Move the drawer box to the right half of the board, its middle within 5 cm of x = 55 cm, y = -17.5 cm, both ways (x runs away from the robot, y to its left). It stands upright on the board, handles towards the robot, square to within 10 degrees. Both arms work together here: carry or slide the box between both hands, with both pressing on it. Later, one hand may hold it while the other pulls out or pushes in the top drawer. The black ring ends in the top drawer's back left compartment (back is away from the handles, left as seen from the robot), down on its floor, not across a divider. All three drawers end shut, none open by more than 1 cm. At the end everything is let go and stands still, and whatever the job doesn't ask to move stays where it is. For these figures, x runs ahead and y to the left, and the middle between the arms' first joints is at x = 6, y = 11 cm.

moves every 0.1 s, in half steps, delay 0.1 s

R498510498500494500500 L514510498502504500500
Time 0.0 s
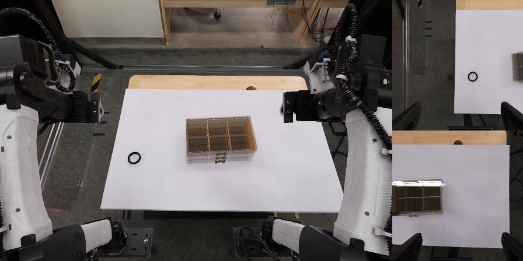C560 R561621338499588547600500501094 L424622338500589545600500499094

R494518497502490500500 L528518496502510500500
R489534495504482501500 L552532493504516497500
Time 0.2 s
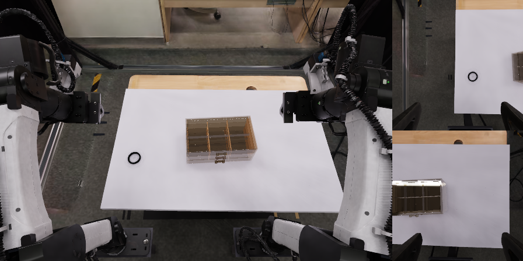C560 R561623337499589546600500502094 L425624338501590544600500498094

R483536496510474503500 L567532491510522499500
R482528498515470504500 L571528490516522498500
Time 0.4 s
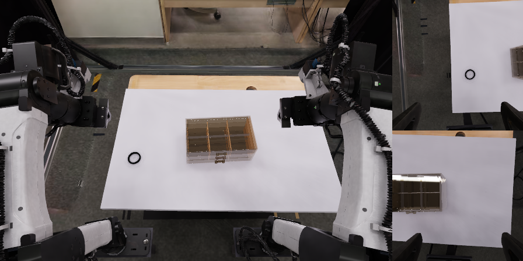C560 R560628336497590543600501505094 L429628337504591542600499493094

R478522503519466504500 L572526492518522498500
R476524505519464504500 L570526498518520496500
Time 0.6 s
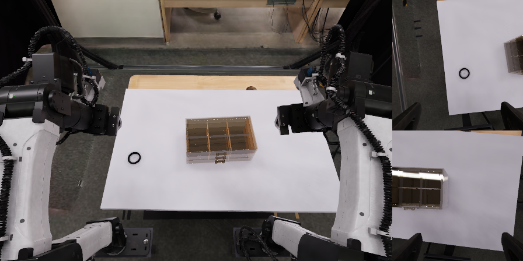C560 R559632335494590542599501511094 L435632335507590543599499485094

R474530504519464505500 L573530500518522496500
R478514505519472504500 L551518505516514496500
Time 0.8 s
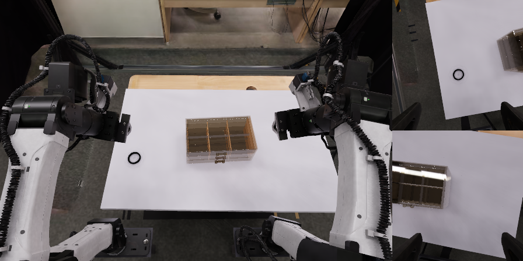C560 R558636335490590543598502519094 L441636334511589544598499478094

R479514507519472505500 L551516505516514496500
R479516507519470505500 L557518504518514496500
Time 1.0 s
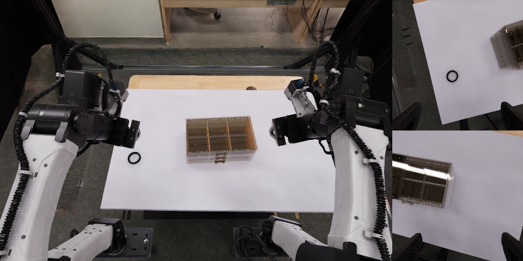C560 R557639334487589543597502525094 L446639334514589544596498473094

R476528503517466506500 L572530498518520496500
R478516503517472506500 L550518499516514496500
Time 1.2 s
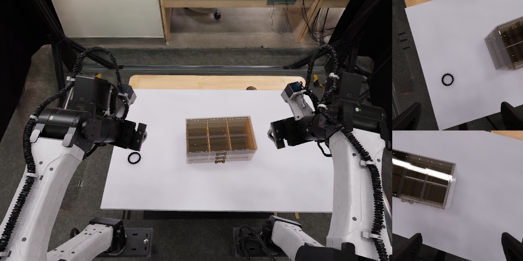C560 R556642334484589543595502531094 L451642333518588544594497467094

R476516505517470506500 L547516506516512496500
R476518503519468505500 L553518507518514496500
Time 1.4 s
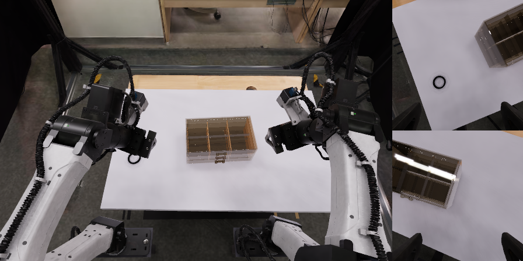C560 R555645334480588543593503537094 L456646332521587544592497461094

R474528500517466506500 L571530500518520496500
R478516501517472506500 L553518503516514496500
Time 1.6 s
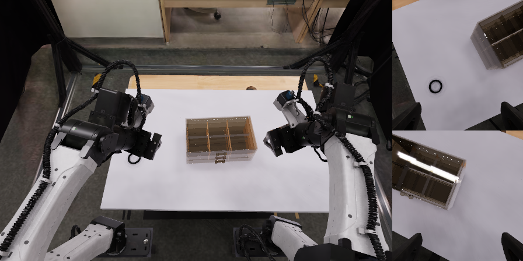C560 R554649333477588542590503543094 L461649331524587544590497456094

R478514503517472506500 L550514509517512494500
R476518505519470505500 L554514511519512493500
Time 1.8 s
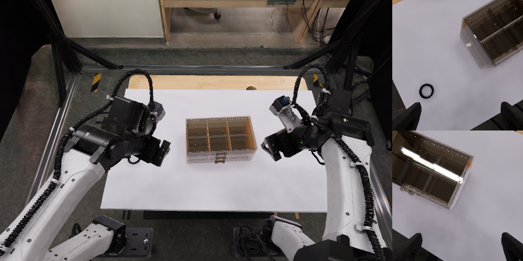C560 R553652333474587541588503548094 L466652330527586543587497451094

R474530500517466508500 L569528503517518494500
R478518501515472506500 L553516505515514494500
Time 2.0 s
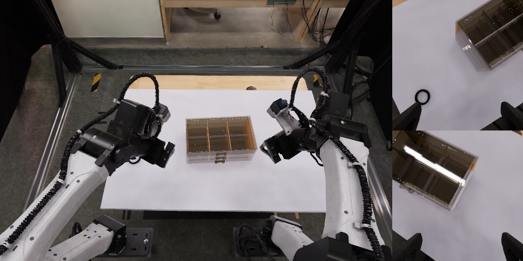C560 R552655333471587541584503554094 L470655330530585543585497447094

R478512503515474506500 L548512512515510494500
R478512505515476508500 L544512514515508494500
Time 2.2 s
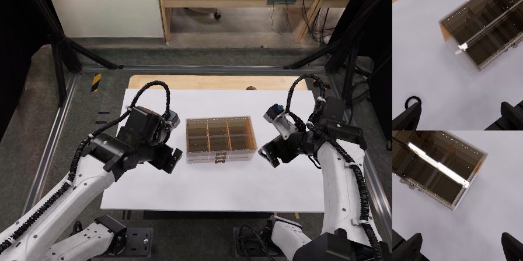C560 R552658332468586540581502559094 L475658329534584543581497442094

R478520501513476508500 L548522510512510496500
R480518501511478509500 L543522506510510497500
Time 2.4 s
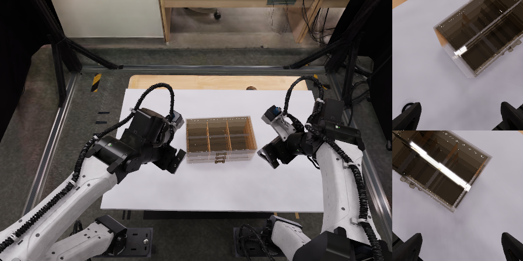C560 R551660332466585540578501563094 L478659329536582544579498439094

R482512502509480509500 L534516512510506497500
R484508504509484509500 L526508511510504497500
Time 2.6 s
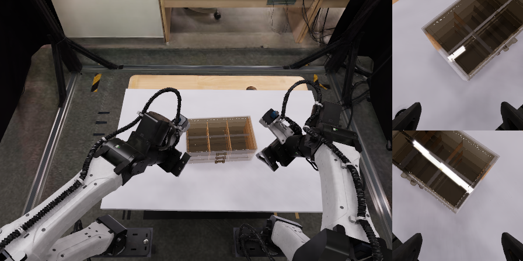C560 R550661332464584540575500566094 L481661328538582543577498436094

R484508502507488509500 L522506511510502497500
R484506500505488509500 L519506509508502497500
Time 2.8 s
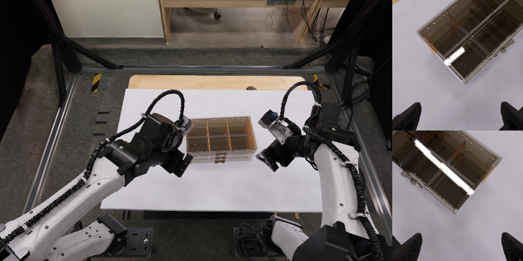C560 R550662332463584540573500569094 L483662328539581543576498435094

R484504500505490509500 L519508507506502499500
R484506500505490509500 L519510505506502499500
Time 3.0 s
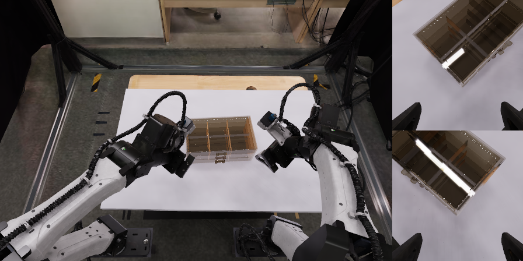C560 R550663332462584539571499570094 L485663328540581543575498434094

R484508498503490510500 L519510505506502499500
R486506498503492510500 L513508506
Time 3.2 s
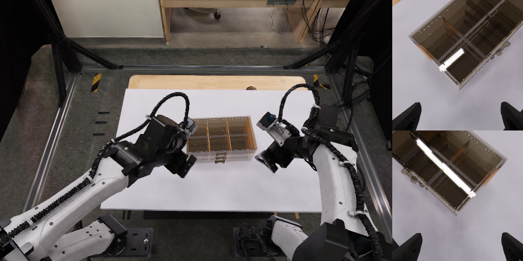C560 R549664332462584539570499571094 L486664328541581543574498432094

R486500500503492510500 L509504507
R488498500503494510500 L505502507
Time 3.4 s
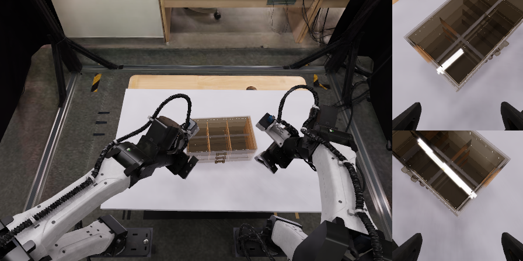C560 R549665332461584539569499572094 L487664328541580543573499432094

R488496500503496510500 L503502506
R488496500503496510500 L501502506
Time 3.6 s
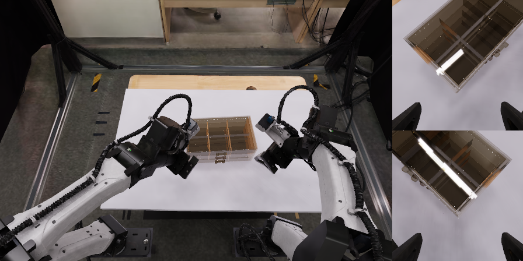C560 R549665332461584539569498573094 L487664328542580543573499432094

R488496500501498510500 L501502506
R490498499501498508500 L501502504
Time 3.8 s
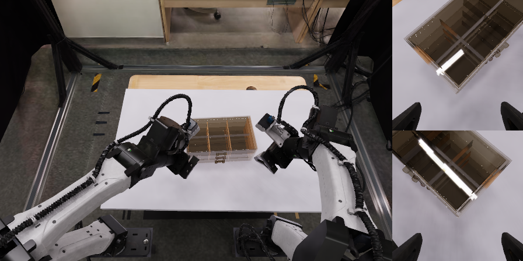C560 R549665332460583539568499573094 L487664329541580544573499432094

R492498499501498506500
R496500499
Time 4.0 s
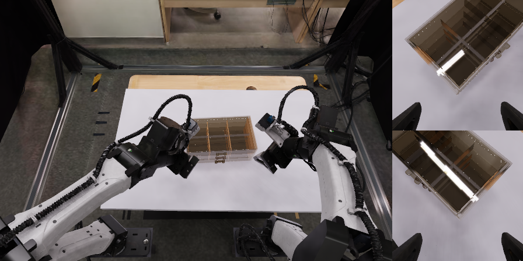C560 R548664332458582539568500573094 L488664329541580544574500433094

hold
hold
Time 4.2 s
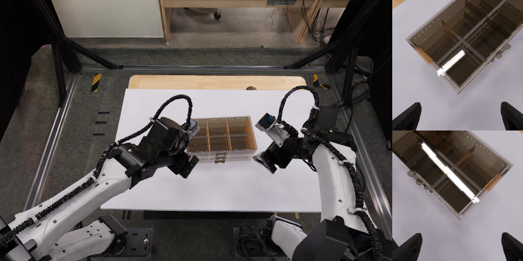C560 R547664332457581539568500574094 L488664329541579545574500433094

hold
hold
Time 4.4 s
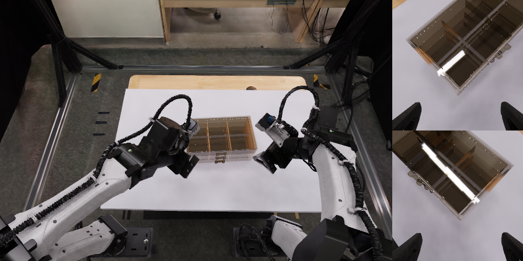C560 R547664332457581539567500574094 L488664329541579545574500433094

R496514501 L502514502
R493528505 L505526505
R486552512 L508552513
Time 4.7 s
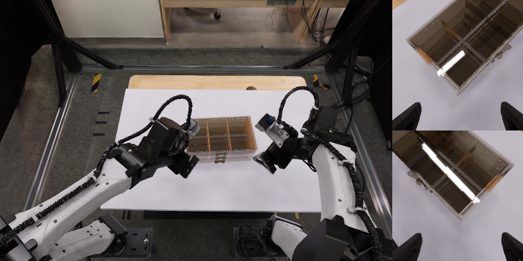C560 R547665332456581539567501574094 L488665329541579545574500433094

R481566523 L515566518
R481554525 L515552520
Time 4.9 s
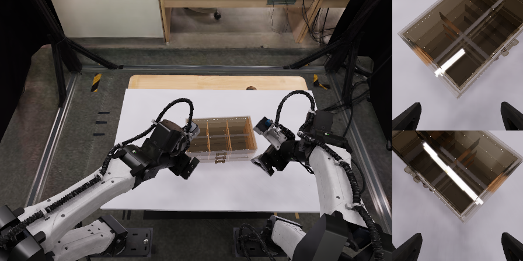C560 R546670331455581537567502574094 L488671329540581544574500433094

R483544535506504497500 L522538527505500495500
R482536543507506495500 L533526538509500493500
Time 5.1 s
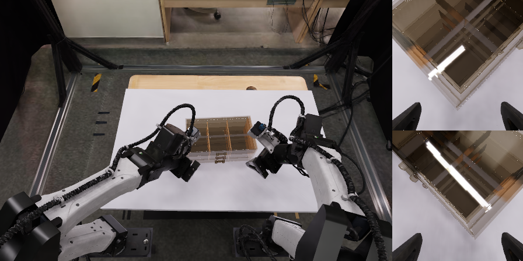C560 R543676332454581536566504575094 L488677330539582542574500433094

R473532542505506495500 L540518539507500493500
R473524538503506494500 L541514533505500495500
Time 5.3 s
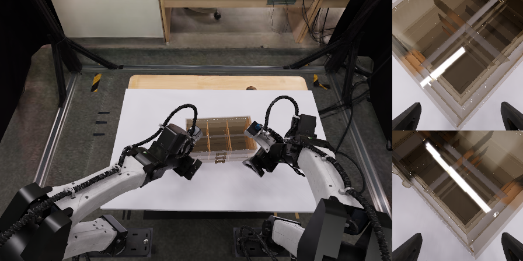C560 R541679334453581536565504576094 L490680332539581543574500433094

R474508534505508493500 L544498524505500495500
R473502526505510493500 L550482523507500493500
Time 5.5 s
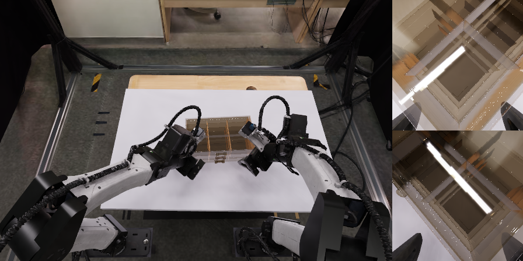C560 R538681336454581536565503576094 L492684333539582542574499433094

R479500523503508495500 L556472529509498493500
R483496521504506499500 L563468534509500491500
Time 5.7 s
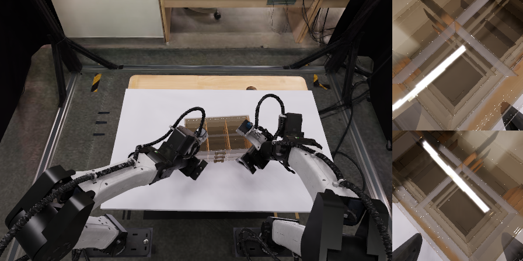C560 R537682337457582538567501574094 L494685334536583543575501434094

R504496532 L583464545508506487500
R522496541 L598462553510510483500
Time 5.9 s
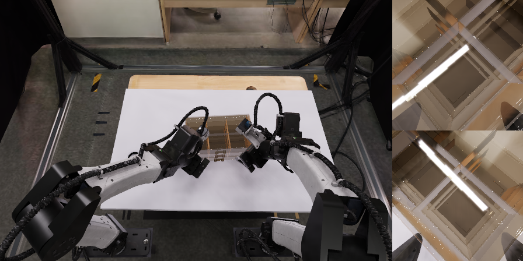C560 R538682339459582539569500573094 L495686336532583545577504437094

R540494553503498506500 L615458561509514479500
R549488560507496507500 L626456562511518476500
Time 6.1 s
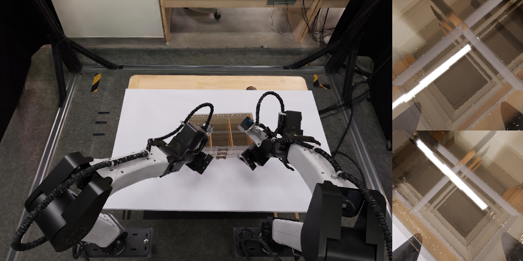C560 R541683341460583539570501571094 L498686340531584545578505438094

R539482551507492507500 L616452555511516476500
R537482551507492507500 L616452555511516476500
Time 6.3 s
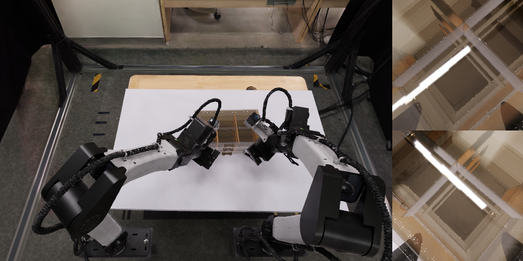C560 R547684346460583540572501569094 L504686344532583545577505437094

R542482553507492507500 L615452559511516476500
R537482549507492507500 L609456558511516476500
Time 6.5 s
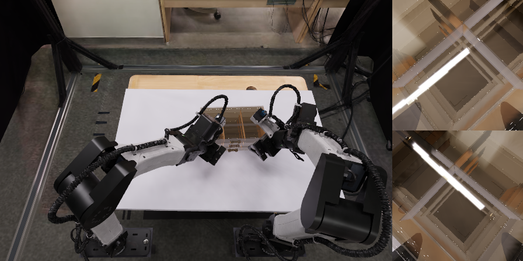C560 R552684350461582542573500569094 L509686347533582546577504436094

R539484547505490507500 L611456558511516478500
R541486547503490508500 L613458557511516478500
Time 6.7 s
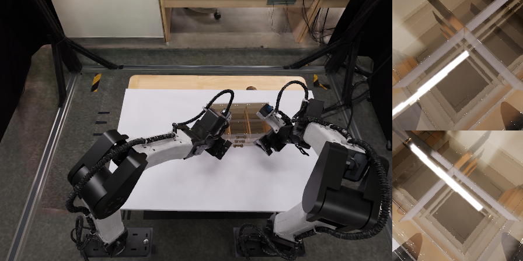C560 R557684355461581544573499568094 L514686352535581547577504436094

R538486543503492508500 L610460552509516481500
R538488543503492510500 L610460552513516478500
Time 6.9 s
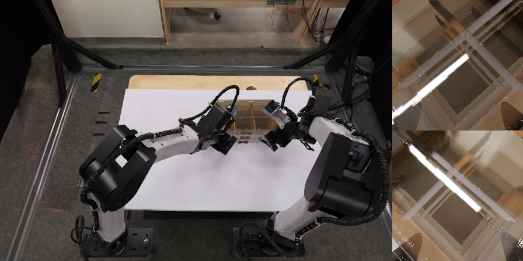C560 R562684359461580545573498568094 L520685357537580548577504436094

R538490541501492510500 L608462550513516476500
R534490542499492510500 L606464548515516476500
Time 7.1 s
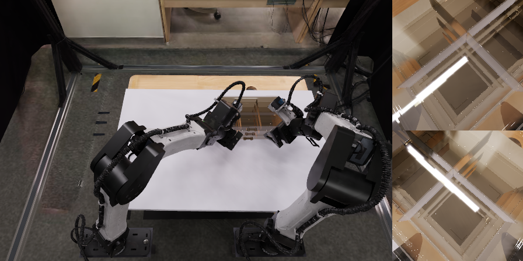C560 R567683363461580546573497568094 L525685361538578549576503435094

R529490536499492510500 L601464545517516475500
R520492526497494508500 L592464536517516475500
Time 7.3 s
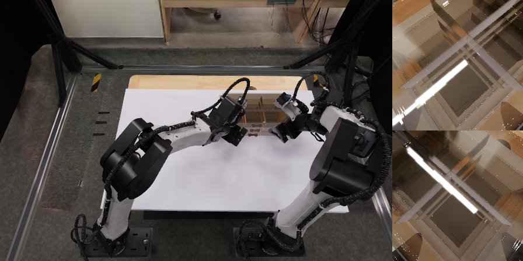C560 R572683367460579547573497568094 L529685365540576551576503435094

R513494518497494508500 L585462531515516476500
R508496515497494508500 L578464528515516478500
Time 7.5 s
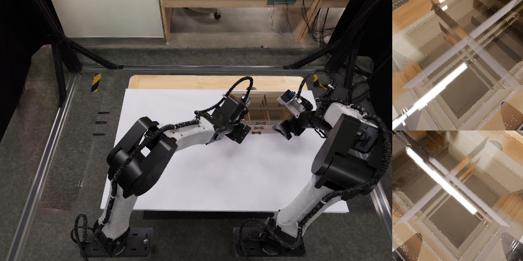C560 R575683370459578547573496568094 L533685367542574552576503435094

R504496512495494509500 L574462524513516478500
R499496510495496509500 L571462519513516480500
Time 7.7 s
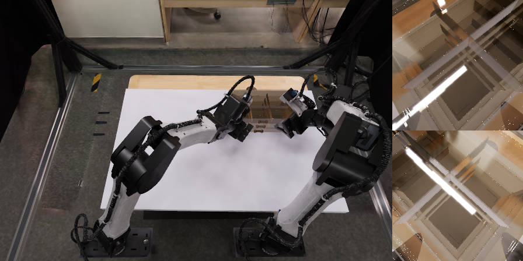C560 R578683371459578548573496569094 L535685369543572554576503435094

R497496506495496509500 L569464515513516480500
R495496507495496509500 L566464513511516480500
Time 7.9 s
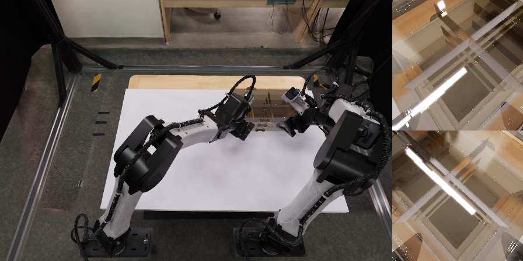C560 R579683372459578548573496569094 L537685371544571554576502435094

R495496507495496509500 L566464513512516482500
R497498508495496509500 L566464513512516482500
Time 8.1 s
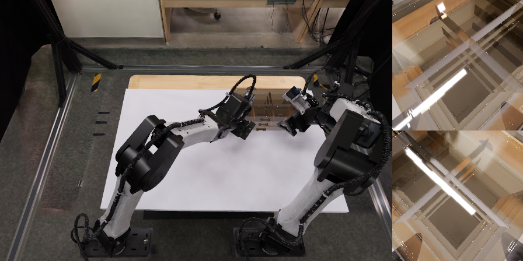C560 R580683373459578548573496569094 L538685372545570555576502435094

R493498505495496509500 L562464510512516482500
R488498500495496509500 L557464504510516485500
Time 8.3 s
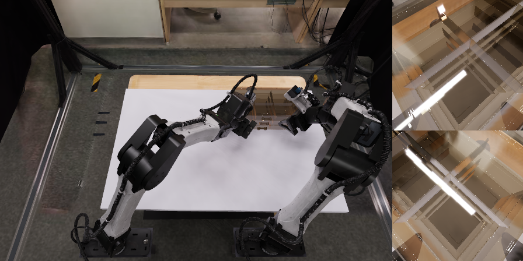C560 R581683374459577548573496568094 L539685373546569556576502435094

R483498496495496507500 L555464501510516485500
R483498496495496507500 L553464501508516485500
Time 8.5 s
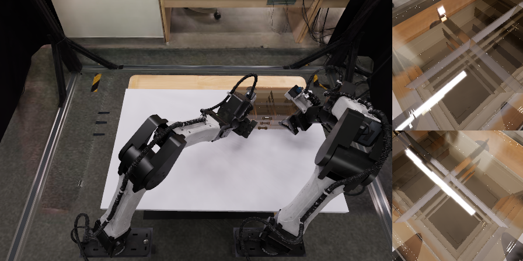C560 R582683374459577548573496569094 L539685373546569556576502435094

R481498496495496507500 L552464499508516485500
R481498496495496507500 L552464499508516485500
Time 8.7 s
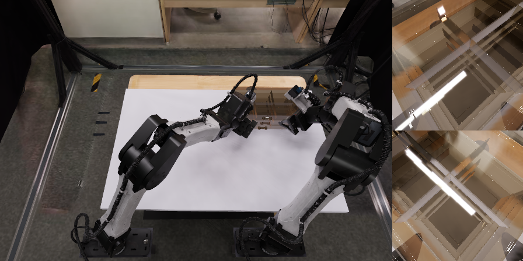C560 R582683374459577548573496568094 L539685373546569556576502435094

R481498496495496507500 L548466497508516485500
R479498495495496509500 L546466496508516487500
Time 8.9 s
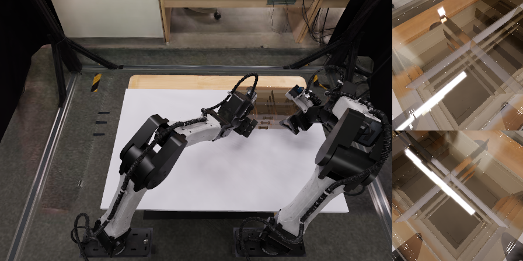C560 R582683374459578548573496568094 L540685374546568556576502435094

R477498495495496509500 L544466494508516487500
R479500495497496506500 L544466494508516487500
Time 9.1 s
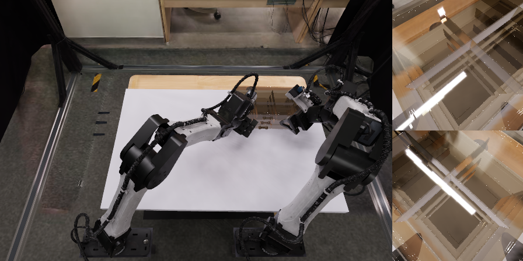C560 R583683374459578548573497568094 L540685374546568556576502435094

R479500495497496506500 L544466494508516487500
R489498495497496506500 L533466493508516487500
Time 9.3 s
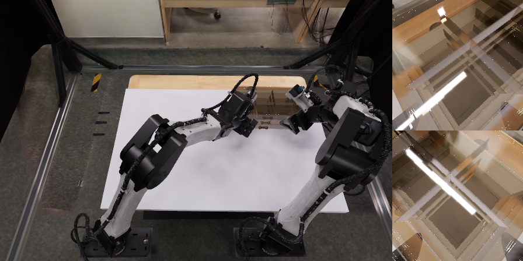C560 R583683374459578547573497568094 L540685374546568556576502435094

R497498494497496506500 L521468491508516487500
R518496487499496506500 L496470484508516487500
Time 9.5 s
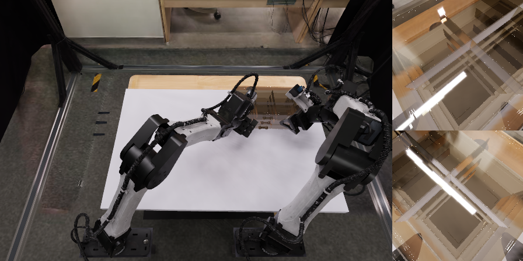C560 R583683374458578547573498568094 L540685374546568556576502435094

R540494482 L469472478508516487500
R543490464505508505500 L451464454505514489500
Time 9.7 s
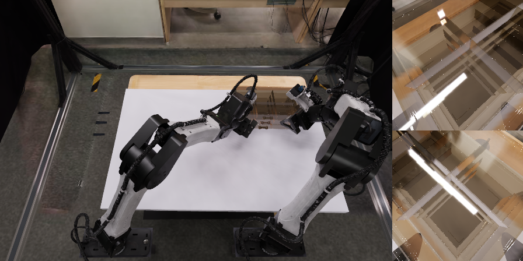C560 R583682374456578545572500570094 L540685373549566557574502433094

R549488447506518503500 L438454442501510492500
R547488447506522499500 L444442457505502493500
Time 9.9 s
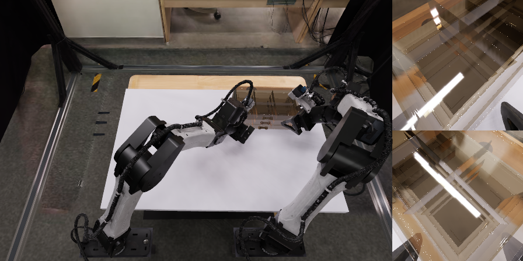C560 R583683372452575545571504570094 L537687368553566553571500429094

R547474443511530492500 L438438460505496493500
R545458447518536487500 L430450457504492497500
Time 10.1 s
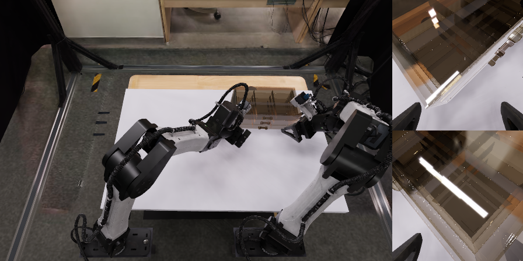C560 R582684365449574544573510567094 L534683364555565553570499428094

R545456447522540487500 L419466451500488500500
R544458470524542485495 L408474462498482502500
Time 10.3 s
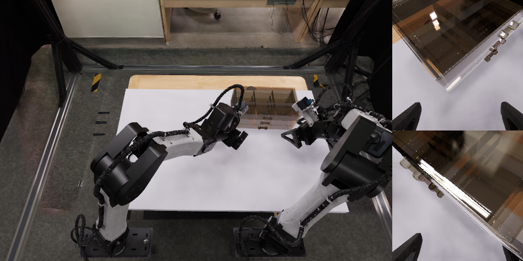C560 R581683359450572547577512563094 L530681360555564553570499428094

R537466489524544483495 L399482471498476502500
R528470498522544483500 L388488479496470503500
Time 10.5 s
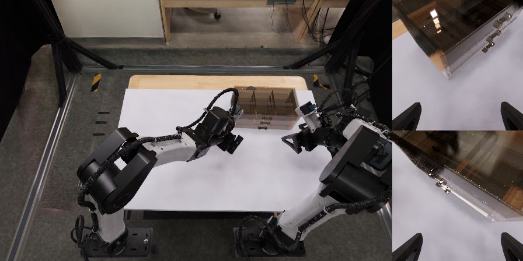C560 R580681354453571553581512557092 L526679355555564553570499429094

R538472509520538481500 L406492491498472502500
R534468524521540479492 L399492500498468502493
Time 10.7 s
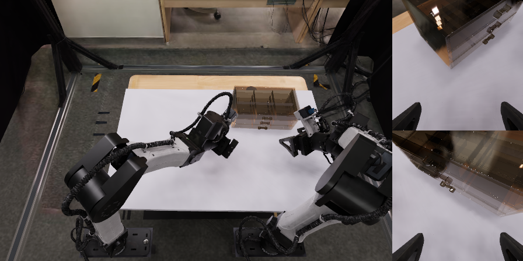C560 R578681351456569557585513551090 L521679352554565554572498431094

R520470532521542479492 L389494501499464504493
R506474529519546479495 L372498493497462505500
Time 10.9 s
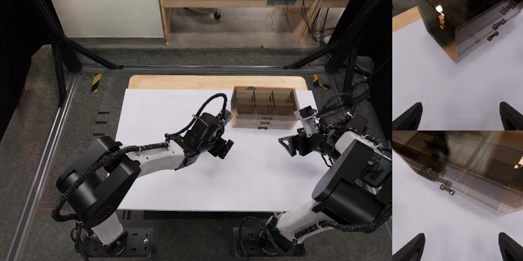C560 R576680351458568560588512547085 L517679351552565556575498433090

R527470533519544475500 L391496497497466505500
R538466539523548475492 L390498495497466505500
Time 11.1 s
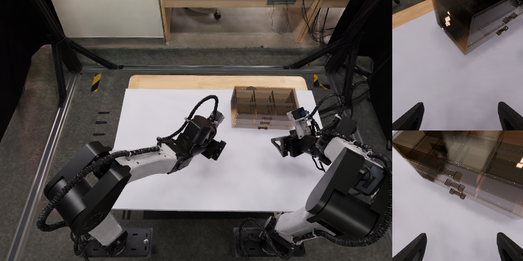C560 R569680351460567562589513543083 L510679350548565558578497438088

R538466539523552475492 L386504489495466507500
R523466535523556477495 L366512482491462509500
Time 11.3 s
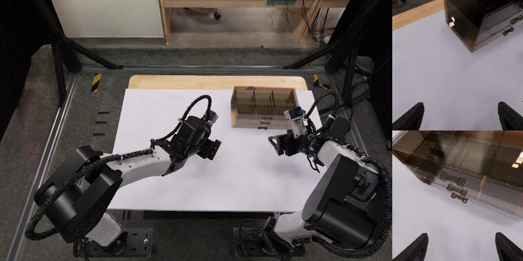C560 R567680352464567565592513538078 L506678349546565560581497441088

R535460538525550476500 L385510487493466509500
R542452543527554476492 L385514483491466509494
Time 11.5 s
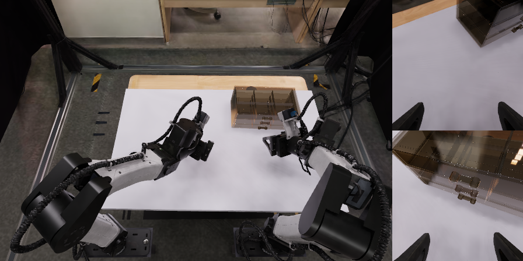C560 R562681351467568566593512533076 L499678349543565563584496446088

R542450545529558478492 L380522476489466512494
R530450542531560478495 L362528468486464512500
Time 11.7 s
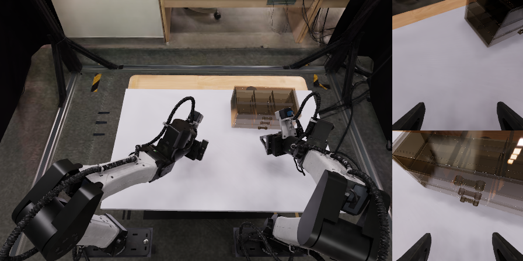C560 R560681352472568568595511528070 L494677348541565565586496450084

R540448541532554480500 L383524474487468512500
R554444543532552482500 L385526471487468512500
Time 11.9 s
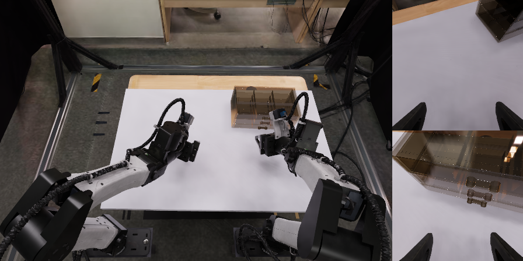C560 R556682352476569569597510523068 L487677347537565566589496455082

R563440544534550481500 L382530466486468512500
R556440541534548481500 L365534460484464512500
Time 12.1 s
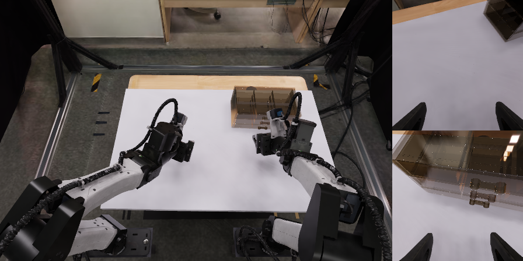C560 R555682352481569570598509518068 L482677347534565568591496459082

R552440537534542483500 L386530465486468512500
R560440538534538483500 L392532462484470512495
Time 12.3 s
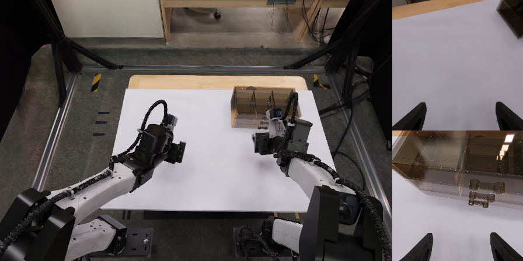C560 R554682353484569570599508514068 L475677345529566569594496465082

R566440537534534483500 L387536457482470513495
R563440536532532484500 L370538451482466513500
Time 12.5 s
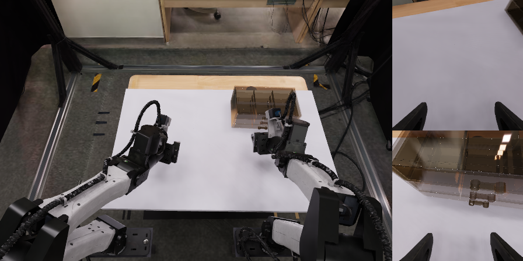C560 R554682353486569571599508512068 L470677345526567570595496469079

R561440534532530484500 L395536454481472511500
R561442534532528485500 L407538452481478511500
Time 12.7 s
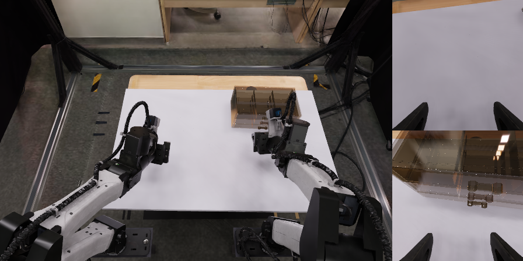C560 R554681353487569572599507511068 L462677344519567571597496478078

R555444535530526486500 L415540451481480511500
R545452532526520486500 L412540447481480511500
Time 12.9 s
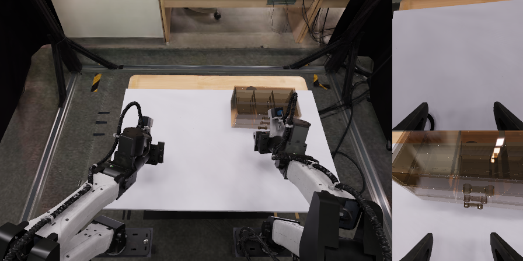C560 R556680354490566574600506508068 L457678343515568572598497482077

R538460527522516487500 L424536450481484509500
R529468522519512489500 L437536452481488507500
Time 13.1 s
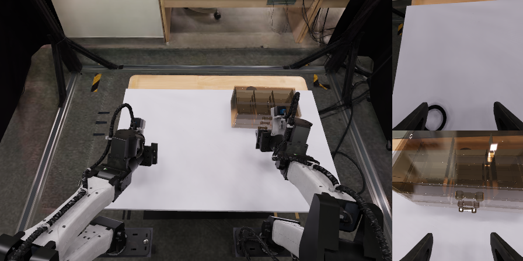C560 R558678355494564577600504504068 L451678342511568572599497487077

R519476518513506492500 L449538454481490507500
R508482515510502497500 L457538453481492507500
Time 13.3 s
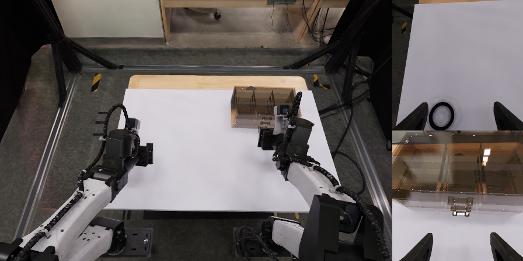C560 R560676356498561579600501501068 L448678342509569572599498490077

R503488510506500497500 L462536455483492506500
R501494506 L460536457482492504500
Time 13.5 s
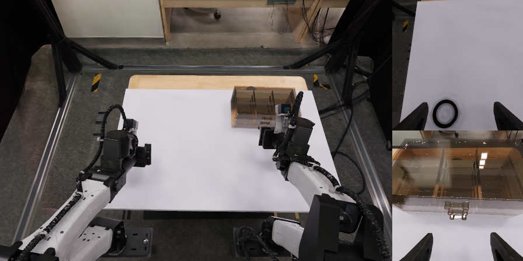C560 R561675357500559580600500500068 L447678341508570571600498491077

L460536457484490504500
L460534457482490504500
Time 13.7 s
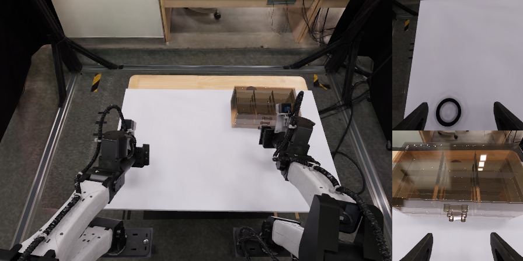C560 R561674357500558581600500500068 L445679341507570571600498492077

L464534457484492504500
L470532460484494504500
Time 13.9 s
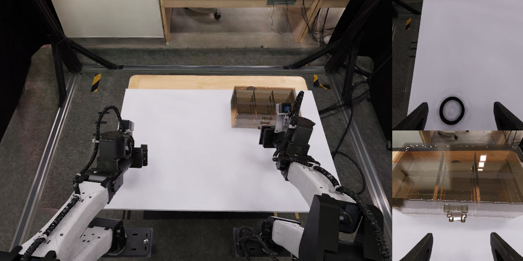C560 R561674357500558581600500500068 L443679340506570571600499493077

L476532461484494504500
L480532460484496504500
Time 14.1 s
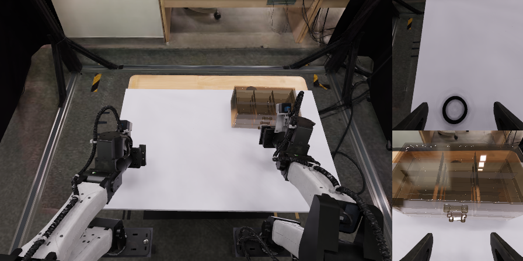C560 R561674357500558581600500500068 L442679340505570571600499494077

L480532460484494502500
L481532462484494502500
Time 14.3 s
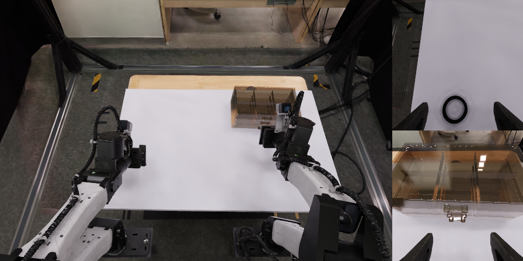C560 R561674357500558581600500500068 L442679340505570571600499494077

L481532462484494502500
L483528466486496504500
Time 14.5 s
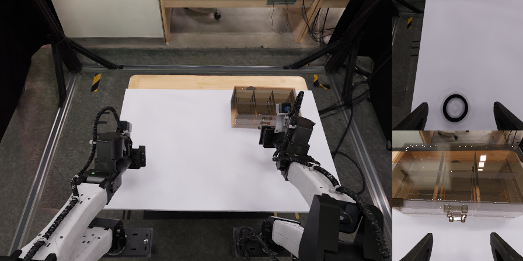C560 R561674357500558581600500500068 L442680339505571570600499494077

L489522475488498504500
L494514485492498501500
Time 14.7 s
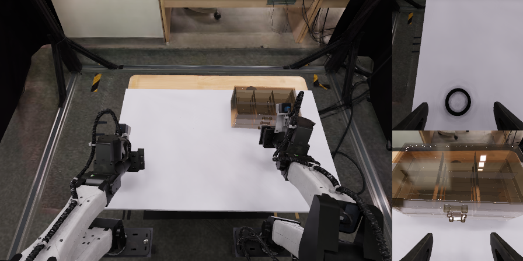C560 R561674357500558581600500500068 L441681337504573568600499495077

L495506493
L498502498
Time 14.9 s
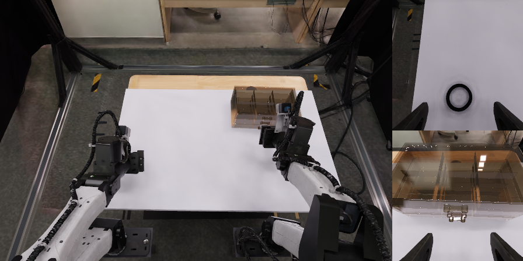C560 R561674357500558581600500500068 L440683335503575566600500496077

hold
hold
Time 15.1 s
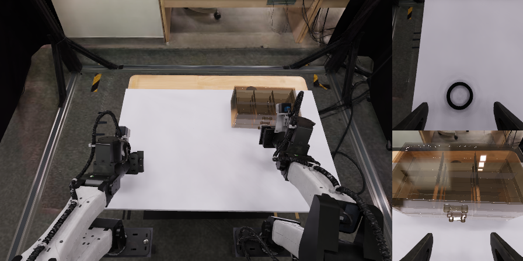C560 R561674357500558581600500500068 L440683335503575566600500496077

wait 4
R495506507498502502495 L501510504502500500495
R492512513500504502495 L499522508502500500495
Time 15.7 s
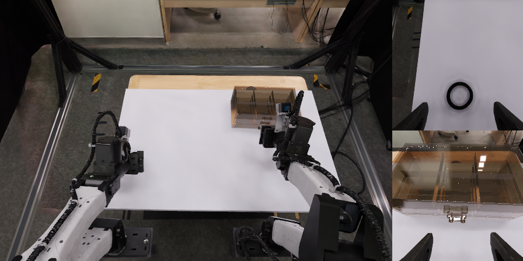C560 R561674358500558581600500500067 L440683335503575566600500496076

R489516524500506502494 L499536510502500500494
R490510530502506502500 L500538516
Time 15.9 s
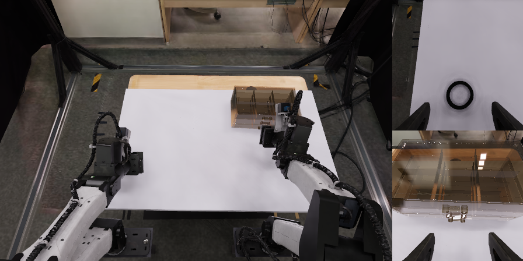C560 R561676358501560580600500499063 L440685334503576565600500496072

R492498531508508501500 L501526520508500501500
R498488533510508501500 L501514524510500501500
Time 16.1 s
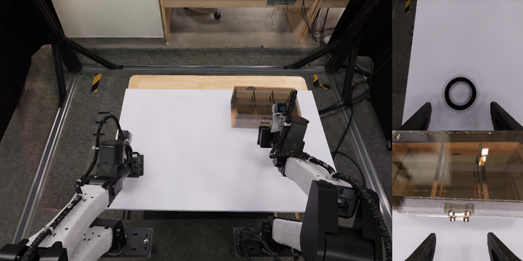C560 R560679359501562578600500499061 L440690334503578562600500496070

R500484530510506501500 L502508526512500500500
R502486528510506501500 L501508522510500499500
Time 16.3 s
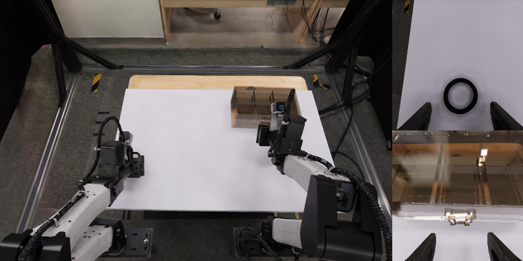C560 R560679361502562578600499498061 L440692334503578563600500496070

R500486526510504503500 L502510518508500499500
R499490522508504503495 L502510516508500499495
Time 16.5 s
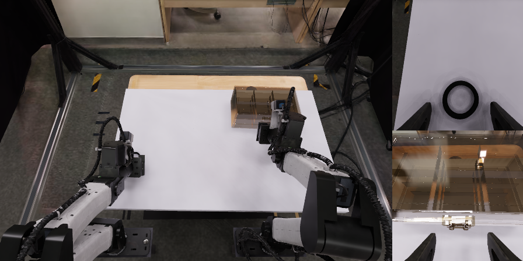C560 R560679363503562579600499498061 L440693335503577563600500496070

R497488525508502503495 L500512516508500501495
R497488523508502503495 L500508514508500501495
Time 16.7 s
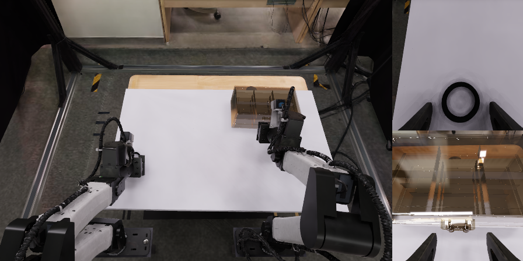C560 R560679364503562579600499497058 L440694336503577564600500496066

R496488519508502503500 L500504514508500499500
R496488513508502503491 L501500510506500499491
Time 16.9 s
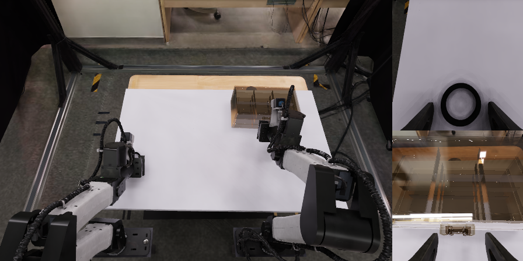C560 R561679365503561579600499497055 L440695336503576564600500496064

R495488511508502503491 L501500508504500499491
R495488511508502501491 L501500506504500499491
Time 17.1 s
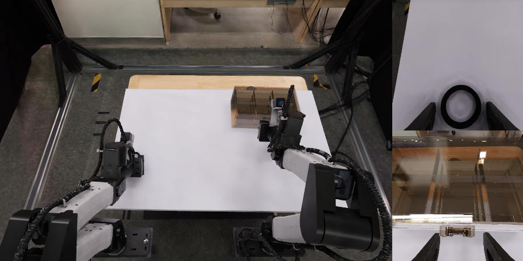C560 R561679365503561579600499497049 L440695336503576565600500496057

R495488511506502501494 L501500506504500499494
R497492506504502501500 L501500506
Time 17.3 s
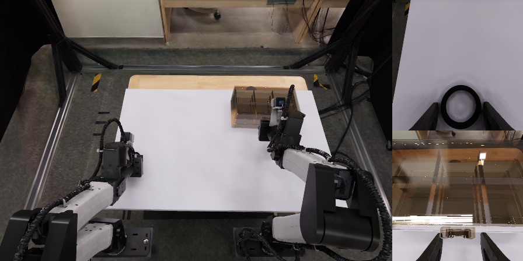C560 R560679366503560580600499497044 L440695337503576565600500496052

R499494504 L501500504
R500496502
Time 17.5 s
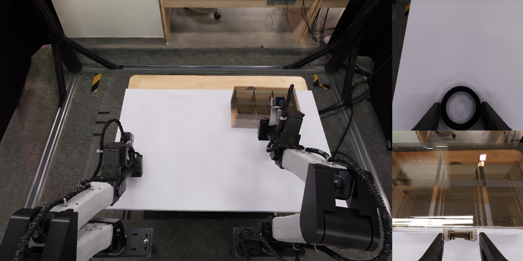C560 R560678366503559580600500497042 L440695337503575566600500496050

hold
R500500502500500500495 L500500502500500500495
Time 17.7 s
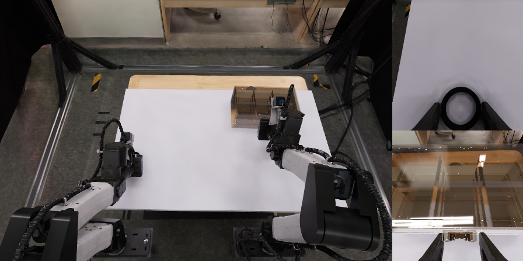C560 R560678366503559581600500496042 L440695337503575566600500496050

R500500500500500500495 L500500500500500500495
R500500500500500500491 L500502500498500500491
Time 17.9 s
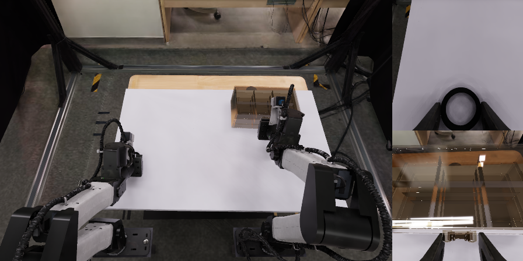C560 R560678366503559581600500496039 L440695337503575567600500496046

R502500500500500500491 L500500500498500500491
R504500499500502500491 L500500500498500500495
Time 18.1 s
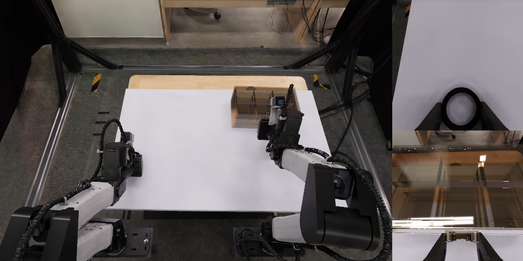C560 R560678366503559581600500497035 L440695337503575567600500496045

R502500500500500500495 L500500500498500500495
R502500500500500500495 L500500500498500500495
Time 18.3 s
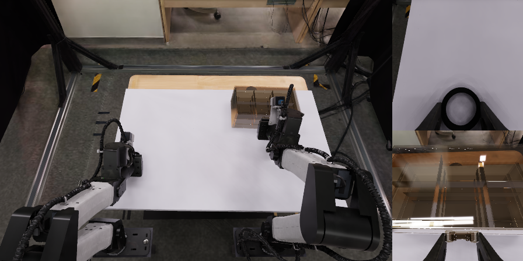C560 R560678366503559581600500497035 L440695337503575567600500496044

R502500500500500500495 L500500500498500500506
R500500500500500500506
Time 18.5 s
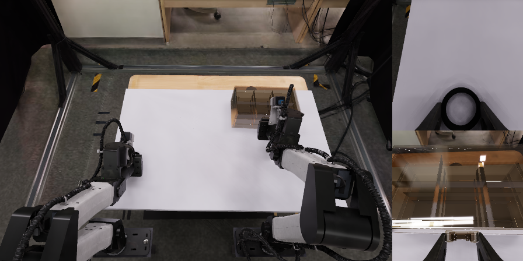C560 R560678366503559581600500497035 L440695337503575567600500496044

hold
hold
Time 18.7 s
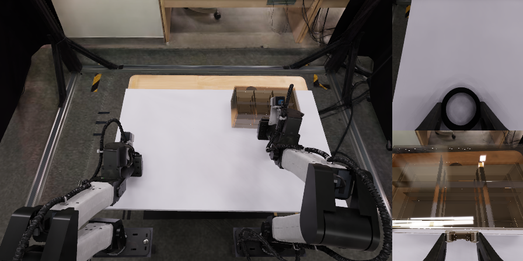C560 R560678366503559581600500497035 L440695337503575566600500496044

hold
hold
hold
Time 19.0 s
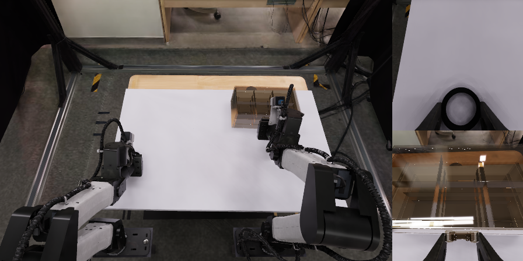C560 R560678366503559581600500497035 L440695337503575566600500496044

hold
hold
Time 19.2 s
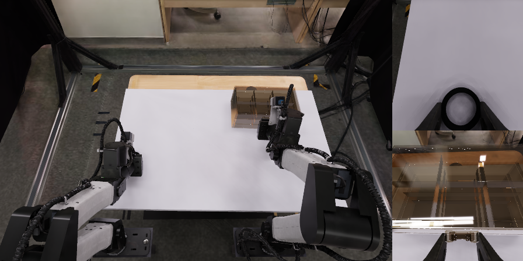C560 R560678366503559581600500497035 L440695337503575566600500496044

R501500492 L502492500
R500500482 L504484499
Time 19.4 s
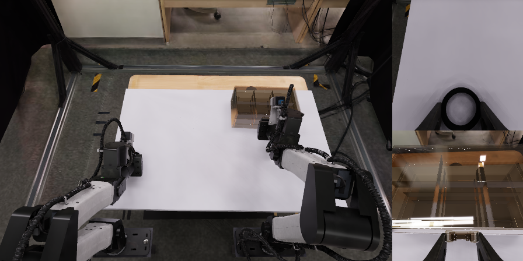C560 R560678366503559581600500497035 L440695337503575566600500496044

R498500458 L524464501
R495500436 L545444502
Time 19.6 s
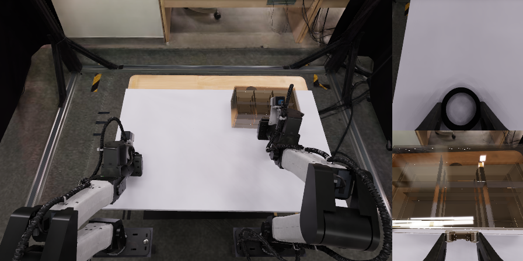C560 R560678366503559581600500497035 L440695337503576565600500496044

R496500440 L541448504
R496500444 L541452504504494501500
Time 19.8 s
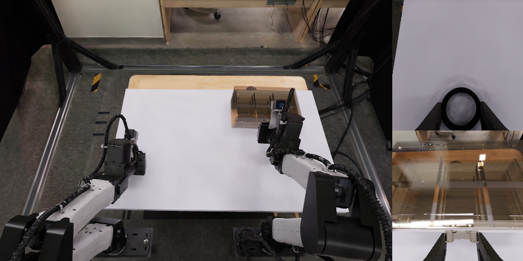C560 R559678362503559581600500496035 L445690338506576565600499492044

R499500446 L544462498500490502500
R500500437 L561454500500490502500
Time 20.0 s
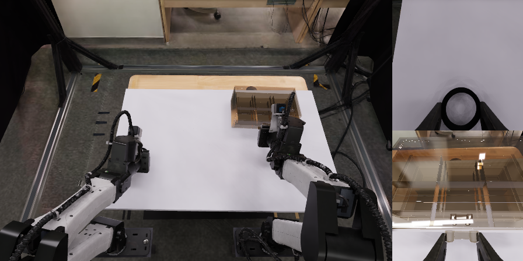C560 R559678359503559581600500496035 L449688338506576565600499491044

R499500450 L539458505504488501500
R499500452 L535462505504486501500
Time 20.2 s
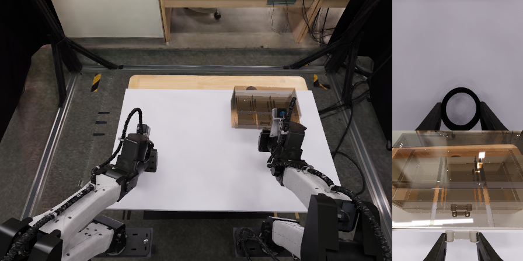C560 R559678355503559581600500496035 L456684338508576565599499489044

R499500450 L538472501501486504500
R500500439 L561466502501490504500
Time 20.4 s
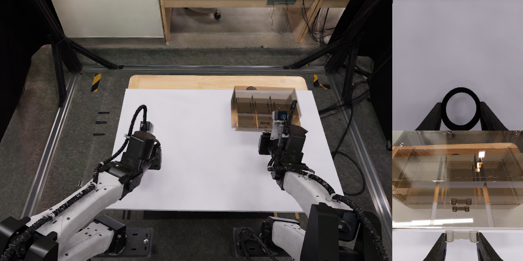C560 R559678352503559581600500496035 L459682338507576565600498491044

R499502452 L545470506503490504500
R500502458 L541474506503488504500
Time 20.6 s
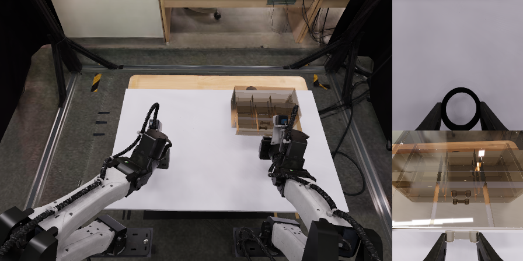C560 R559678348503559581600500496035 L466679338508576564599499489044

R501502460 L545478504501490504500
R500502454 L565474505501492504500
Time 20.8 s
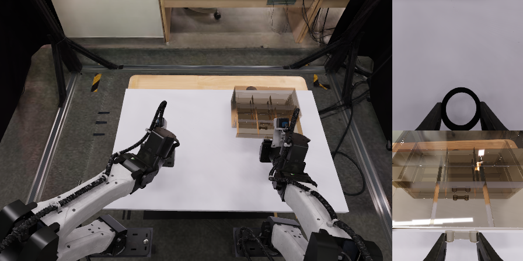C560 R559678346503559581600500496035 L470677339507577564600499490044

R499502460 L551476505502494502500
R500502468 L549476505503492504500
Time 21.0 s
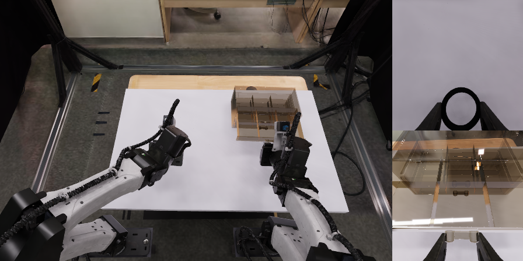C560 R559677343503559581600500496035 L477675339508577563599499489044

R500504472 L551478503501492504500
R500506472 L569474505501494504500
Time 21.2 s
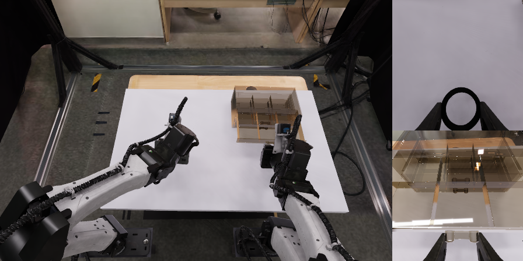C560 R559677341503559581600500496035 L481674339508578562599499489044

R499506476 L551478503501494504500
R499506480 L547478504501494504500
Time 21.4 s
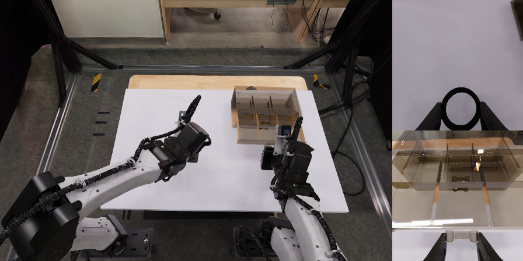C560 R559677340503559581600500496035 L488672340509578562599498488044

R498506484 L551480503501494506500
R498506484 L567476503501496506500
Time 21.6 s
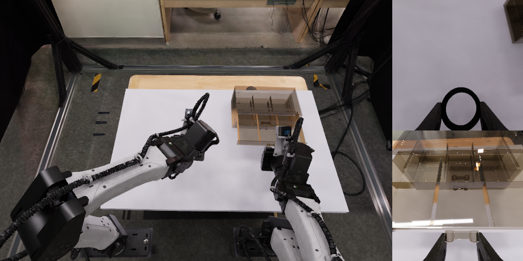C560 R559677339503559581600500496035 L493670340509579561599498488044

R498508486 L553482501501496506500
R498508488 L549482501501494506500
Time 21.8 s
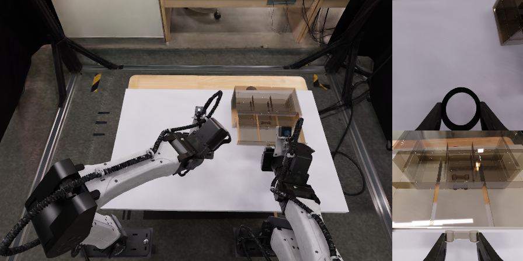C560 R559677339503559581600500496035 L500668341510579560599497487044

R498508488 L551482503501494508500
R498508488 L567478503501496508500
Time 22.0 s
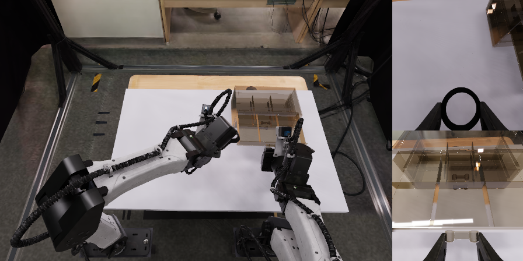C560 R559677339503559581600500496035 L505667341510580560599497487044

R499506490 L551484501501498508500
R499504494 L547488504501498508500
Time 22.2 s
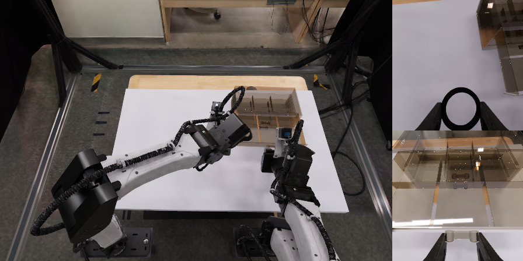C560 R559677338503558581600500496035 L512665341511580559599497486044

R499504496 L548492512499496510500
R498504498 L565490515499498508500
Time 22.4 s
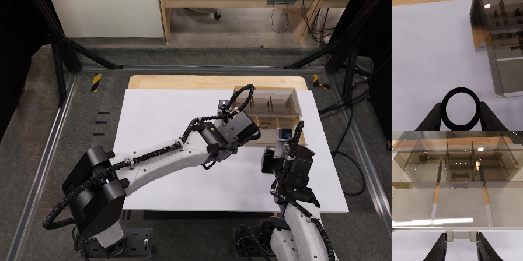C560 R559677338503558581600500496035 L516663342511580558599497485044

R498504498 L566500527501500508500
R498504498 L559510534499500510500
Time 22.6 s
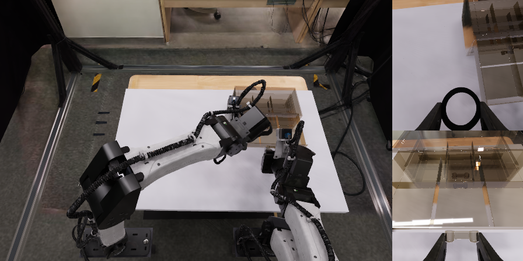C560 R559677337503558581600500496035 L523662344512581558599497485044

R498504498 L552518539499500510500
R498504498 L546520540499500510500
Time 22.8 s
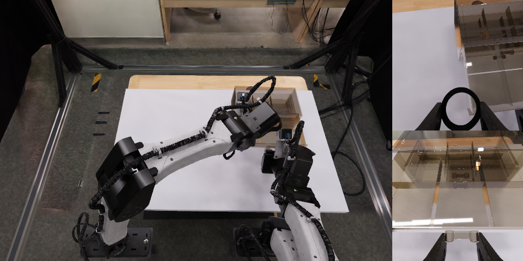C560 R559677337503558581600500496035 L529662348512581558599497484044

L535520534499502510500
L528518530499502508500
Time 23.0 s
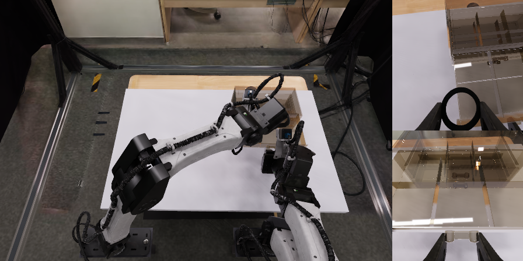C560 R559677337503558581600500496035 L534663351512581558599497484044

L520518528499502508500
L513518524499502508500
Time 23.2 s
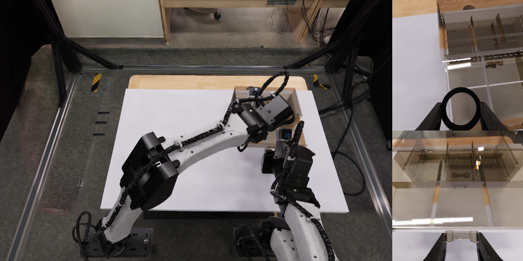C560 R559677337503558581600500496035 L538663353512581558599497484044

L509518519497502508500
L506518515497502508500
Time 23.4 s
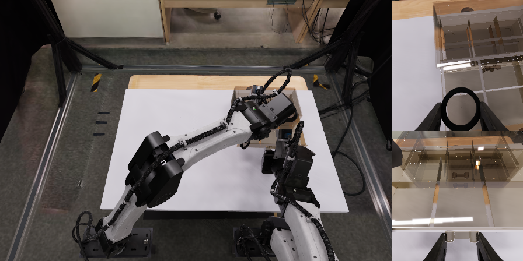C560 R559678337503558581600500496035 L540664355512581558599497484044

L504518514497502508500
L504520514497502508500
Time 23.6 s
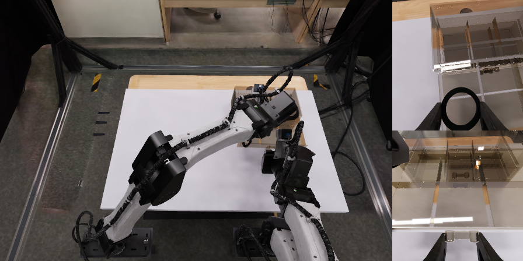C560 R559678337503558581600500496035 L541664356512581558599497484044

L504520514497502508500
L506520513497502506500
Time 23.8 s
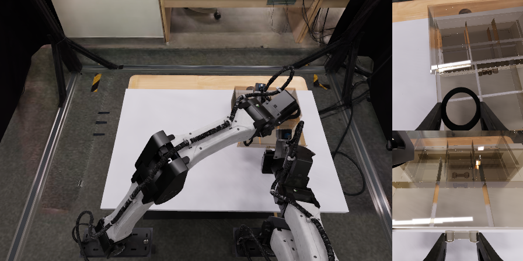C560 R559678337503558581600500496035 L542664357512581558599498483044

L501520510499502506500
L497518506499502506500
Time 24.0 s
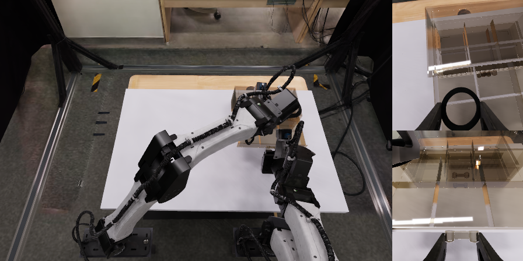C560 R559678337503558581600500496035 L543664358512581558599498483044

L495516505499502506500
L495516505499502506500
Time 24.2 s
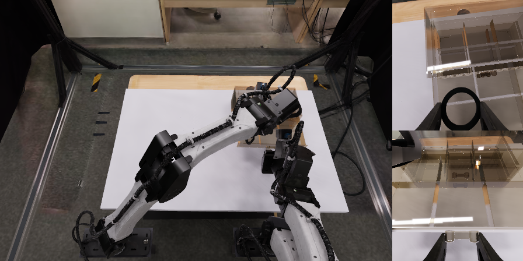C560 R559678337503558581600500496035 L543664358512581558599498483044

L495516505499502506500
L495518505499500506500
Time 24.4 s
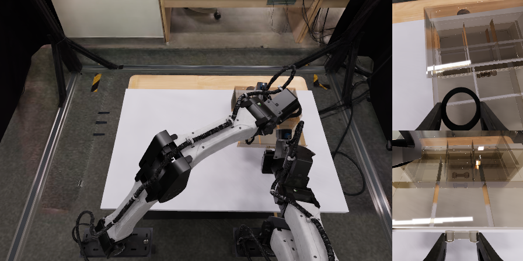C560 R559678337503558581600500496035 L543664358512581558598498483044

L495516505499500506500
L496512503
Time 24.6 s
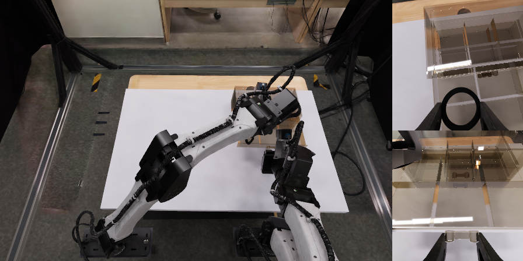C560 R559678337503558581600500496035 L543665358511581557598499482044

hold
L500494502
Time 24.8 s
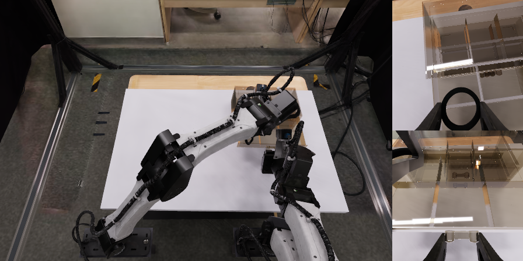C560 R559678337503558581600500496035 L542667358510582556598501482044

L500492502
L500496502
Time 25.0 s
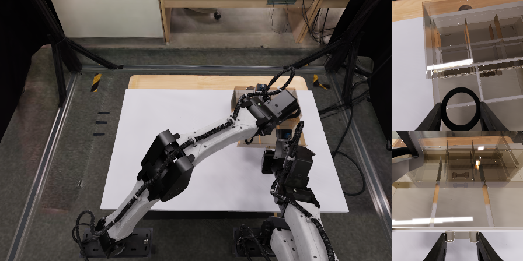C560 R559678337503558581600500496035 L543666358510582557598500482044

hold
hold
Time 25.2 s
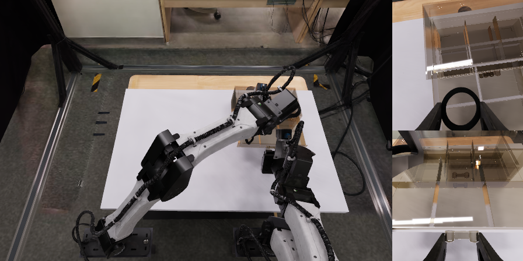C560 R559678337503558581600500496035 L543666358510582557598500482044

L498510502498500502500
L501520504494500503500
L503534510490502503500
L504544512486502502500
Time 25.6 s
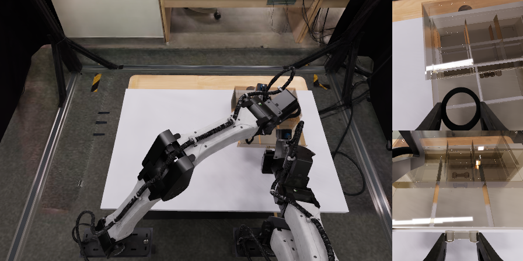C560 R559678337503558581600500496035 L543667359509582556598501482044

L504544514488504502500
L506536513490504499500
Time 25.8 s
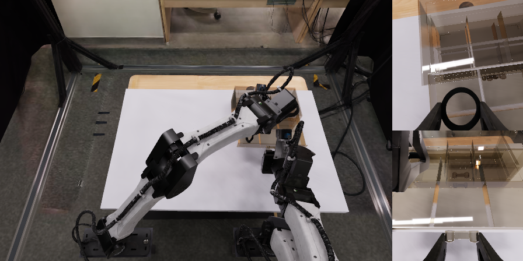C560 R559678337503558581600500496035 L543671361508583554598502483044

L508524515494504497500
L510516517495504497500
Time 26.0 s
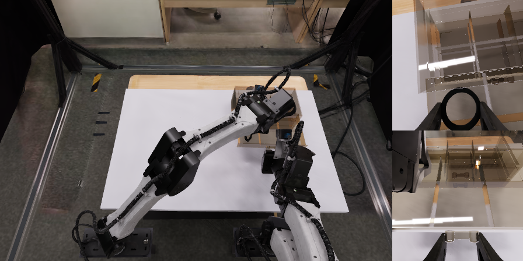C560 R559678337503558581600500496035 L542674362507585553598503482044

L510514515495502497500
L508516511
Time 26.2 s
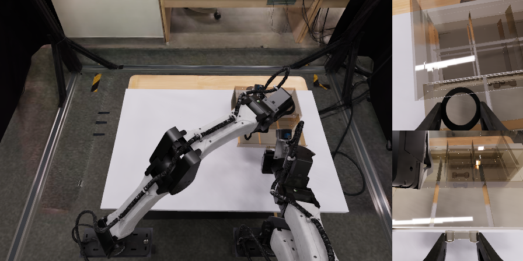C560 R559678337503558581600500496035 L543675364508585553598502482044

L505516503
L503512495496504499500
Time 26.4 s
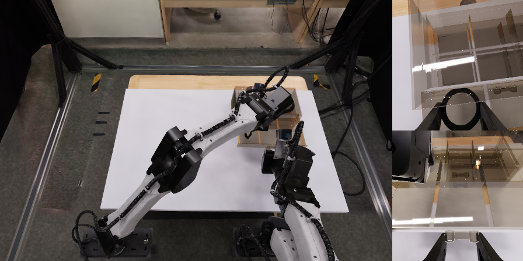C560 R559678337503558581600500496035 L543675365508585553598502482044

L503510495496504499514
L503510495496502499506
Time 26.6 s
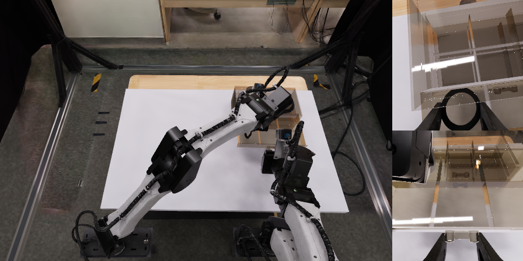C560 R559678337503559581600500496035 L543675365508585553598502482046

L499510496
L499512496
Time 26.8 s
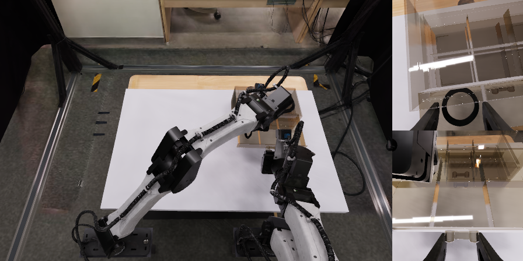C560 R559678337503559581600500496035 L544675365509585553598501482051

L499512496
L499510496
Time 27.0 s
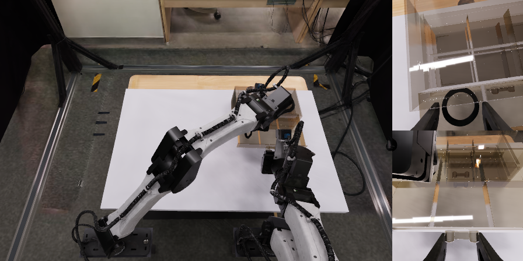C560 R559678337503559581600500496035 L544675365509585552598501482051

L497510496
L497510496
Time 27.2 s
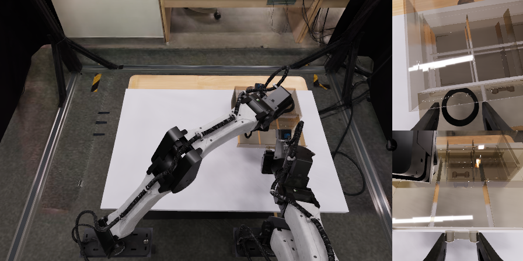C560 R559678337503559581600500496035 L544675365509585552598501481050

L497510496
L498510498
L498510498
L497506496
L497504496
L499492492
L498478486
L497456478502500500500
L496434470508500497500
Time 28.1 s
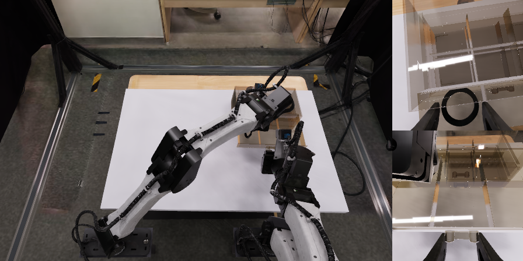C560 R559678337503559581600500496035 L544676365510585552598500481050

L474412457512506496500
L448392445516510496500
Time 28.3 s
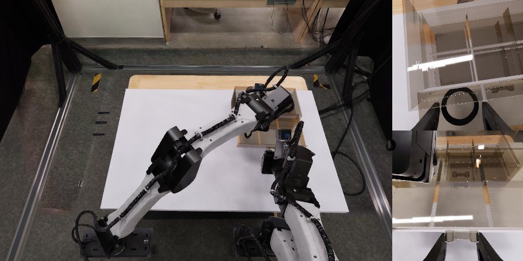C560 R559678337503559581600500496035 L544675364510585552598500481050

L428384445516514496500
R504498501 L422384460515516494500
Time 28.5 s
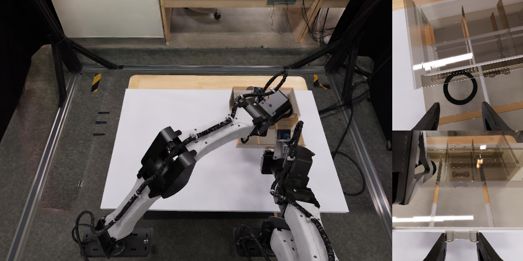C560 R558678337501559581600500498035 L540672358512585551597501477050

R506498501 L420398475515516494500
R504498501 L455412492517512490500
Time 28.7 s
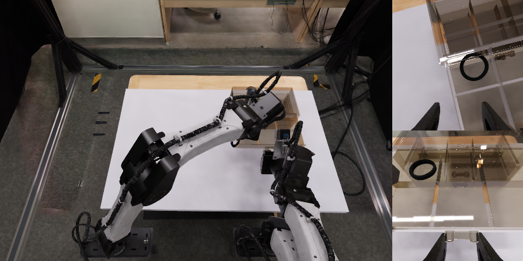C560 R558678337501559581600500499035 L531668353510586550596504473050

R504498501 L469404494518514483500
R504498501 L479400491519516479500
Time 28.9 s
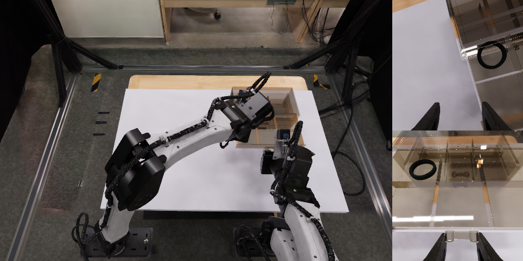C560 R558678337501559581600500499035 L525667351509586549595506471050

R504498501 L470402486517518479500
R504498501 L473398492517516479500
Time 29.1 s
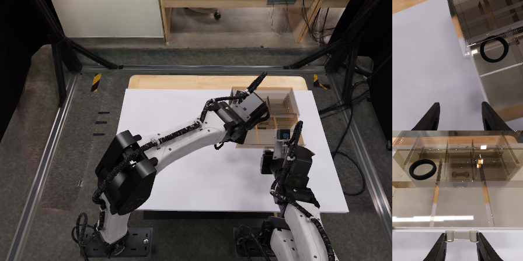C560 R558678337501559581600500499035 L521666349511587549594506467050

R504498501 L488404498519512477500
R504498501 L494414499517512479500
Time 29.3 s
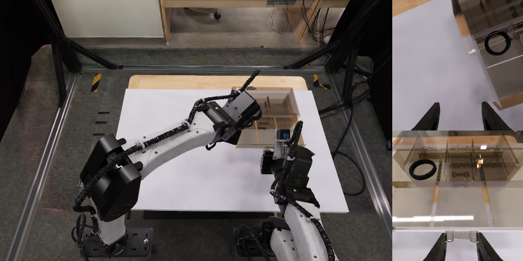C560 R558678337501559581600500499035 L517662348514586549593505464050

R504498501 L498424498518510481500
R504498501 L498426500516508482500
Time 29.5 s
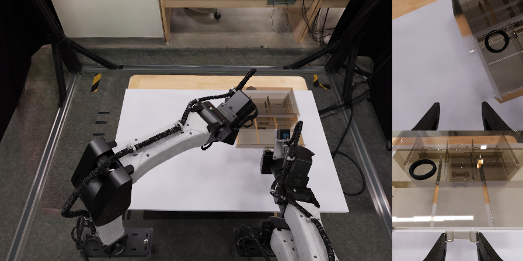C560 R558678337501559581600500499035 L516661347515586548592505462050

R504498501 L498424502518506481500
R504498501 L500422502517506479500
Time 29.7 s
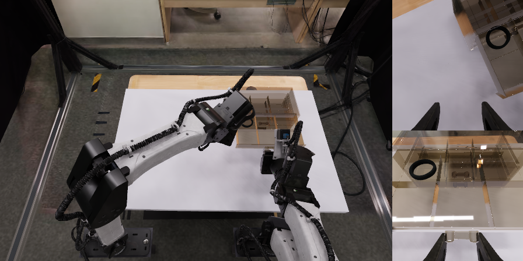C560 R558678337501559581600500498035 L514661346516586548592505460050

R504498501 L498422502517506479500
L500422502517506479500
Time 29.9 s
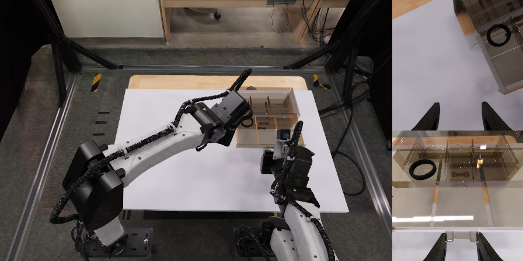C560 R558678337502559581600500498035 L513660346517586548591505459050

L503424506518504481500
L509428507518504481500
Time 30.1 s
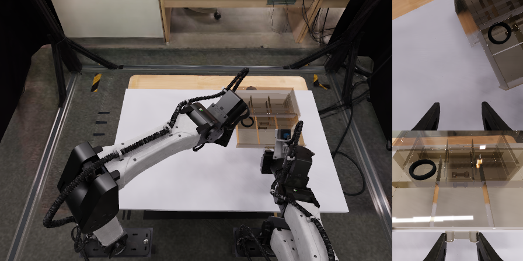C560 R558678337502559581600500497035 L512659345518586547591504458050

L511432509518502481500
L511434509516502482500
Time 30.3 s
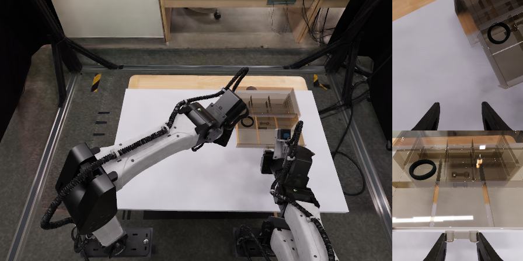C560 R558678337502559581600500497035 L512659345518586547590504458050

L513432508518500481500
L514430510518500481500
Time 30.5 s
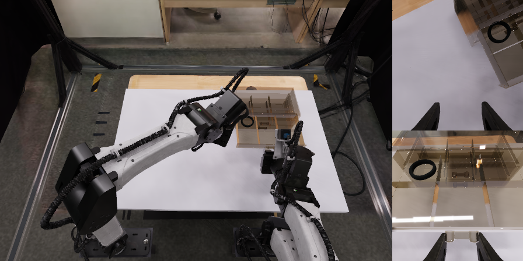C560 R558678337502559581600500497035 L511659345518586547590504457050

L511436509516500482500
L509454507512500486500
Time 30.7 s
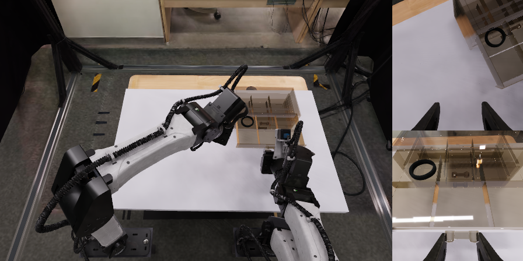C560 R558678337502559581600500497035 L512655345521584550590502457050

L509474505507500493500
L506494503
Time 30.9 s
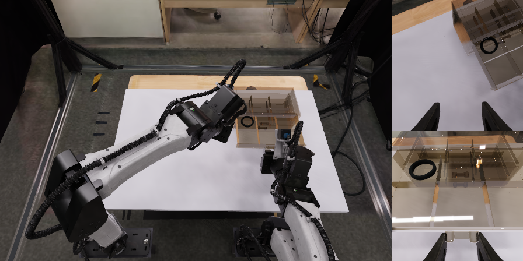C560 R558678337502559581600500497035 L513651346525581553590500457050

L504502501
hold
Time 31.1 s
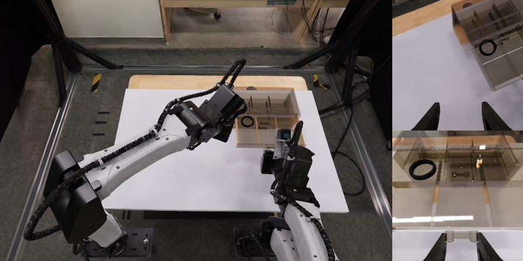C560 R558678337502559581600500497035 L513650346526581553590500457050

hold
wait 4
L498506502
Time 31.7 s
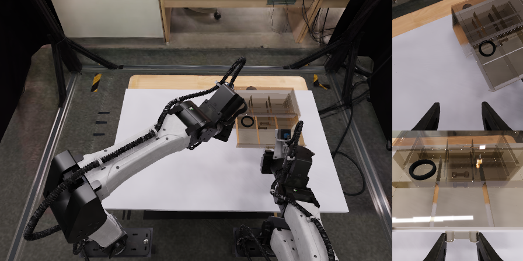C560 R558678337502559581600500497035 L513650346526580554590499457050

L498508502
L498508502
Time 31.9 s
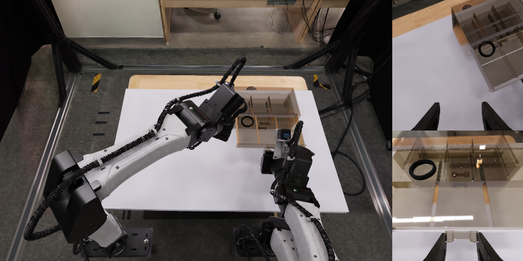C560 R558678337502559581600500497035 L513650346526580554590499457050

L498508500
L498506500
hold
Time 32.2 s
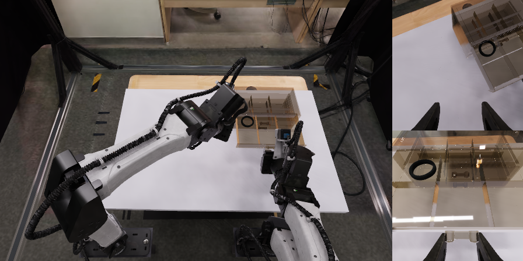C560 R558678337502559581600500497035 L513650346526581553590499457050

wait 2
R500498516
R500498530
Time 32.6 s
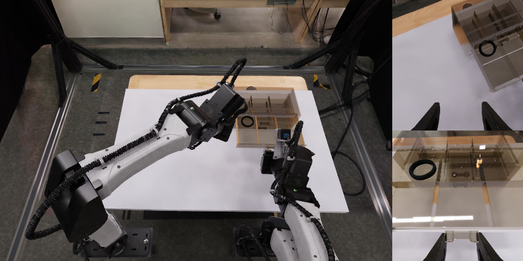C560 R558678337502559581600500497035 L513650346525580554591500458050

R502496558
R500494577
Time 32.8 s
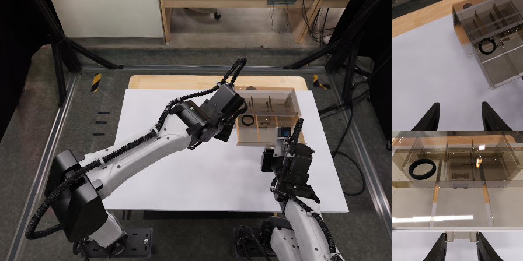C560 R559678340502560580600500497035 L513650346525580554591500458050

R498496587
R498498585
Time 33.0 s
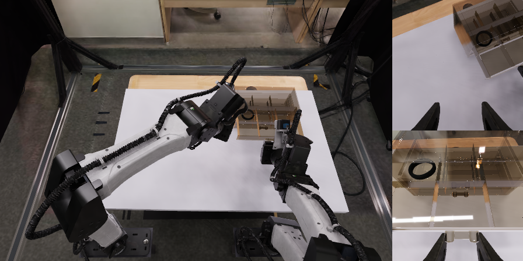C560 R559678346502560580600500497035 L513650346525580554591500458050

R498498585
R497498583
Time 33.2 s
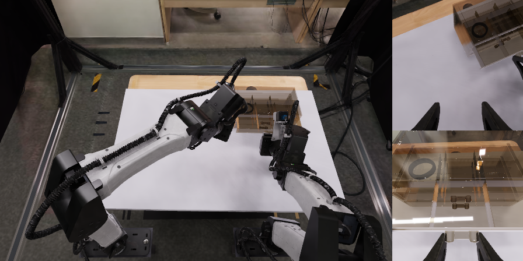C560 R560678354503560580600500497035 L513650346525580554591500458050

R495498569
R493500555
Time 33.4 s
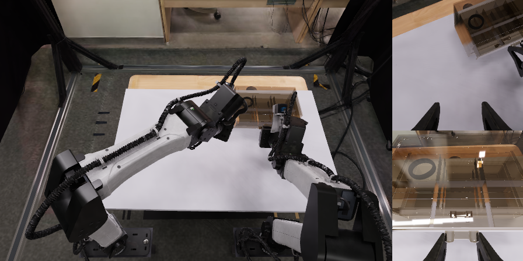C560 R560678360503560580600500496035 L513650346525580554591500458050

R491500538
R490500530
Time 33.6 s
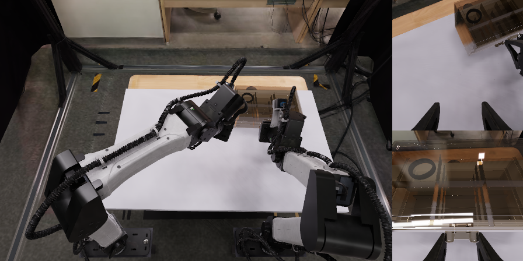C560 R561678364504560580600500495035 L513650346525580554591500458050

R488500518
R485500510504494499500
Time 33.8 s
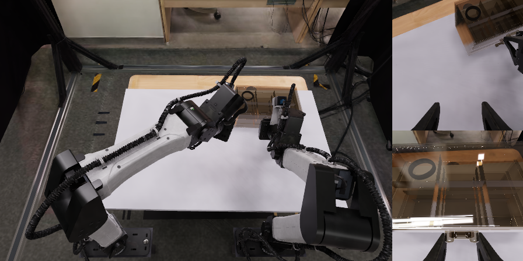C560 R561678366504560580600500495035 L513650346525580554591500458050

R485500506504494499500
R485500506504494499500
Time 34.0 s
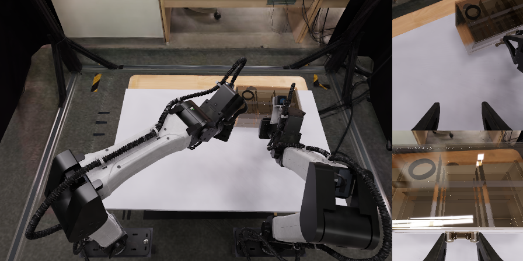C560 R561678367504560580600500494035 L513650346525580554591500458050

R485500506504494499500
R484500504502494500518
R486500504502494500518
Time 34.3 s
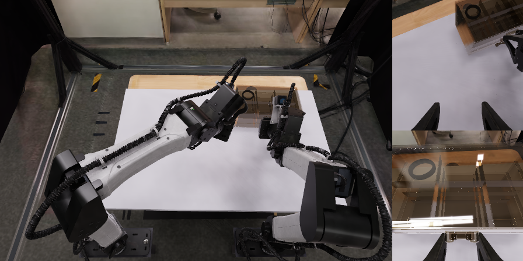C560 R561678367505559580600500494038 L513650346525580554591500458050

R488502502502494498512
R486504500500492498500
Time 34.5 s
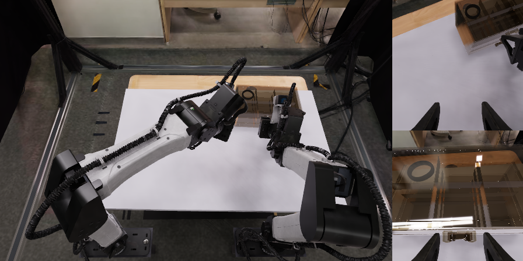C560 R562677367506559581600501493052 L513650346525580554591500458050

R488504498500492498500
R492506497498494498500
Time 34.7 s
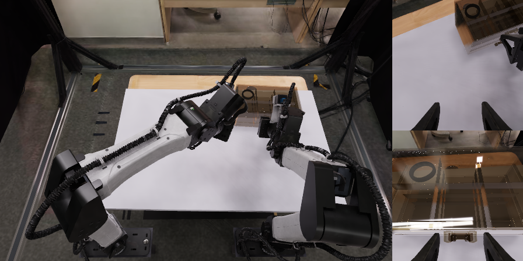C560 R561677368505558581600500493052 L513650346525580554591500458050

R493506493
R493506491
R492502473
R493496452
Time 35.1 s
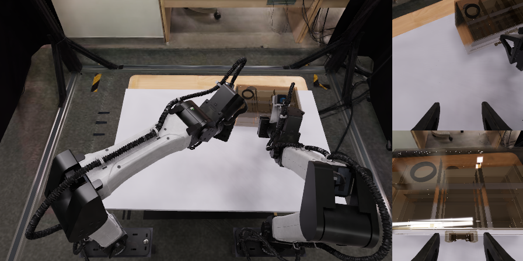C560 R561677368505558581600500494052 L513650346525580554591500458050

R494470426
R494442412
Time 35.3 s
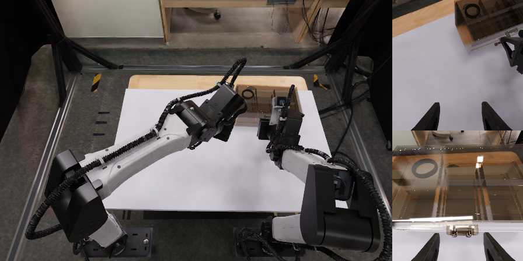C560 R561676365505557582600500494052 L513650346525580554591500458050

R494440412494496501500
R492466412484496502500
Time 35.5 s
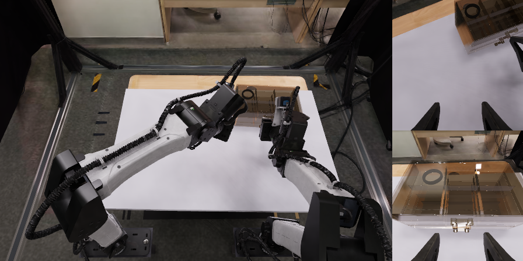C560 R560666361505551586600499494052 L513650346525580554591500458050

R494516428474496504500
R499544446470498504500
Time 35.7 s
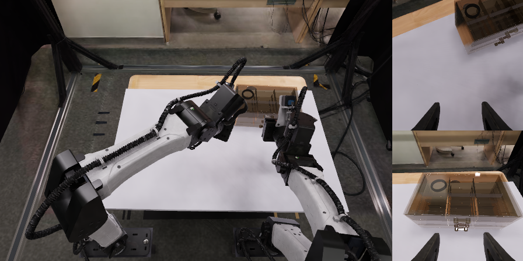C560 R559660357505548588600498495052 L513650346525580554591500458050

R499546462474498504500
R500536470480498503500
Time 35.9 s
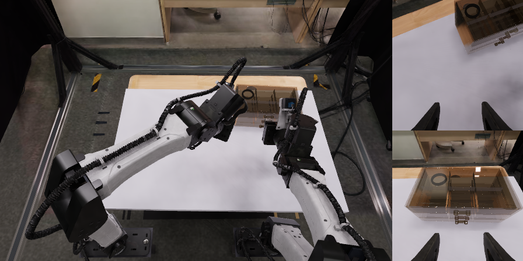C560 R559661355505552585600499495052 L513650346525580554591500458050

R500528474484498504500
R499526476484498504500
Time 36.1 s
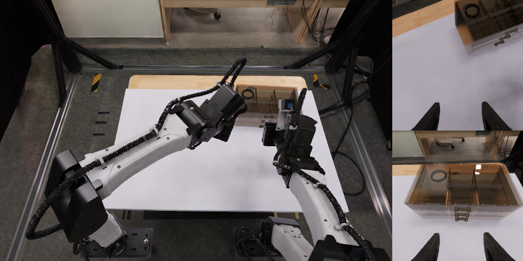C560 R559662354504553584600499496052 L513650346525580554591500458050

R499522478488498504500
R496514482490498501500
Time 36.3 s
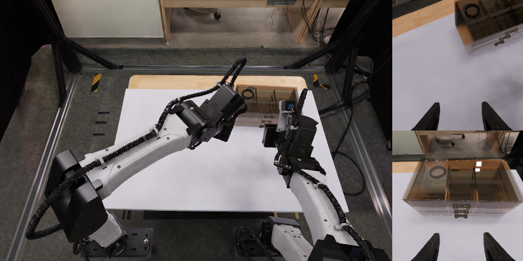C560 R559664353504556583600500496052 L513650346525580554591500458050

R498508488
R499506492
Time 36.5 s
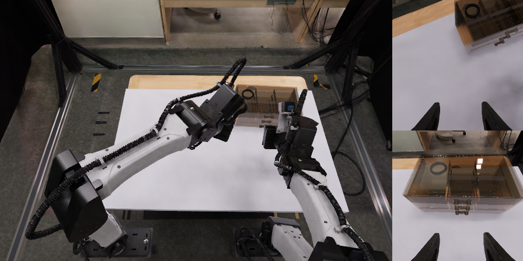C560 R559665352503558582600500496052 L513650346525580554591500458050

R500504498
hold
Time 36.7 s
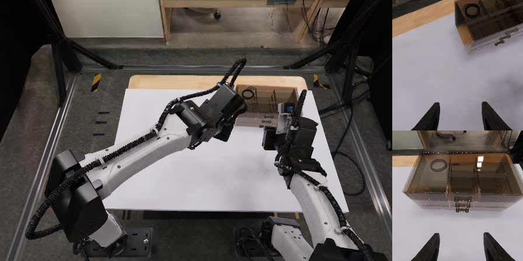C560 R559665351503559581600500497052 L513650346525581554591500458050

hold
hold
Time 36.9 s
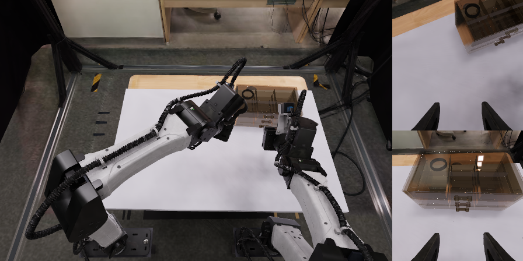C560 R559665351503559581600500497052 L513650346525581554591500458050

hold
hold
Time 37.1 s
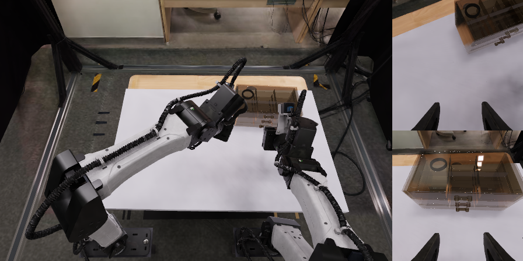C560 R559665351503559581600500497052 L513650346525581554591500458050

hold
hold
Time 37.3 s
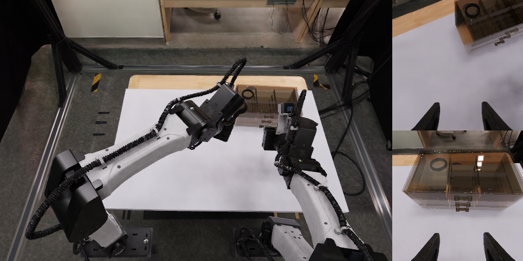C560 R559665351503559581600500497052 L513650346525581554591500458050

hold
hold
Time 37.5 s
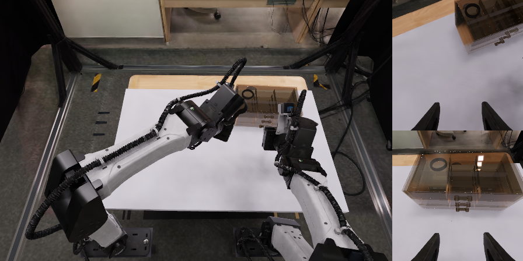C560 R559665351503559581600500497052 L513650346525581554591500458050

hold
hold
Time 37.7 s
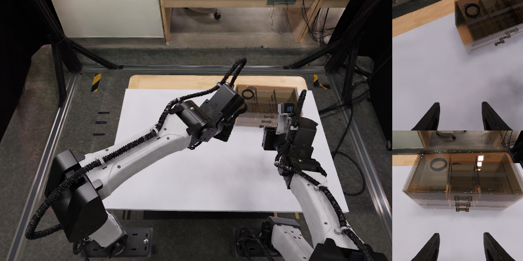C560 R559665351503559581600500497052 L513650346525581554591500458050

hold
hold
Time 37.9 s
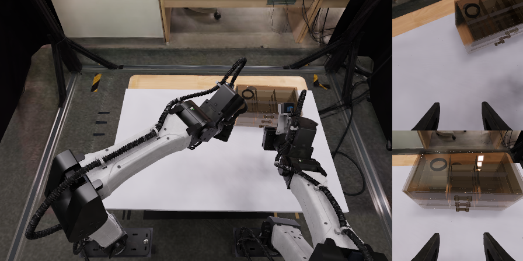C560 R559665351503559581600500497052 L513650346525581554591500458050

done
